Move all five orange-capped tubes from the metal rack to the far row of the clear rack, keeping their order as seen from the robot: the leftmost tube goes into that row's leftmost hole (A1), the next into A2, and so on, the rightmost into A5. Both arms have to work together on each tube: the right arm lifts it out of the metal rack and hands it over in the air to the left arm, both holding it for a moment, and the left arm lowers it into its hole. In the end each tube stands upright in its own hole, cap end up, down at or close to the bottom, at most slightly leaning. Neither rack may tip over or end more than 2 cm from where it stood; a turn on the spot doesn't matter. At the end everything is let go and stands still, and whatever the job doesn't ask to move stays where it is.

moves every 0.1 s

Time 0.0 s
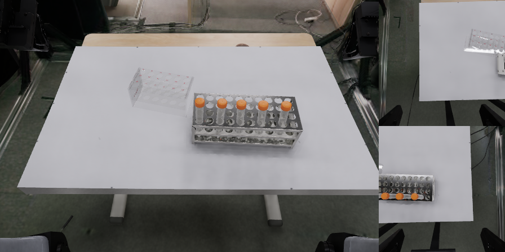C555 R574568330500590543600501498095 L436565331500588548600501499094

R495500505506493502460 L508502504501504499460
R491501509513487503460 L516504509501508498460
R486508509521478506461 L531507515502514498460
R482509509528471507482 L543508520502520497480
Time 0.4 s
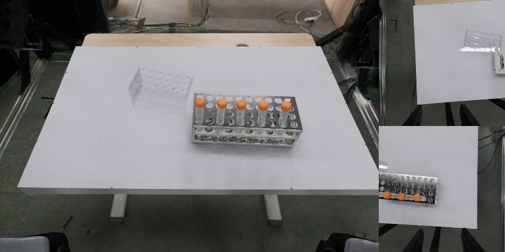C555 R572573330492587549600505507043 L441566333504587549600501491042

R480514507534465508491 L557509524503526497489
R479517508538461508500 L564508527504529496500
R479522507540459508500 L571504528506532496500
R479523506542459507500 L573498529508533496500
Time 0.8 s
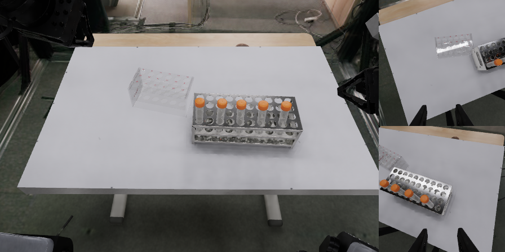C555 R570587328466569564592511536038 L461569340521586547592499461036

R480525505542460507500 L573498528508533496500
R482528503542462508500 L573497527508533496500
R485530504537467510500 L568498524507530495500
R487531504533472512500 L563499522506528496500
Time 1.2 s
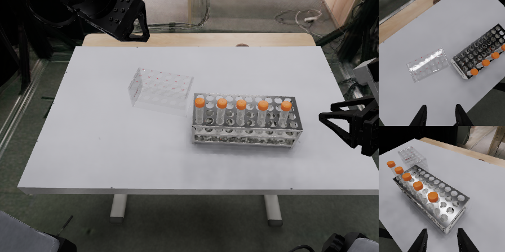C555 R566602328438545565575508566038 L482571348537584540575498434036

R485526510525481508500 L548499516504522497500
R483520516519489504500 L537499511504517498500
R481511512513494501500 L526498507503512498500
R482507509507496503500 L521497506502510498500
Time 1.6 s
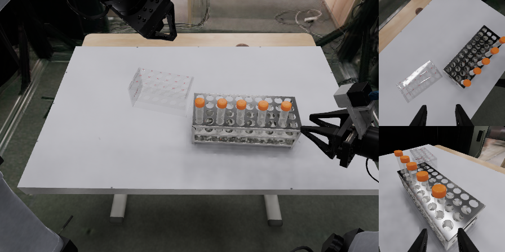C555 R562613331429534561566501576038 L493573352543583535564499423036

R489501505503498504500 L516495505502507497500
R493497502502499505500 L511496503501505498500
R496494501501500505500 L508497500501503498500
R495495499500499505500 L507497499501503498500
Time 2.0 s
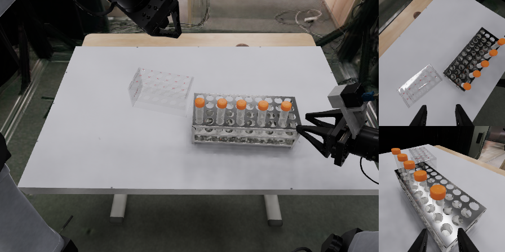C555 R561614332429533562566499576038 L494573353545582535562500421036

R494495497500499506500 L507497499500503498500
R494495497500499506500 L507497499500503498500
R494496497499499505500 L506497500
R495497498499499504500 L504498500
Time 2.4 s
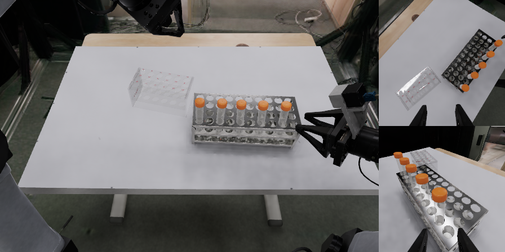C555 R560613332428531562565501576038 L496572353546582534560499420036

R497498498
R499499499
hold
hold
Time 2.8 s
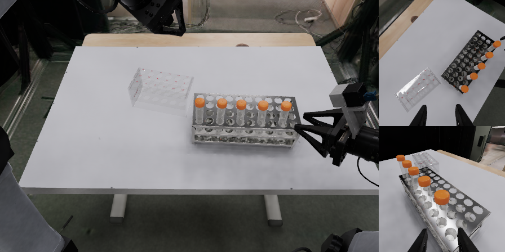C555 R559612332427529561565502576038 L496571353547581534560499420036

hold
hold
hold
hold
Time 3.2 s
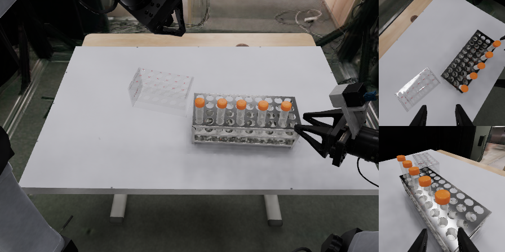C555 R559612331427530561565503576038 L496572353547582534560499420036

hold
hold
R500497504502501498500
R500495508503502497500
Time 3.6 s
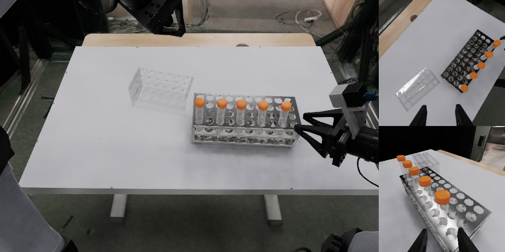C555 R559612332427529561565503576038 L496572353547582534560499420036

R498497512503503497500
R495500514503503496500
R492504515502503497500
R492505516502504497500
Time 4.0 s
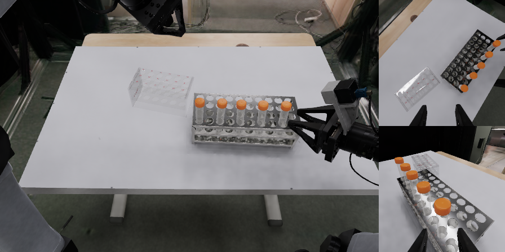C555 R556613334427529562564501576038 L496572353547582534560499420036

R493506515501504498500
R494507514500504498500
R496505510500502499500
R495505506500501501500
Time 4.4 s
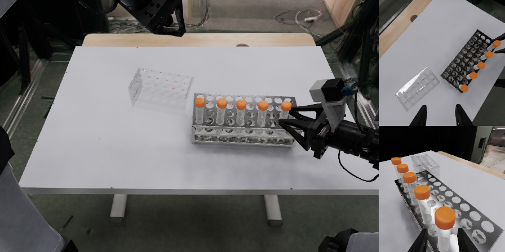C555 R552614337426528561564502577038 L496572353547582534560499420036

R498504503
R499503502
R500501502
R500501502
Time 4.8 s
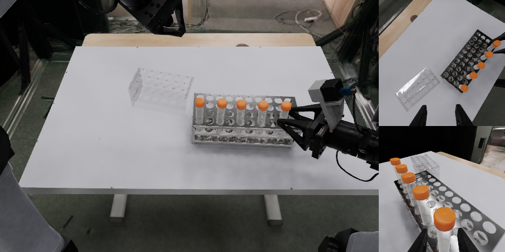C555 R552614337426528562565503576038 L496572353547582534560499420036

R500502502
R500502501
R500502501
R501502501
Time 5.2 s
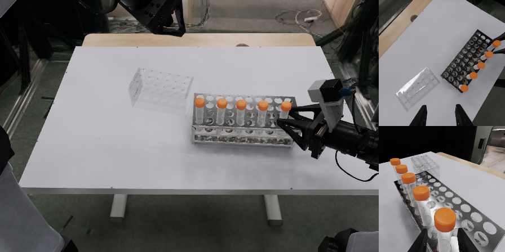C555 R552615337426527562565502576038 L496572353547582534560499420036

R501502501
R501501501
hold
hold
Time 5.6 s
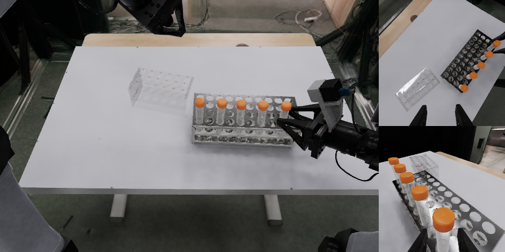C555 R552615337427528562565502576038 L496572353547582534560499420036

hold
hold
R500500500500500500462
R500500500500500500462
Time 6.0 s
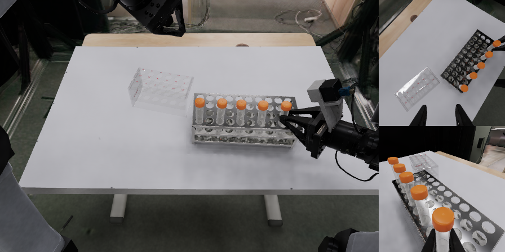C555 R552615337427528562565502576016 L496572353547582534560499420036

R500495502501499499483
R501490503502499498486
R500485503501499499486
R499481502500500500486
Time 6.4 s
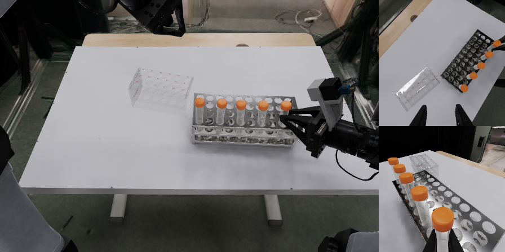C555 R552614337427529562565503576015 L496572353547582534560499420036

R498472502
R498467501500500500490
R497459503
R496454503498501501490
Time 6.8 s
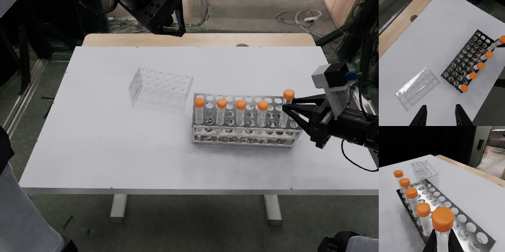C555 R551605338427528562565501576015 L496572353547582534560499420036

R494451501497501502490
R493450500496501502490
R496442501497501502490
R498434502499502501490
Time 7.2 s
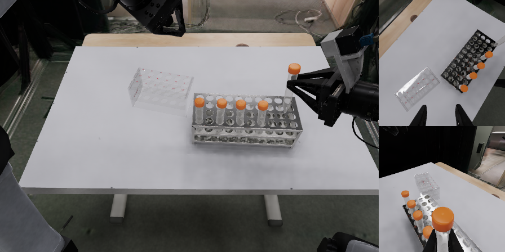C555 R549588340427528562565501576015 L496572353547582534560499420036

R483436511504500502490
R465443519508497503490
R446476524506493506490
R441497530504493507490
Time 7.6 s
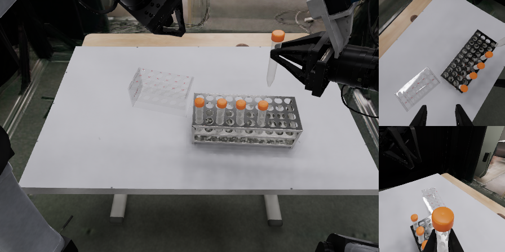C555 R536577344421524556558500582015 L496572353547582534560499420036

R439507532505493508490
R438509531505493508490
R442494530510494507490
R446482530514494507490
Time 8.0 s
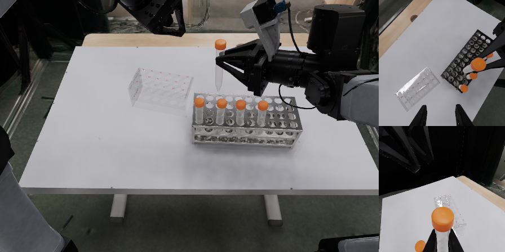C555 R513586350412521544546507589015 L496572353547582534560499420036

R456479527513495506490
R463477526513496506490
R475485518509498504490
R484495511505499503490
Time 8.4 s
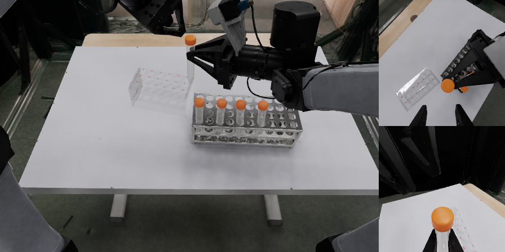C555 R501587355409516538539505592015 L496572353547582534560499420036

R493495508504500502490
R498491507505501502490
R500488507506501501490
R500487506506501501490
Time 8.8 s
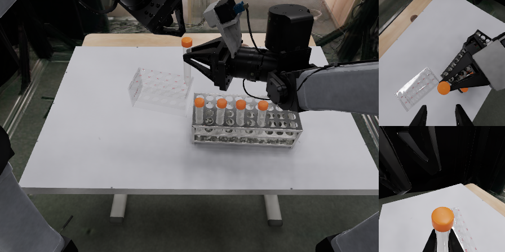C555 R500588355409516537539506592015 L496572353547582534560499420036

R500488506505501501490
R500488506505501501490
R500489505505501501490
R500491504504501501490
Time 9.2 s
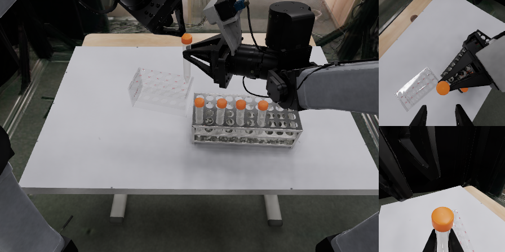C555 R500586356409514538539504592015 L496572353547582534560499420036

R500495503
R500498502
hold
hold
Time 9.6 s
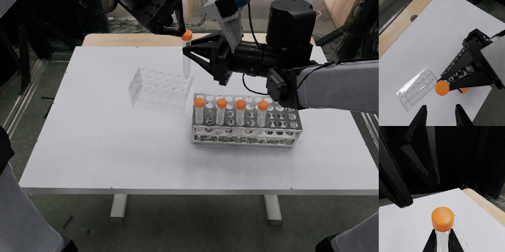C555 R500585356409513539539502592015 L496572353547582534560499420036

hold
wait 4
L502507503500498501500
L504514506499496501500
L509521509499496502500
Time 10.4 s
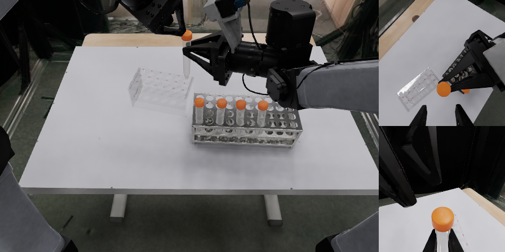C555 R500585356409513539539502592015 L496573354546582535561500421036

L512526510499497502500
L513519508499500500500
L512510506500502498500
L508504503501502498500
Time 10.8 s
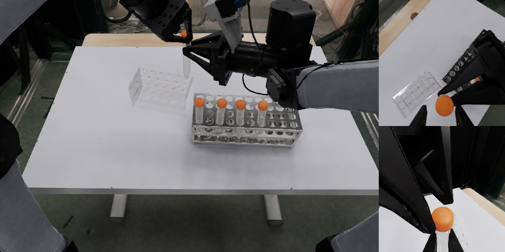C555 R500585356409513539539502592015 L499577356545582535561500421036

L507502501
L506502499
L505503498
L505503498
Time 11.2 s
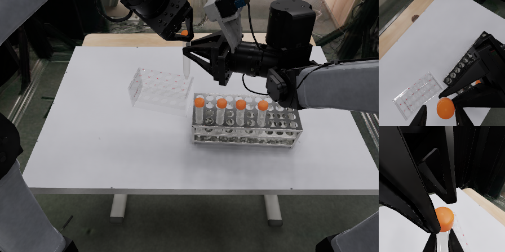C555 R500585356409513539539502592015 L500577356545582536561501421036

L505503498
L504503497
L503504498
L501503498
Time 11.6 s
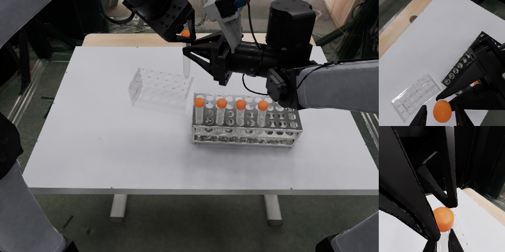C555 R500585356409513539539502592015 L501578356546582534560500420036

hold
hold
hold
L500500500500500500465
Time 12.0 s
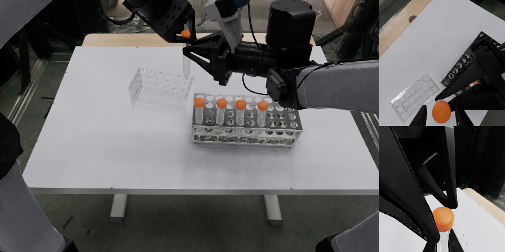C555 R500585356409513539539502592015 L501578356547582534560499420028

L500500500500500500465
L500500500500500500481
L499500500500500500481
L500500500500500500481
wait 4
R500500499500500500524
R500500500500500500524
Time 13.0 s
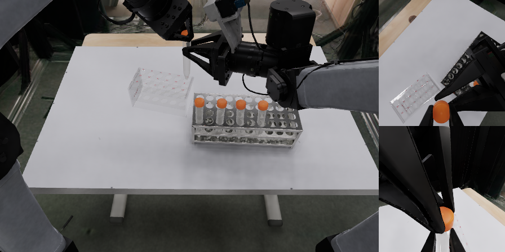C555 R500585356409513539539502592027 L501578356547582534560499420020

R500500499500500500520
hold
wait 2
R506501490499497499500
R513502480499495499500
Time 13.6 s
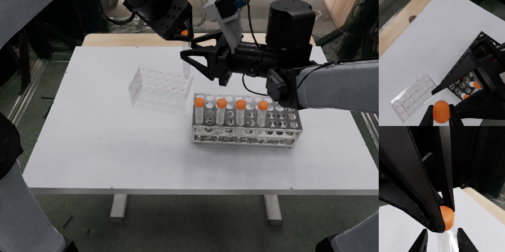C555 R500586356409514538539503592037 L501578356547582534560499420020

R526502473499495499500
R537497469501495499500
R547503466502496498500 L499499503501501499490
R551513462502497497500 L498498507502502499490
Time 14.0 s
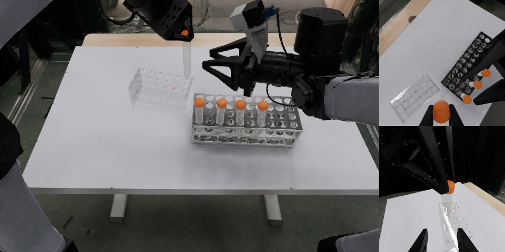C555 R513587349409516538539504592037 L501578356547581534559499420020

R552526457500497496500 L497498513503502498490
R551531454499498495500 L498497518504502497490
R550526456501498495500 L494500525504501498490
R549521456504498495500 L491502530504501498490
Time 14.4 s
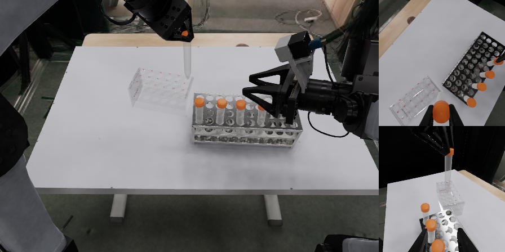C555 R532595339412522543545502590037 L501580359549581533558498418020

R549522460502499496500 L490504533504501498490
R549522463500500497500 L489507533504501499490
R543527475498502497500 L490506530504500499490
R538534483496504496500 L492504527504500499490
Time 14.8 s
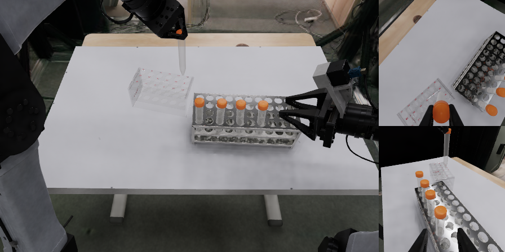C555 R550605334417529548551500586037 L498586368549581533558498419020

R512526495497503499500 L492507520502499500490
R489516508499501500500 L492511516500498501490
R477509507500498501500 L493509512
R480505503500498501500 L493505511
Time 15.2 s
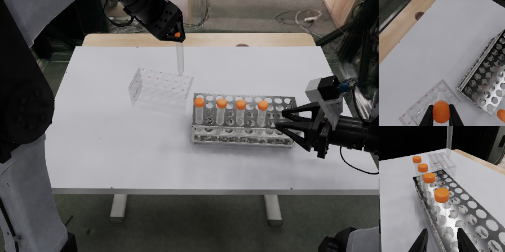C555 R548613333417531547550502587037 L497590371548582532559497419020

R492500503 L494500509
R496498501 L494497508
R498497499 L495496507
R498497498 L495496507
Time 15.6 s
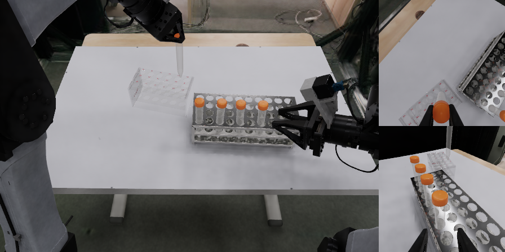C555 R548613335418532548551502586037 L496590372548582532559497419020

R498497496 L495496507
R497497496 L496496506
R497497496 L497497504
R498498497 L499498501
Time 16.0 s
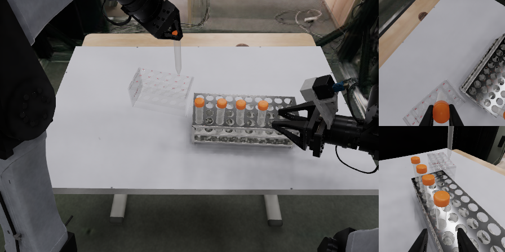C555 R547613334418532548551502586037 L495590373548581533559498420020

R499498499
R499499499
hold
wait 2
R498499504501500502500 L498505501
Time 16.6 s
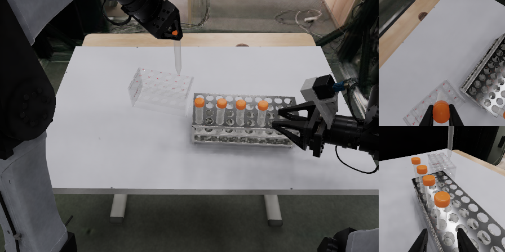C555 R547612334418531548551502586037 L495590373548581533559498420020

R496499508502501502500 L496510501502500500490
R491501511502501502500 L496516501
R488503513502502502500 L496520499502500500490
R488506514501502501500 L498518498503500499490
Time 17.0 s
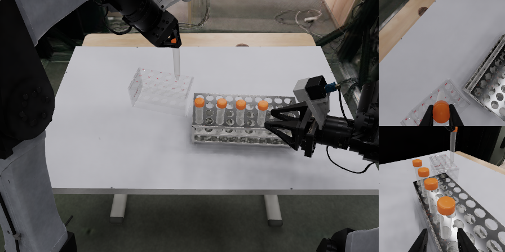C555 R543614335416529547550505587037 L494597374547582533559498420020

R489509514500502501500 L500518499504500499490
R494508513 L500518498504500499490
R496509510500502498500 L501518499504500499490
R500506508500503497500 L501517497503500499490
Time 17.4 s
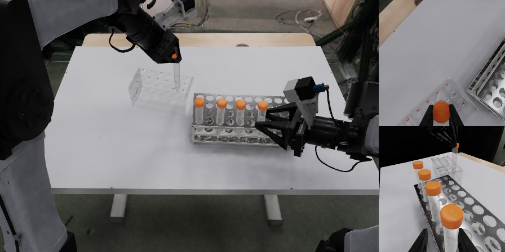C555 R539615336415527545548507587037 L494607373547582532559497420020

R502505507500502497500 L500515496501500500490
R504502506502503497500 L501506499
R505498506503503496500 L501499501
R504499506503503496500
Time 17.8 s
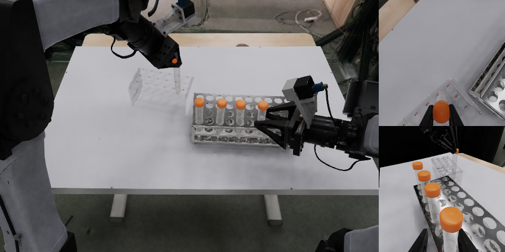C555 R539615336415527545549506587037 L494609374547582533559498420020

R504499506503503496500
R504500506502503497500
R504501506502503497500
R504501505502502497500
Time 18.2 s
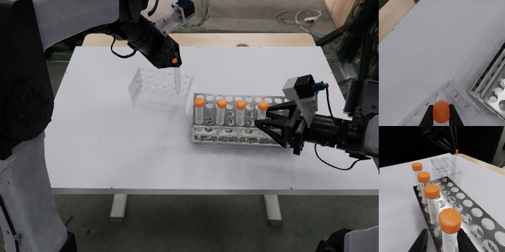C555 R539615336415527546549506587037 L494609374547582533559498420020

R504501505502502497500
R504501504502502497500
R503500504502502497500
R502500503
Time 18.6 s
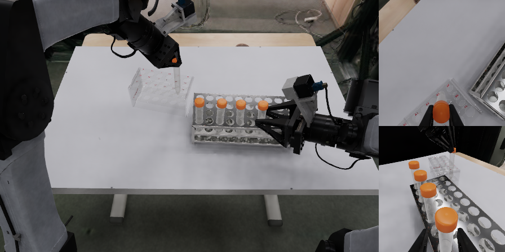C555 R540615337417528548550503586037 L494609374547582533559498420020

R501499502
hold
hold
hold
hold
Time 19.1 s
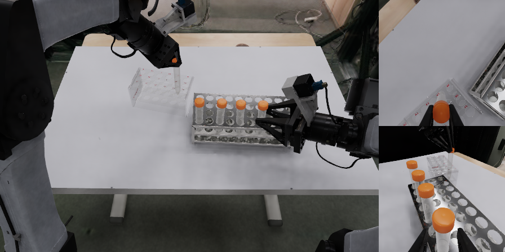C555 R540615338417529548551502586037 L494609374547582533559498420020

R500500499500500501462 L499500500501500500516
R500500499500500501462 L499500500501500500516
R500498501500499501483 L499497499501500500515
R500496503500499500486 L499495498
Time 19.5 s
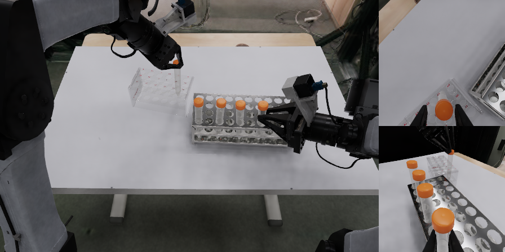C555 R540615338417528549551502586015 L494609374547582533560498420035

R500492503498499501486 L499493497500500500500
R499488502497500501486 L498490495499500500500
R498478502497500501490 L498479493
R497471501497500501490 L497469491
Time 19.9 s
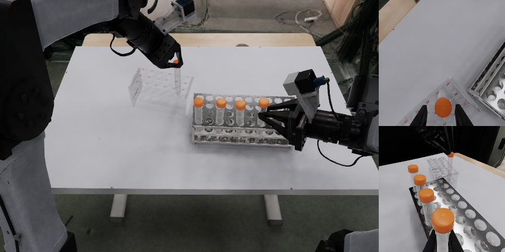C555 R540611338417529548551503586015 L494607374547582533560498420035

R496463503497500501490 L497462489
R495460503496500501490 L496459487
R493457501494500501490 L498458480499499500500
R492455500494500502490 L499460473498498501500
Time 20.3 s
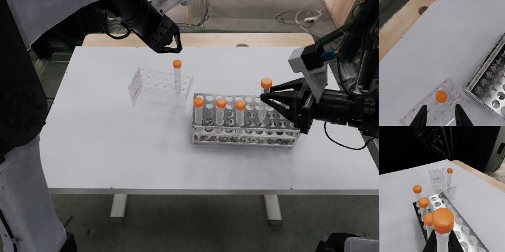C555 R538598339417528548551502586015 L493595372547581535560500420035

R495445503495501501490 L499462466498497502500
R499437505497503501490 L499461463498497502500
R483449519500502504490 L502461461
R464467529501501506490 L502461462
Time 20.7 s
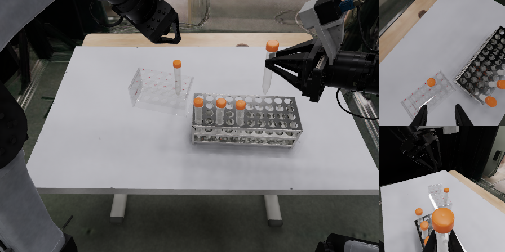C555 R534579342417526549550500586015 L494582363545582536561501421035

R444494533501498508490 L501464464
R439505538503498509490 L501466466498499500500
R442508538505499509490 L504472471499499500500
R446501538508499508490 L508477476500499499500
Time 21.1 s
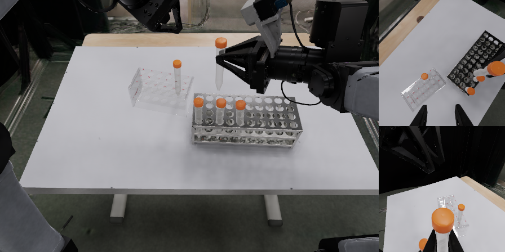C555 R513585349411522540542507590015 L495571355545581538561502421035

R456495534509500507490 L512499489499499500500
R462493529509500506490 L515518501497499500500
R473490525509500505490 L513527506496499501500
R480489520508500504490 L511532508496499501500
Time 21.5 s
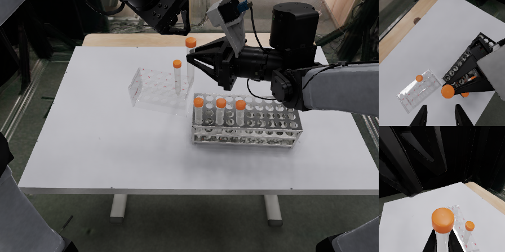C555 R501588355409517537539506592015 L498572354545581537561502421035

R491490512506501503490 L510525508497501500500
R498490505505502502490 L509517506498502498500
R500491504505502501490 L507510504499502498500
R500493503504502501490 L506508502498502498500
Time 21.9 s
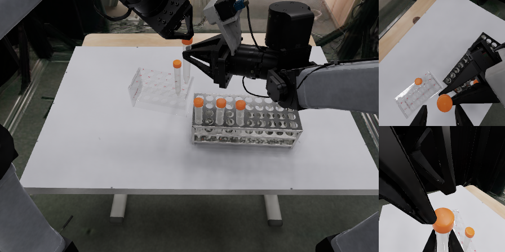C555 R500587355408515537538505592015 L500575355545581537561502421035

R500494503504501501490 L505510500497502499500
R500494503503501500490 L505510500497502499500
R500494503503501500490 L505510500497502499500
R500494503503501500490 L505510500497502499500
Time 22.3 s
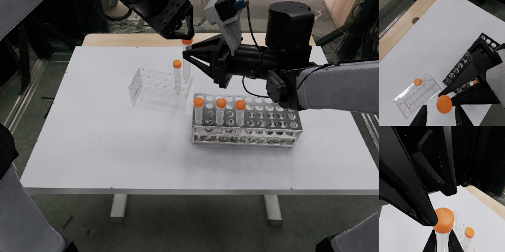C555 R500587355408515537538505592015 L500576355546581536561501421035

R500494503503501500490 L504509500
R500494502503501500490 L503507499
R500494502503501500490 L501504499
R499494501
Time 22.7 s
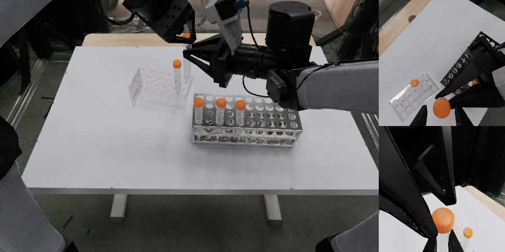C555 R500587356409514539540504592015 L501578355547582534560499420035

R499495501
R499496500
R500497501
R500498501
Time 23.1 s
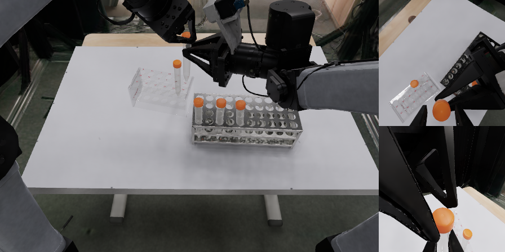C555 R500586356409514539540503592015 L501578355547581534560499420035

R500498501
hold
hold
hold
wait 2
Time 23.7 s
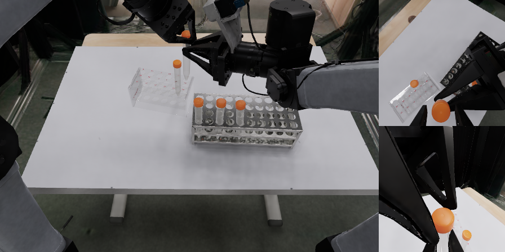C555 R499585356409514539540503592015 L501578355547581534560499420035

L500500500500499500465
L500500500500499500465
L500499500500500500482
L500499499500500500482
L500499499500500500482
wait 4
R500500500500500500524
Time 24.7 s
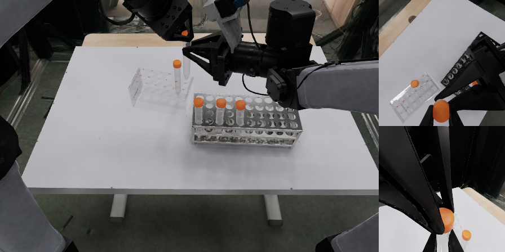C555 R500585356409514539540502592016 L501578356547581534560499420019

R500500500500500500524
R506500493500497500520
R512499486500494500500
R525500478500493499500
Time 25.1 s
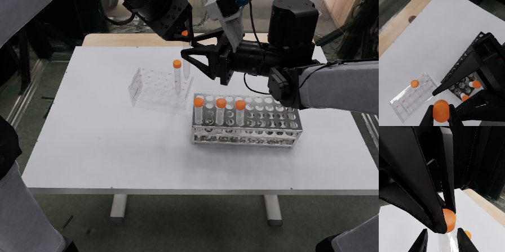C555 R501583355408512538538500593037 L501578356547581534560499420019

R537505471498494499500
R547523462495495496500 L497497501501503500490
R551539455493495494500 L494495502501507499490
R551551451492495493500 L487499508501511499490
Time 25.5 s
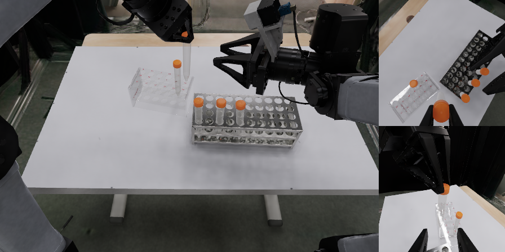C555 R518584348409515539539496592037 L501577355548581533557499418019

R550555448491495494500 L481502514501514498490
R549552452491496495500 L471510524501515499490
R549547455492497496500 L467516528500517499490
R542547466491499496500 L470517531500515498490
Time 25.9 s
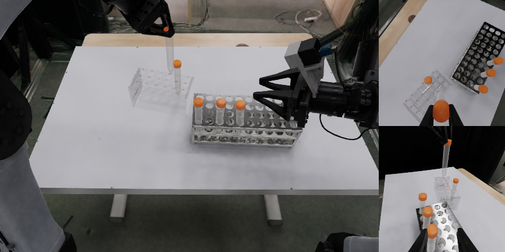C555 R537597339413525543542494590037 L490581364551581528548499412019

R534546476491501497500 L476516532500512498490
R505540486491501500500 L490518527499508498490
R482531494492501503500 L502519524499505499490
R472525493492499503500 L506516517498503499490
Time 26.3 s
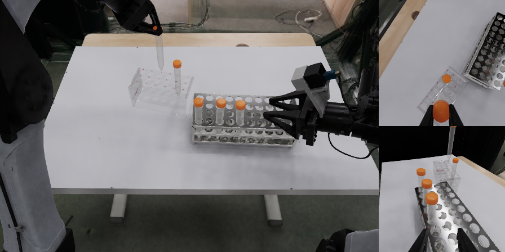C555 R540609336414530542543497590037 L485587373553582524544499410019

R476519494493498503500 L506510513
R489510497495500503500 L505504508
R495508495494501503500 L504501503
R496509492493501503500 L504500501
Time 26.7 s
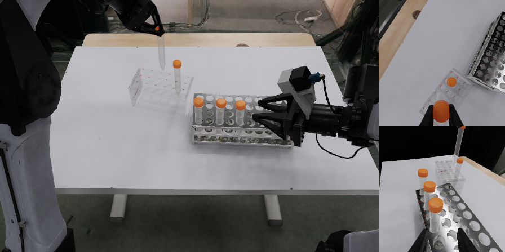C555 R537610337414530542543496590037 L486589376552582524544498410019

R496510491493500503500 L504500501
R496510490493500503500 L504500500
R496509490493500503500 L504501500
R496508491493500503500 L503502500
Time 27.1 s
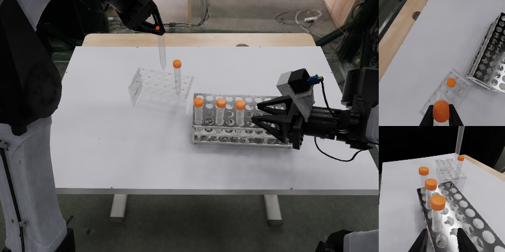C555 R536611336414530542543499590037 L486588376553581524543498410019

R497504494495499502500 L502502500
R499502497497499501500
R499501498
hold
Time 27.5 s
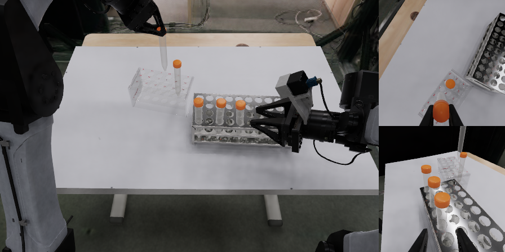C555 R536612335414531540543503590037 L487589376554581523542497409019

hold
hold
hold
R500498502
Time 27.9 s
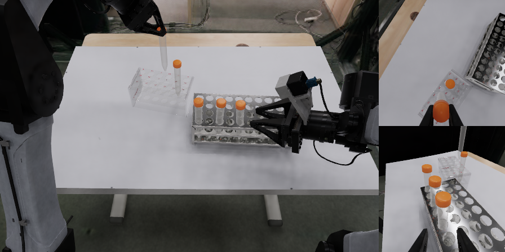C555 R536613335414531540543503590037 L487589376554581523542497409019

R500498501
hold
hold
hold
R498501504501501501500 L503502500502499500490
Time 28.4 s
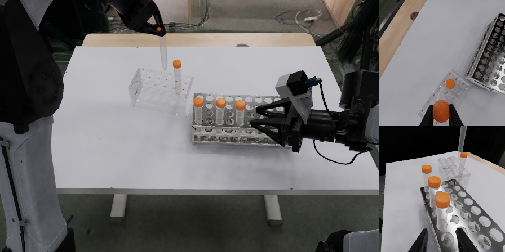C555 R536612335414531540543503590037 L487589376554581523542497409019

R496502508501501502500 L505504499503498500490
R491505510501502502500 L506512499504498501490
R487508508500502503500 L505513500505498501490
R485510506 L502512504507498501490
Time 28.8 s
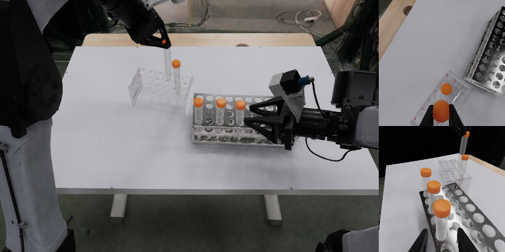C555 R532613336412528539541503591037 L489597374554582521541496409019

R487509507 L499514505507498501490
R491508507500503499500 L498518504505498501490
R495507506500503498500 L498520503504498501490
R499506504499503498500 L498515501504498501490
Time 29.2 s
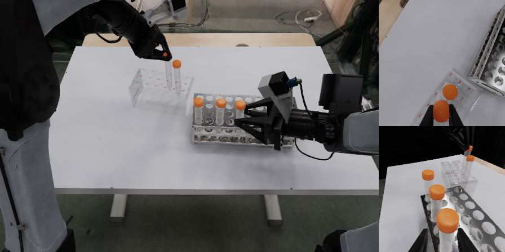C555 R528615337411527537540504592037 L489606374554582521541496409019

R501506503499504498500 L498512500503498501490
R502503502500504498500 L499504502503498500490
R503500502502504498500 L500499504503499499490
R503501502501504498500 L500495504
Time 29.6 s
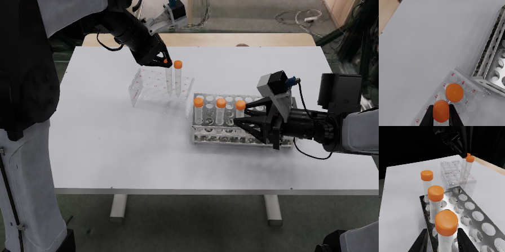C555 R527615338411527538540504592037 L489610374554582521542496409019

R503501501501503498500 L499495504
R503501501501503498500 L499495503
R503501501501503498500 L499495503
R503501501501503498500 L499495503
R503501501501503498500 L500495503
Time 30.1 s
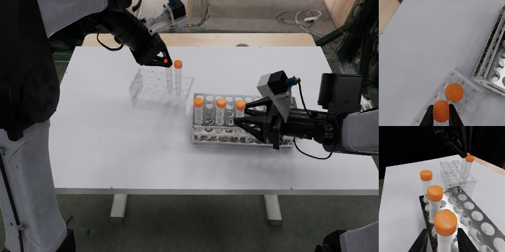C555 R528615338412527538541504591037 L489610374554582521542496409019

R503501500501503499500 L499496503
R502501500 L499496502
R502501501 L499497500
R501500502 L500497499
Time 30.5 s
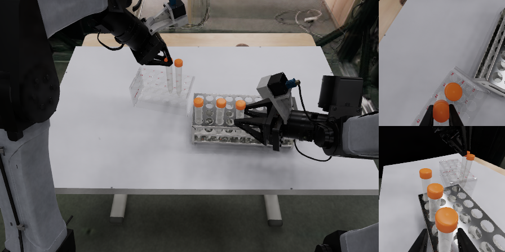C555 R528615338413528540542503591037 L489610375554581523542498409019

L500496499
L500496499
L500497499
hold
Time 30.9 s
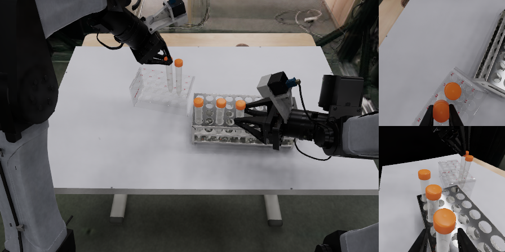C555 R528615338413528541543502590037 L489609375554581523542498409019

hold
hold
hold
R500501499499500500462 L500501499499500500517
R500500499500500500462 L500501499499500500517
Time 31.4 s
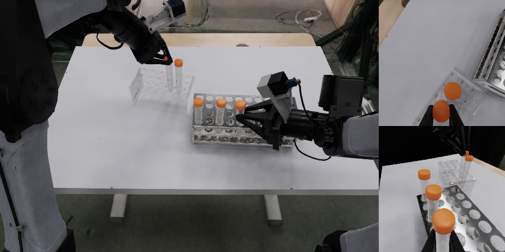C555 R528615338413528541543502590016 L489609375554581523542498409028

R500497501500499500483 L499499499499500500515
R500494503501499500486 L498497498
R499490503499499500486 L498494497
R499486502498500500486 L498491495498501501500
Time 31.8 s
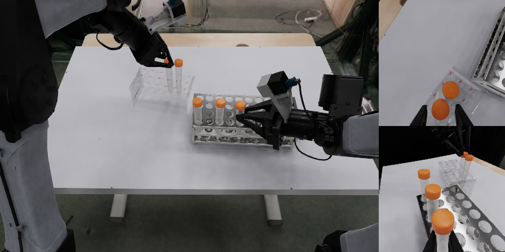C555 R528615338413528540543503590015 L489609374554581522542497409035

R498477502498500500490 L497480495
R498469502498500500490 L496471496499500500500
R496461502 L497460493500498501500
R494458502497500500490 L497453489501495502500
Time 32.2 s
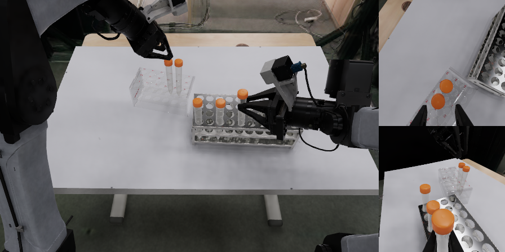C555 R528605339413528541543502590015 L489600373554581522542496410035

R492455500496500500490 L499456478499492502500
R491454499495500500490 L501462470497489503500
R494442503497502500490 L504467464496488504500
R497431506499503501490 L507472462495488504500
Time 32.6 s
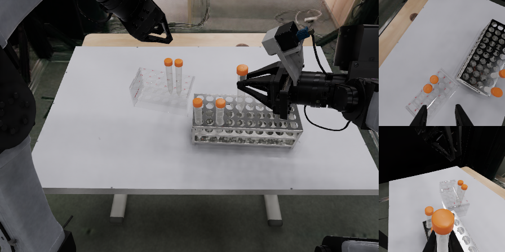C555 R525589340413528541543502590015 L490584365553580528550498413035

R481442522503503505490 L507471465497488504500
R462460535505502509490 L505467470499488504500
R448494538503500511490 L505468475500488503500
R447510541503501511490 L506470479501489503500
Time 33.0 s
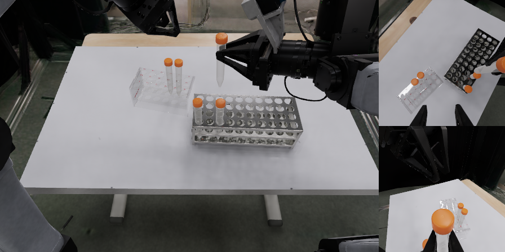C555 R513581347410521538540503592015 L494572354550580533557499418035

R456506538506502510490 L510489492502491502500
R462496534509501509490 L513507503502494502500
R474488527510501507490 L512525512499496503500
R481486521509501505490 L512535518498497504500
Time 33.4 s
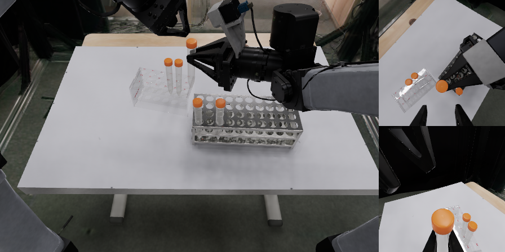C555 R501588355409517537538507592015 L498571351549580535560498420035

R491485512508502504490 L510529519499498503500
R496489505506502502490 L509524518499500503500
R499491503505501501490 L506517515
R499494502503501501490 L504512512
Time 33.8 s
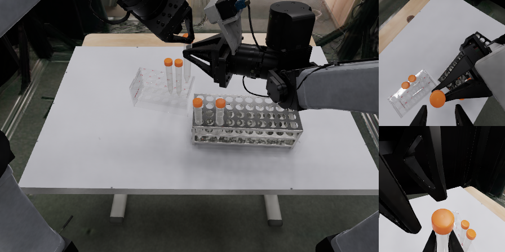C555 R500586356408514538538505592015 L500576353548581533560497420035

R499494502503501501490 L503510511
R499494502503501501490 L503509510
R499495502 L503509510
R499495501 L503508509
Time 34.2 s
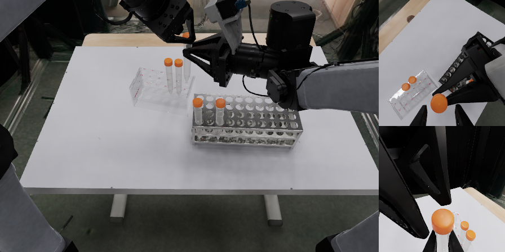C555 R500586356408513538539504592015 L501577354548581533560497420035

R499496501 L501505507
R499498501 L500501504
L500497502
L500496501
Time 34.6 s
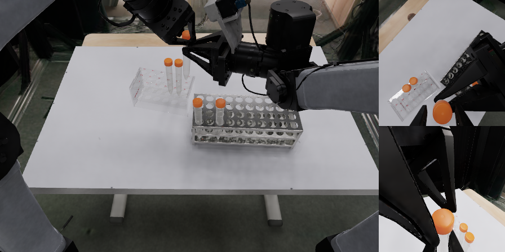C555 R499585356408512539539502592015 L501579356546582533560499420035

L500497500
hold
hold
hold
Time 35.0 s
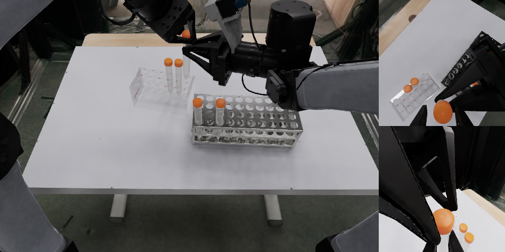C555 R499585356409512539539502592015 L501578356546582534560499420035

L500500499500500500465
L500500499500500500465
L499500499500500500481
L499500499500500500481
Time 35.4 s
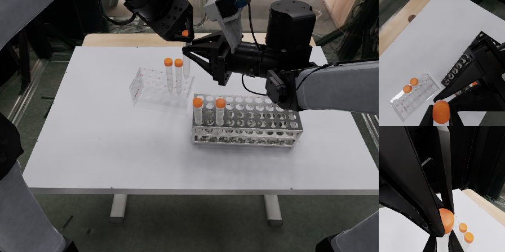C555 R499585356409512539540502592015 L501578356547582534560499420020

L499500499500500500481
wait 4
R500500500500500499524
R500500500500500499524
R507498493500497499520
R513496485501494499500
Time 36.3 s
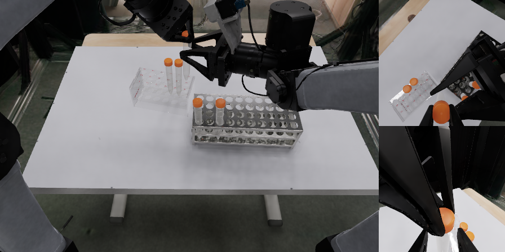C555 R500586356408513538539503592037 L501578355546582534560499420020

R528497475501494499500
R542499469502495498500
R549515460500496495500 L495496502501505498490
R549531455499496492500 L491494503502510497490
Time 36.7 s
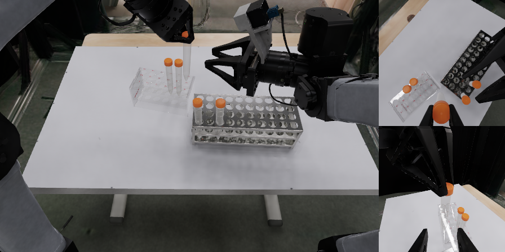C555 R513587348409515538539500592037 L501578356547582533558500419020

R547544450497496491500 L479500511502515497490
R546549449496497491500 L468506519501518497490
R540548458495499492500 L460514529499519497490
R534547467495501493500 L456524535497519497490
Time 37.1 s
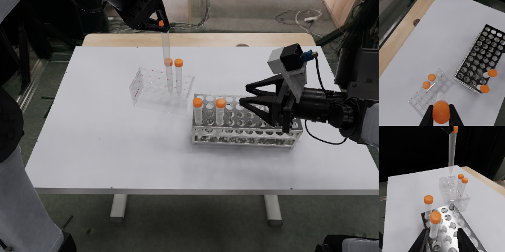C555 R530601337413526541542499591037 L488578364552579532549503413020

R509538486496502496500 L472534535495514498490
R488529503497502498500 L488538533494509499490
R477521506498500500500 L504530522494505499490
R480514507499499500500 L513520515496504498490
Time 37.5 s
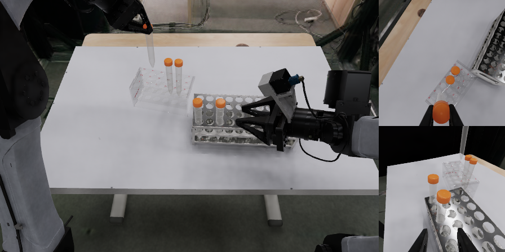C555 R527611334413531539542502591037 L480588376552581526544501410020

R491505505 L511510506496503497490
R497501504 L510505503497502497490
R500500502 L508505501497502497490
L507508499496502498490
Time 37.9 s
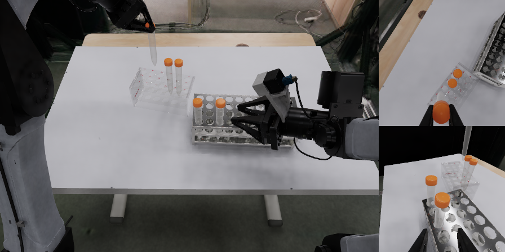C555 R526612336414530540543501590037 L481588377553581527544501410020

L507509499496502498490
R500502499 L507509499496502498490
R500502499 L506508498496502498490
L504505498497501498490
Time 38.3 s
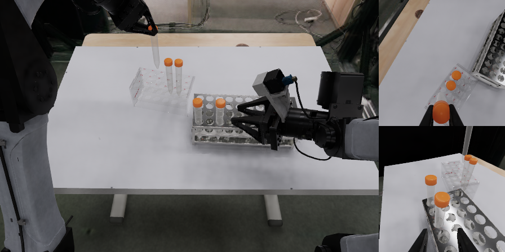C555 R526612336414530540543502590037 L482590377554581524543498410020

L502501498
L501498499
hold
hold
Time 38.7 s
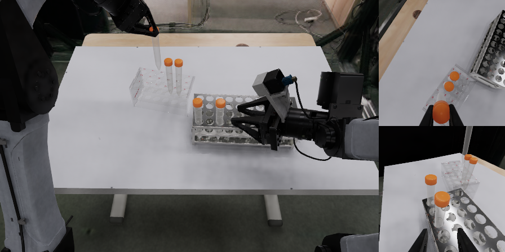C555 R526612336414530540543502590037 L483590377555580523542497409020

hold
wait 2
R497499502501501501500 L501502501503500500490
R494498505502501501500 L503504503505499500490
R488500507502502501500 L503513502505499500490
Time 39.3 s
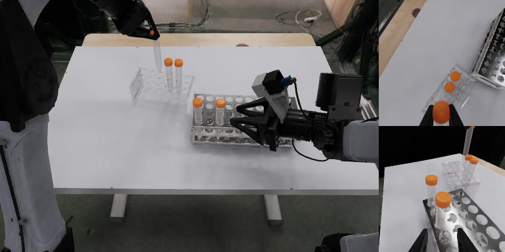C555 R525612336413529540543503590037 L483594377555580522542496409020

R483501509503502501500 L503514501505499500490
R482503510502502501500 L501512503507499500490
R484503511502502500500 L499512504507498500490
R489499512503502500500 L498515503506498500490
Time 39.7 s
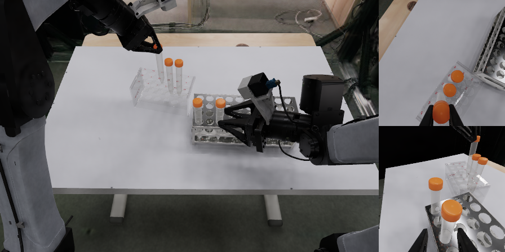C555 R519615336412529538541504591037 L484602376555580522542496409020

R492497511504502500500 L498517502505499500490
R496496510503502499500 L498514501504499500490
R498496508503502499500 L498510500503499500490
R499497505 L497505500502499501490
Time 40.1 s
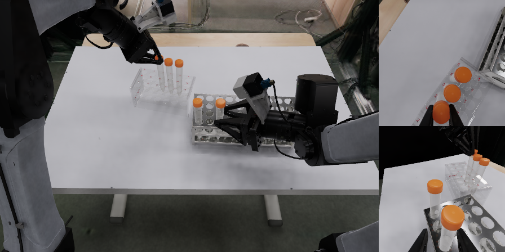C555 R517616337412529539542504591037 L484609376555580522542496409020

R500498504502502499500 L497502500501500501490
R500498504 L497500500
R500499503 L497500500
R500499503 L497500500
R500499503 L497500500
R500499503 L497500500
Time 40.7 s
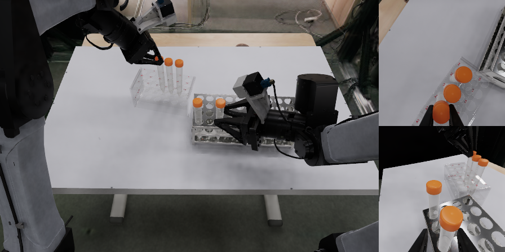C555 R517615338413529540542503591037 L484610376555580522542496409020

R500499503 L497500500
R500499502 L497500500
R500499502 L498500500
hold
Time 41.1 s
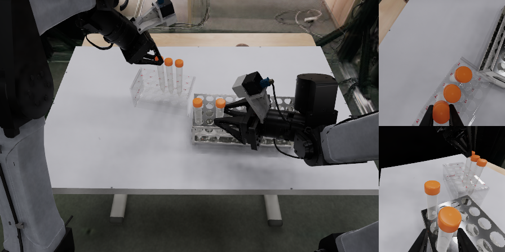C555 R517615338413529541543502590037 L484610376555580522541497409020

hold
hold
hold
L499498500
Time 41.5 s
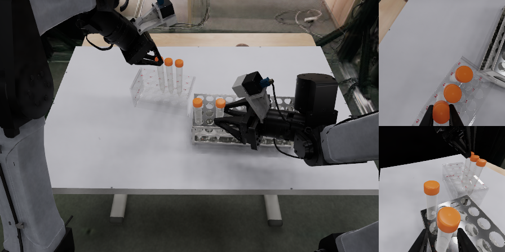C555 R517615338413529541543502590037 L483610376555580522541497409020

L499498500
L499498500
L500498499
R500499500500499500462 L500498499500500500516
R500499500500499500462 L500498499500500500516
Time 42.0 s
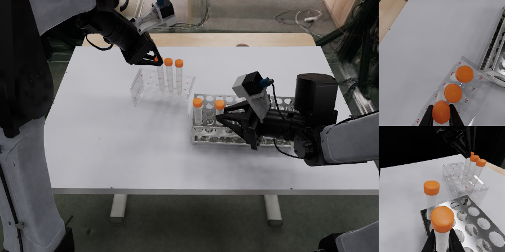C555 R517615338413529541543502590016 L483610376555581522542497409027

R499493502502499501483 L499496500500500500515
R499488504503499501486 L498494500501500500500
R499484503502499500486 L497490498500500500500
R499480502500499500486 L498486496499500500500
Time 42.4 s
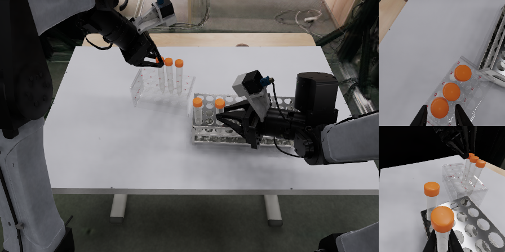C555 R517614339413529541543502590015 L483609375555581522541497409035

R498473501499500500490 L496475495499499500500
R498470499 L495464497499498500500
R497466498497500500490 L498451492501494501500
R497462499496500500490 L502444485501490503500
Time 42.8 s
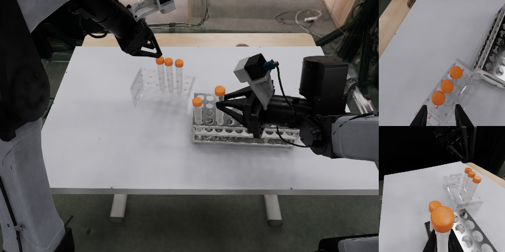C555 R516604339413528541542500591015 L482600374553581524543498410035

R497456500496501500490 L508450470498487503500
R497452500496501500490 L514457463496486502500
R492453509497502502490 L519461460496486502500
R487455519498501503490 L518466460495486501500
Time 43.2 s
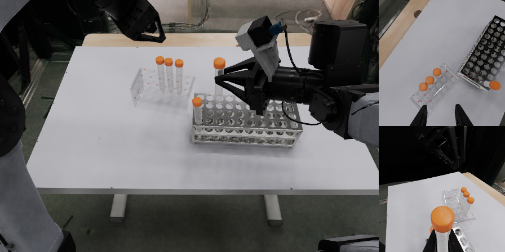C555 R514587341412525541542499591015 L487582363549581532552501415035

R475469532501501506490 L517464467497486501500
R467481542503500508490 L516462471499487500500
R467495541503500507490 L520476483500489500500
R472495538504500507490 L523489494502491499500
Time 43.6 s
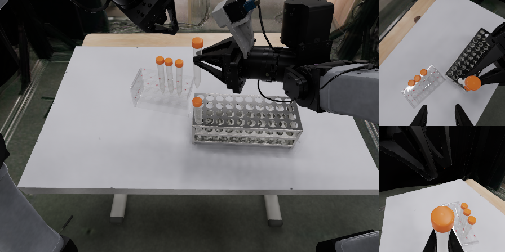C555 R504586350410522538539503592014 L494571353546581536559502419035

R482488529506501505490 L521512505499494500500
R487485522507501505490 L519529515497496500500
R494492512504501503490 L514527516497498500500
R498501506501501501490 L514522514497501499500
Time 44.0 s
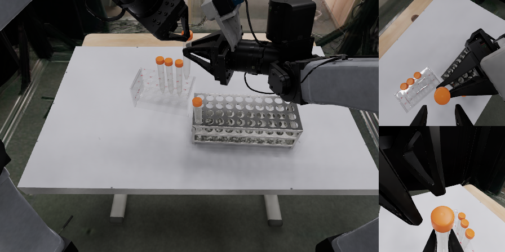C555 R500585355409518538539502592014 L498575353545582536561501421035

R500503504 L512515511
R501502504 L510510508
R501502504 L509509507
R501502504 L509509507
R501502504 L509509507
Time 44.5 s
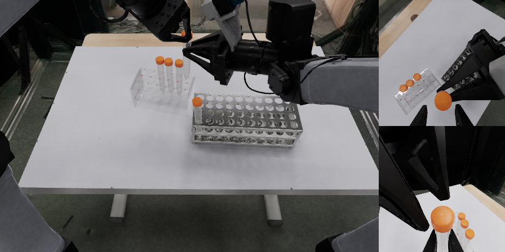C555 R500585355409518538539503592014 L499576354545582535561501420035

R501502504 L509509507
R501502503 L508508506
R501500503 L505504504
L502500502
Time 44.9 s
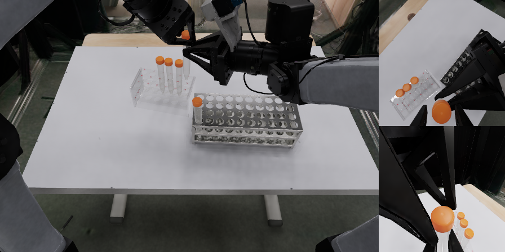C555 R500586356409518538539502592014 L501578355546582533560499420035

L501497501
L500498500
hold
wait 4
L500499500501500500465
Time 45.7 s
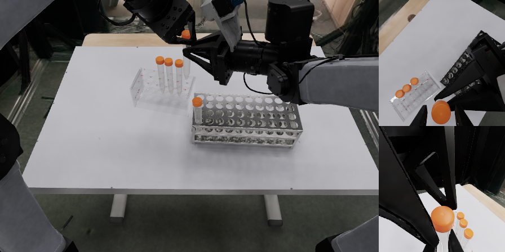C555 R500586356409518538539502592014 L501578355546582534560499420027

L500498500501500500465
L500499500500500500482
L500499500500500500481
L500499500500500500481
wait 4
R500500500500500500524
R500499500500500500524
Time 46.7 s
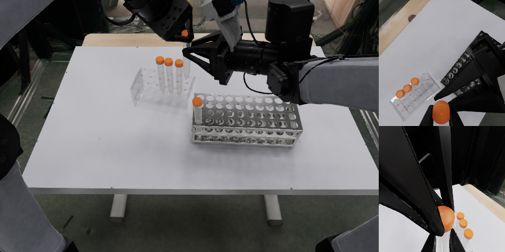C555 R500586356409518538539502592027 L501578356547582534560499420020

R500500500500500500520
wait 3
R506496492501497500500
R512492484502495500500
R524492475502494499500
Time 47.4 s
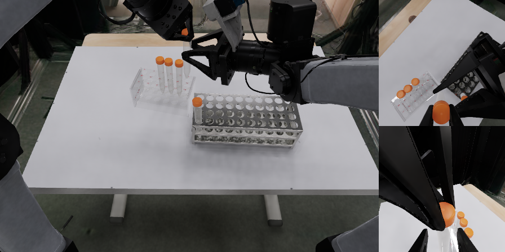C555 R501585355409518537538502592037 L501578356547582534560499420020

R535492469503495499500
R538512459501497496500 L495501500500504499490
R535535452499498494500 L491501500500508499490
R529552448496499492500 L479503507501512498490
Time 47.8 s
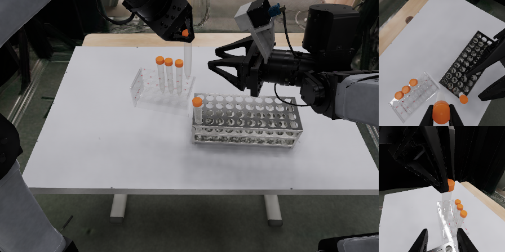C555 R514587346410519540540498592037 L501578355549581532556498417020

R527557449496500492500 L469504515502514498490
R517555463498502492500 L456510524502515498490
R508554475499503493500 L450515527501517498490
R491543490498502496500 L451519529501516499490
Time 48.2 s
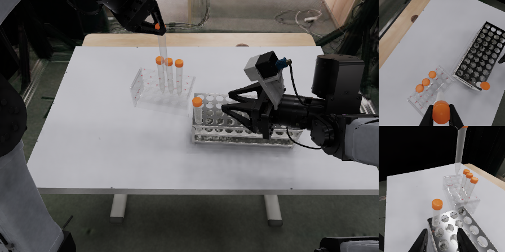C555 R520604336414528542544501590037 L485580365553580529549499413020

R481531502499502498500 L454519528500514499490
R479518505500500499500 L475523527499510499490
R484512504500501500500 L492525526498506499490
R493507500 L503522518498504499490
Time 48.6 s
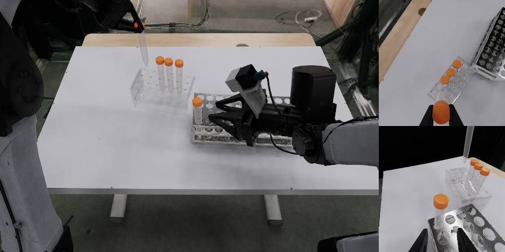C555 R514611337414530541543501590037 L475587376554580525544498410020

R496505497499500500500 L507515512498503499490
R499505495 L506506505
R500506494 L504501503
R500506494 L503501499
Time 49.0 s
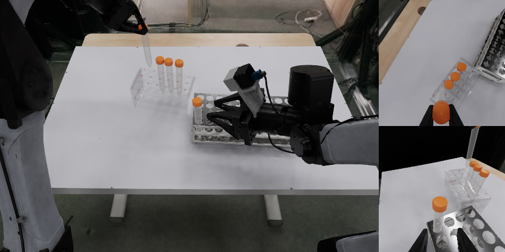C555 R513611338414530541543501590037 L476590378554580524543498410020

R500506494 L502502499
R500506494 L502502499
R500506494 L502502499
R500505494 L502502499
R499504495 L501503499
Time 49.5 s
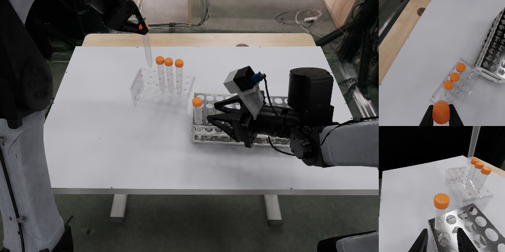C555 R514612337414531541543502590037 L477590378555580524542498409020

R499502497 L501503499
hold
hold
hold
R497499501501500501500 L499504500502500500490
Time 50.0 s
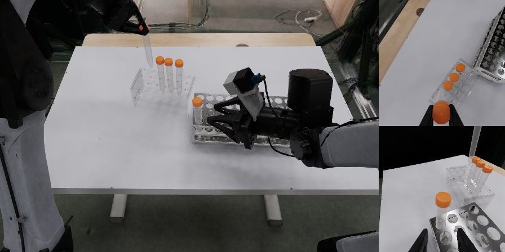C555 R513612336414531540543503590037 L477590378556580523542497409020

R494499504502501502500 L499506500504500500490
R489500507503501502500 L498515500504500500490
R485502511503502502500 L498512502506499500490
R484498515504503502500 L497507504509499500490
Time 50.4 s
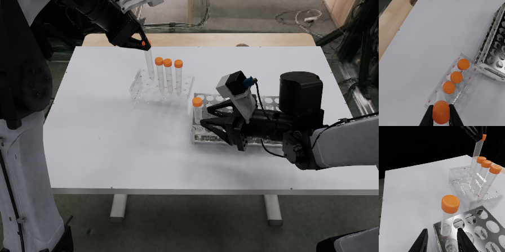C555 R509614336413530538541503591037 L477600377556581520541494409020

R484493519505503502500 L497506504509499500490
R488490519505503502500 L497508504508499500490
R491489518505503502500 L497510504507499500490
R495490515505503501500 L496509502506499500490
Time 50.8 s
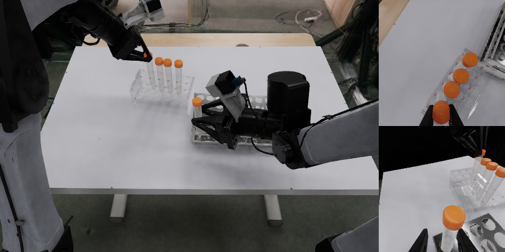C555 R505615338413530538541503591037 L477609376556581520541494409020

R498492512504502501500 L496505501505499500490
R500496509503502501500 L497499503504499500490
R502499505501502500500 L498497503502499501490
R502499505 L498497503
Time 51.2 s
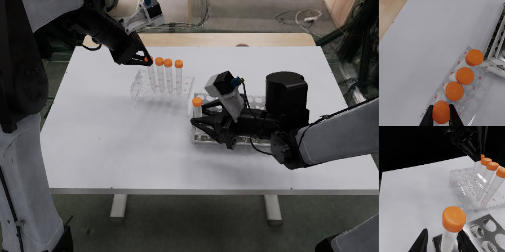C555 R505616338413530538541503591037 L477611377556580521541495409020

R502498505 L498496503
R502498505 L498496503
R502498505 L498496503
R502498505 L498496503
R502498505 L498496503
R502498505 L498496503
R501498504 L498497503
R500498503 L498497502
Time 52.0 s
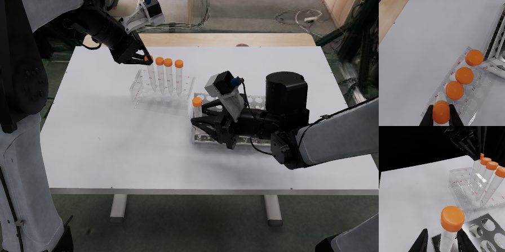C555 R505616338413530539542503591037 L477610377556580522541496409020

R500498503 L498498502
R500498502 L498498501
R500498502 L499499501
L499499501
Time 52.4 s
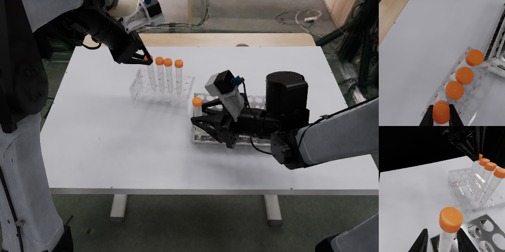C555 R505615339413530540542502591037 L477610377556580522542496409020

L499499501
hold
hold
hold
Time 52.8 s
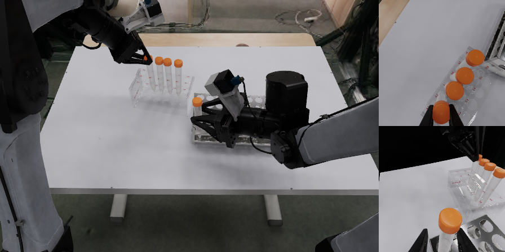C555 R505615339413529540542502591037 L477610377555580522542496409020

hold
hold
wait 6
R500500499500500500463 L500499499501500500517
R499500500500500500463 L500499499501500500517
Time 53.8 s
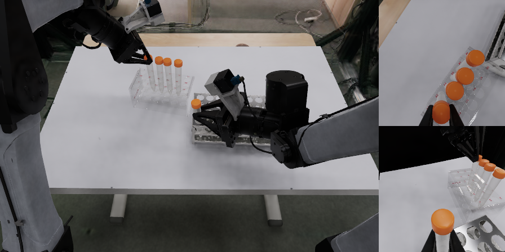C555 R505615339413529540542502591016 L477610378555580523542497409028

R499494502502500501483 L499497499501500500515
R498488504503500501486 L498495498
R499485503502500501486 L497492494498500500500
R499483502500500500486 L496488491496500500500
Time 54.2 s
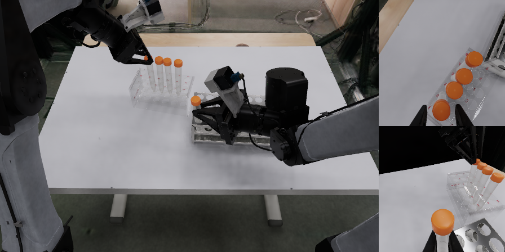C555 R505613340413528540542501591015 L477609377555580524542498409035

R499478499 L495469490496498500500
R499472497497500499490 L494450491498496500500
R498465496497501499490 L505446479498492502500
R497462496496501499490 L514452464496488503500
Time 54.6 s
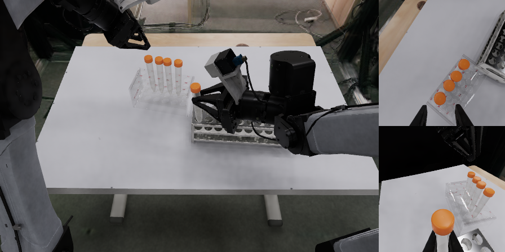C555 R504603341413527541542500591015 L477595375553580528546500411035

R495457495496500499490 L522458452493486503500
R495455496496500500490 L529463449492486503500
R494455506498498503490 L528461455494486502500
R494456515500496507490 L524460460496485502500
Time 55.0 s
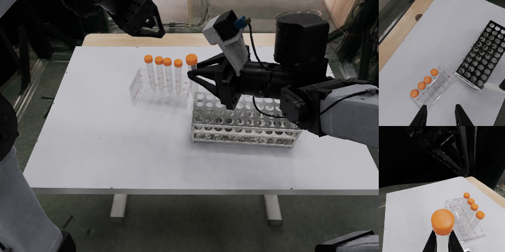C555 R502586343412524541541499591015 L488577360550580533554502416035

R493470528502495510490 L524466468497486501500
R492484536505495511490 L527471475500488500500
R495497533504496509490 L525501494498492501500
R496498524504497507490 L522529509496495502500
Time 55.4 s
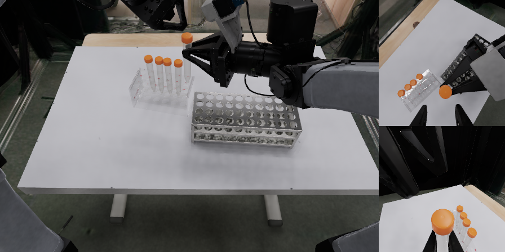C555 R499585354409517537538503592015 L498568351548579538559502419035

R498496511503499504490 L514536516495498502500
R499499503502501502490 L511534515495500501500
L508522512497500501500
R500502500 L506514508
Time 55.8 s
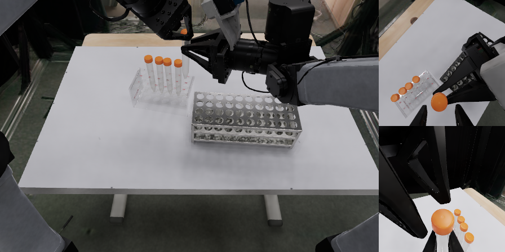C555 R499584356408514537538502592015 L500574354547581536560501420035

R501504500 L506511506
R501504500 L504512505
R501505500 L504513505
R502505500 L503513505497500501500
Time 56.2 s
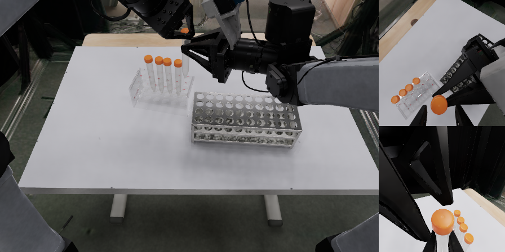C555 R499584356408514537538502592015 L500574354547580536560501420035

R502505499 L503512505497500501500
R501504499 L502510503
R500502499 L501505501
hold
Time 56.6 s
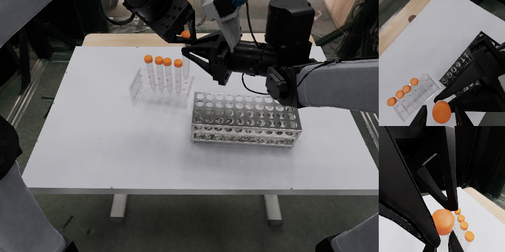C555 R499585356409514538539503592015 L501578355547582534560499420035

hold
hold
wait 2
L500499500500500500465
L500499500500500500465
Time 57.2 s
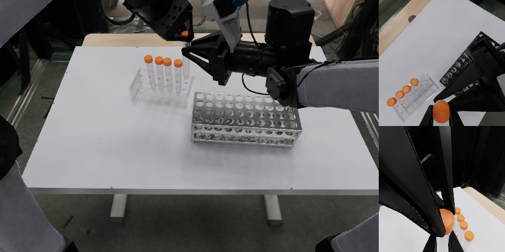C555 R499585356409514538539503592015 L501578355547582534560499420020

L500499500500500500481
L500499500500500500481
L500499500500500500481
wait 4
R500500500500500500524
R500500500500500500524
R500500500500500500520
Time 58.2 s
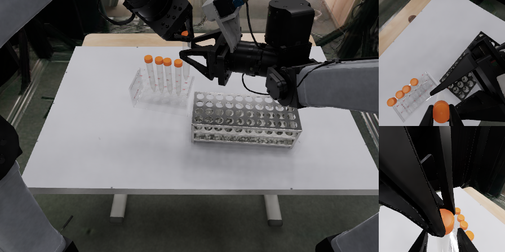C555 R499585356409514538539503592037 L501578355547582534560499420020

hold
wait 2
R507496492501498500500
R514493484502496499500
R527491477502495499500
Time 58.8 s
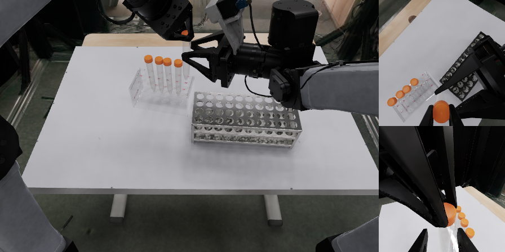C555 R502585354409514538539502592037 L501577355547582534560499420020

R538489473502495500500
R540492474500496500500 L495499500500505499490
R537497475499496500500 L490499500500509498490
R526499481499496500500 L477501507501514497490
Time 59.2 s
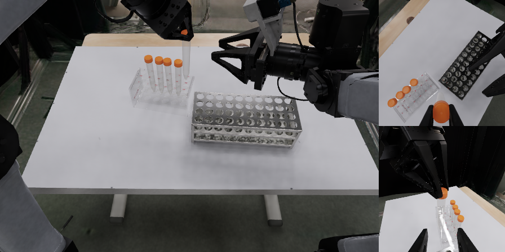C555 R515580349409513540540499592037 L500577355549581533557499418020

R518501485498497500500 L464504515502516497490
R508502490498497500500 L450511523501517497490
R503502493498497500500 L443515525500518497490
R500501494 L443517526499517497490
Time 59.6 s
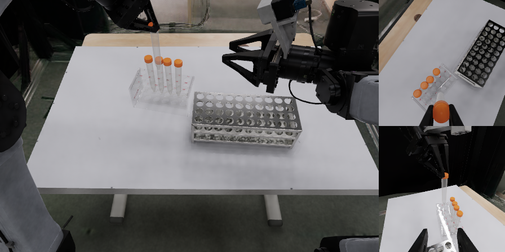C555 R519580347409513539540500592037 L482579366552580529549500413020

R500501495 L446516525499515497490
R499504499498499500500 L468521524498511498490
R498507503497500500500 L487527525497507499490
R499506503497500500500 L502524517496505499490
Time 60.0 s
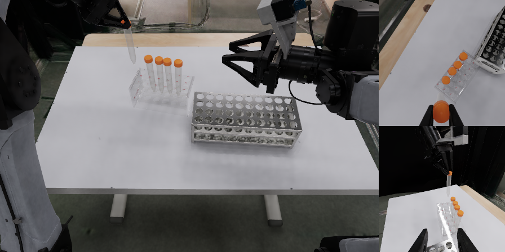C555 R519581347409513539539500592037 L468586377553581526545500410020

R499506503 L509517513497504498490
R500506503 L508509504498503498490
R500505502 L506502499499502498490
R500505502 L504501496498502498490
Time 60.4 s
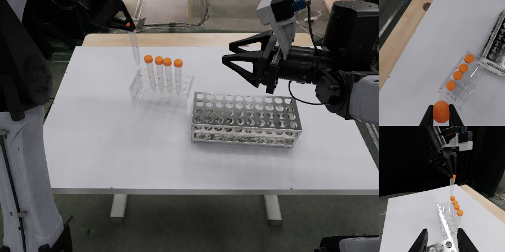C555 R519581347409513539540501592037 L470589380553581524543499410020

R500505502 L503501497498502498490
R500504502 L503501497499502498490
R500502501 L503503497498502498490
L503505496498501498490
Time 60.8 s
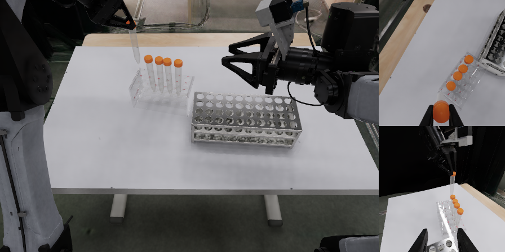C555 R519582348409514539540502592037 L470588380554581525543499410020

L503505496497501498490
L502505497
hold
hold
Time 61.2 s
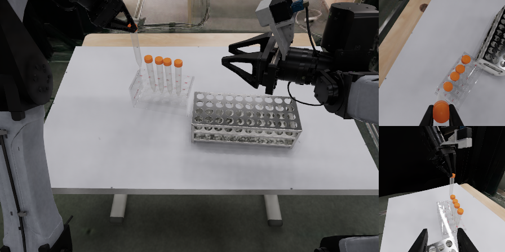C555 R519582348409514539540502592037 L470589379555580523542497409020

hold
hold
hold
hold
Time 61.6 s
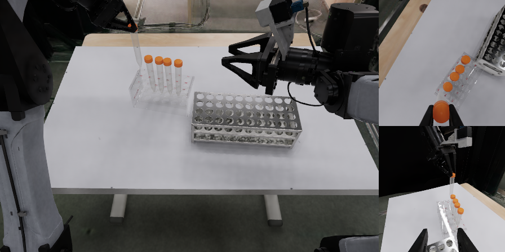C555 R519582348409514539540503592037 L471589379555580522542496409020

hold
L498502503504500499490
L497503506507499497490
L497510506507499497490
L497504507510499498490
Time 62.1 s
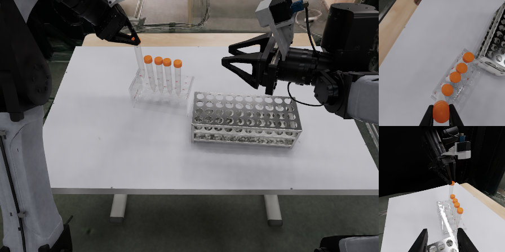C555 R519582348409514539540503592037 L471598379557580519541492409020

L498500507511499499490
L499500506510499499490
L500503506509499499490
L500506505508499499490
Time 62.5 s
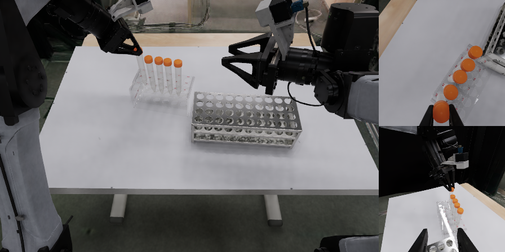C555 R519582348409514539540503592037 L471606379557580520541493409020

L500503503507499499490
L500498503507499499490
L499493503505499500490
L498495503503499500490
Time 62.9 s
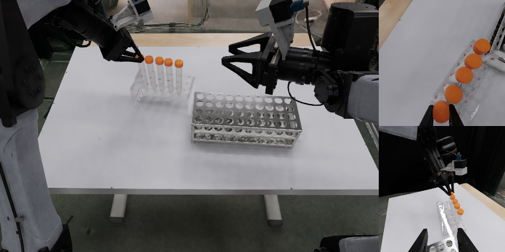C555 R519582348409514539540503592037 L472610379558579521541494409020

L498495503
L498494503
L498494503
L498494503
L498494503
L498494503
L498495503
L498495502
L499495502
L499495501
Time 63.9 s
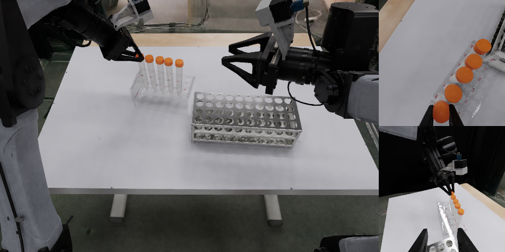C555 R519582348409514539540503592037 L472610379558579522541495409020

L499496500
L499496500
L500496499
L500496499
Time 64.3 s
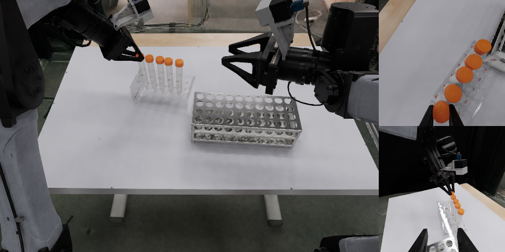C555 R519582348409514539540503592037 L472609379558578523541496409020

L500496499
L500498500
hold
hold
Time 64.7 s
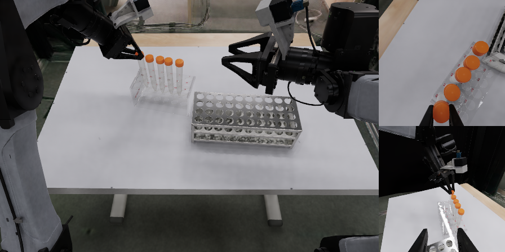C555 R519582348409514539540503592037 L472608379558578524541497409020

hold
hold
L499502500
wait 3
L500501500499500501516
L500501500499500501516
L500501500499500501515
L499502501
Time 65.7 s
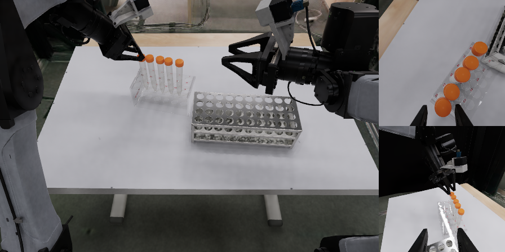C555 R519582348409514539540503592037 L472608379558578523541496409035

L499503500
L499504500
L496496496498500500500
L494487492496501500500
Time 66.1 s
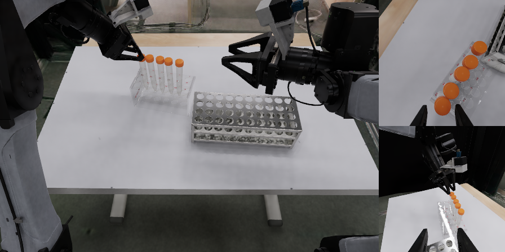C555 R519582348409514539540503592037 L471607379557579523542496409035

L491469489496502500500
L488456486496502499500
L482457485497501499500
L479464483496501499500
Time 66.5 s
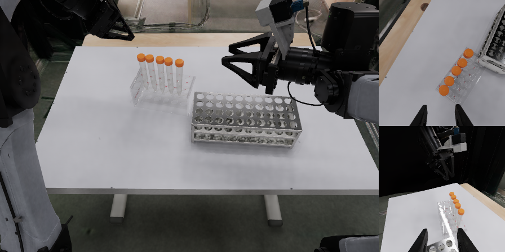C555 R519582348409514539540503592037 L467591378556579525542499409035

L485479487496501499500
L492489493496501498500
L499500495496502498500
L501505496496502498500
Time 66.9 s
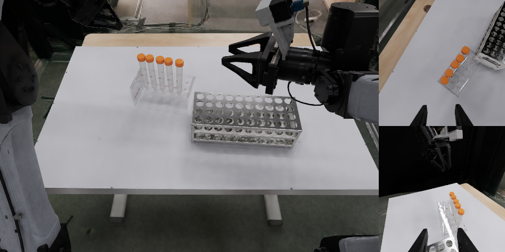C555 R519582348409514539540503592037 L463585377556579525543499409035

L502506497497502498500
L502504498498501498500
L502503499
L502503500
L501503500
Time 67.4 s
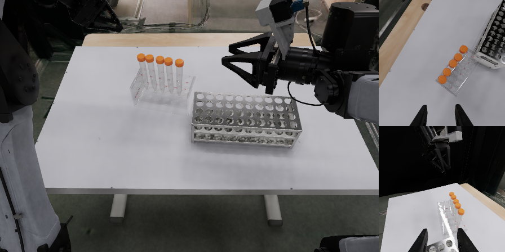C555 R519582348409514539540502592037 L463585376556579524542497409035

L501503500
L501503500
hold
hold
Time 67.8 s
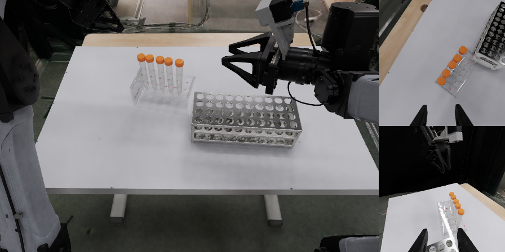C555 R519582348409514539540502592037 L464586376557579523541497409035

hold
hold
hold
hold
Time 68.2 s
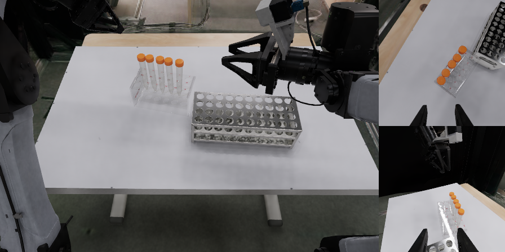C555 R519582348409514539540502592037 L464586376557579523541496409035

hold
hold
hold
hold
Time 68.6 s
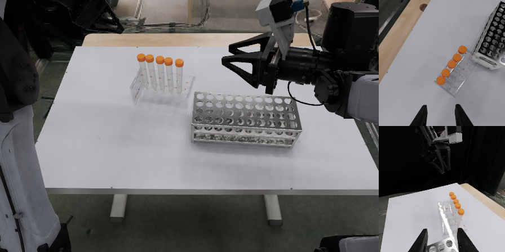C555 R519582348409514539540502592037 L464586376557579522541496409035

hold
hold
hold
hold
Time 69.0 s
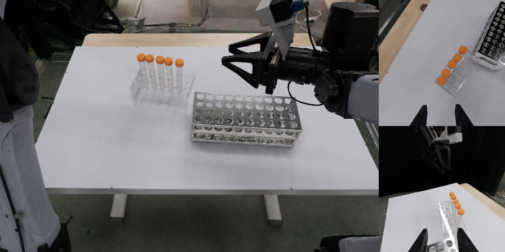C555 R519582348409514539540502592037 L464586376557579523541496409035

hold
hold
hold
hold
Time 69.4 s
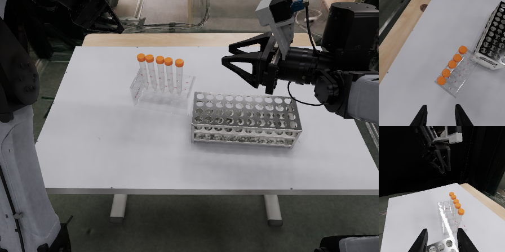C555 R519582348409514539540502592037 L464586376557579523541496409035

done
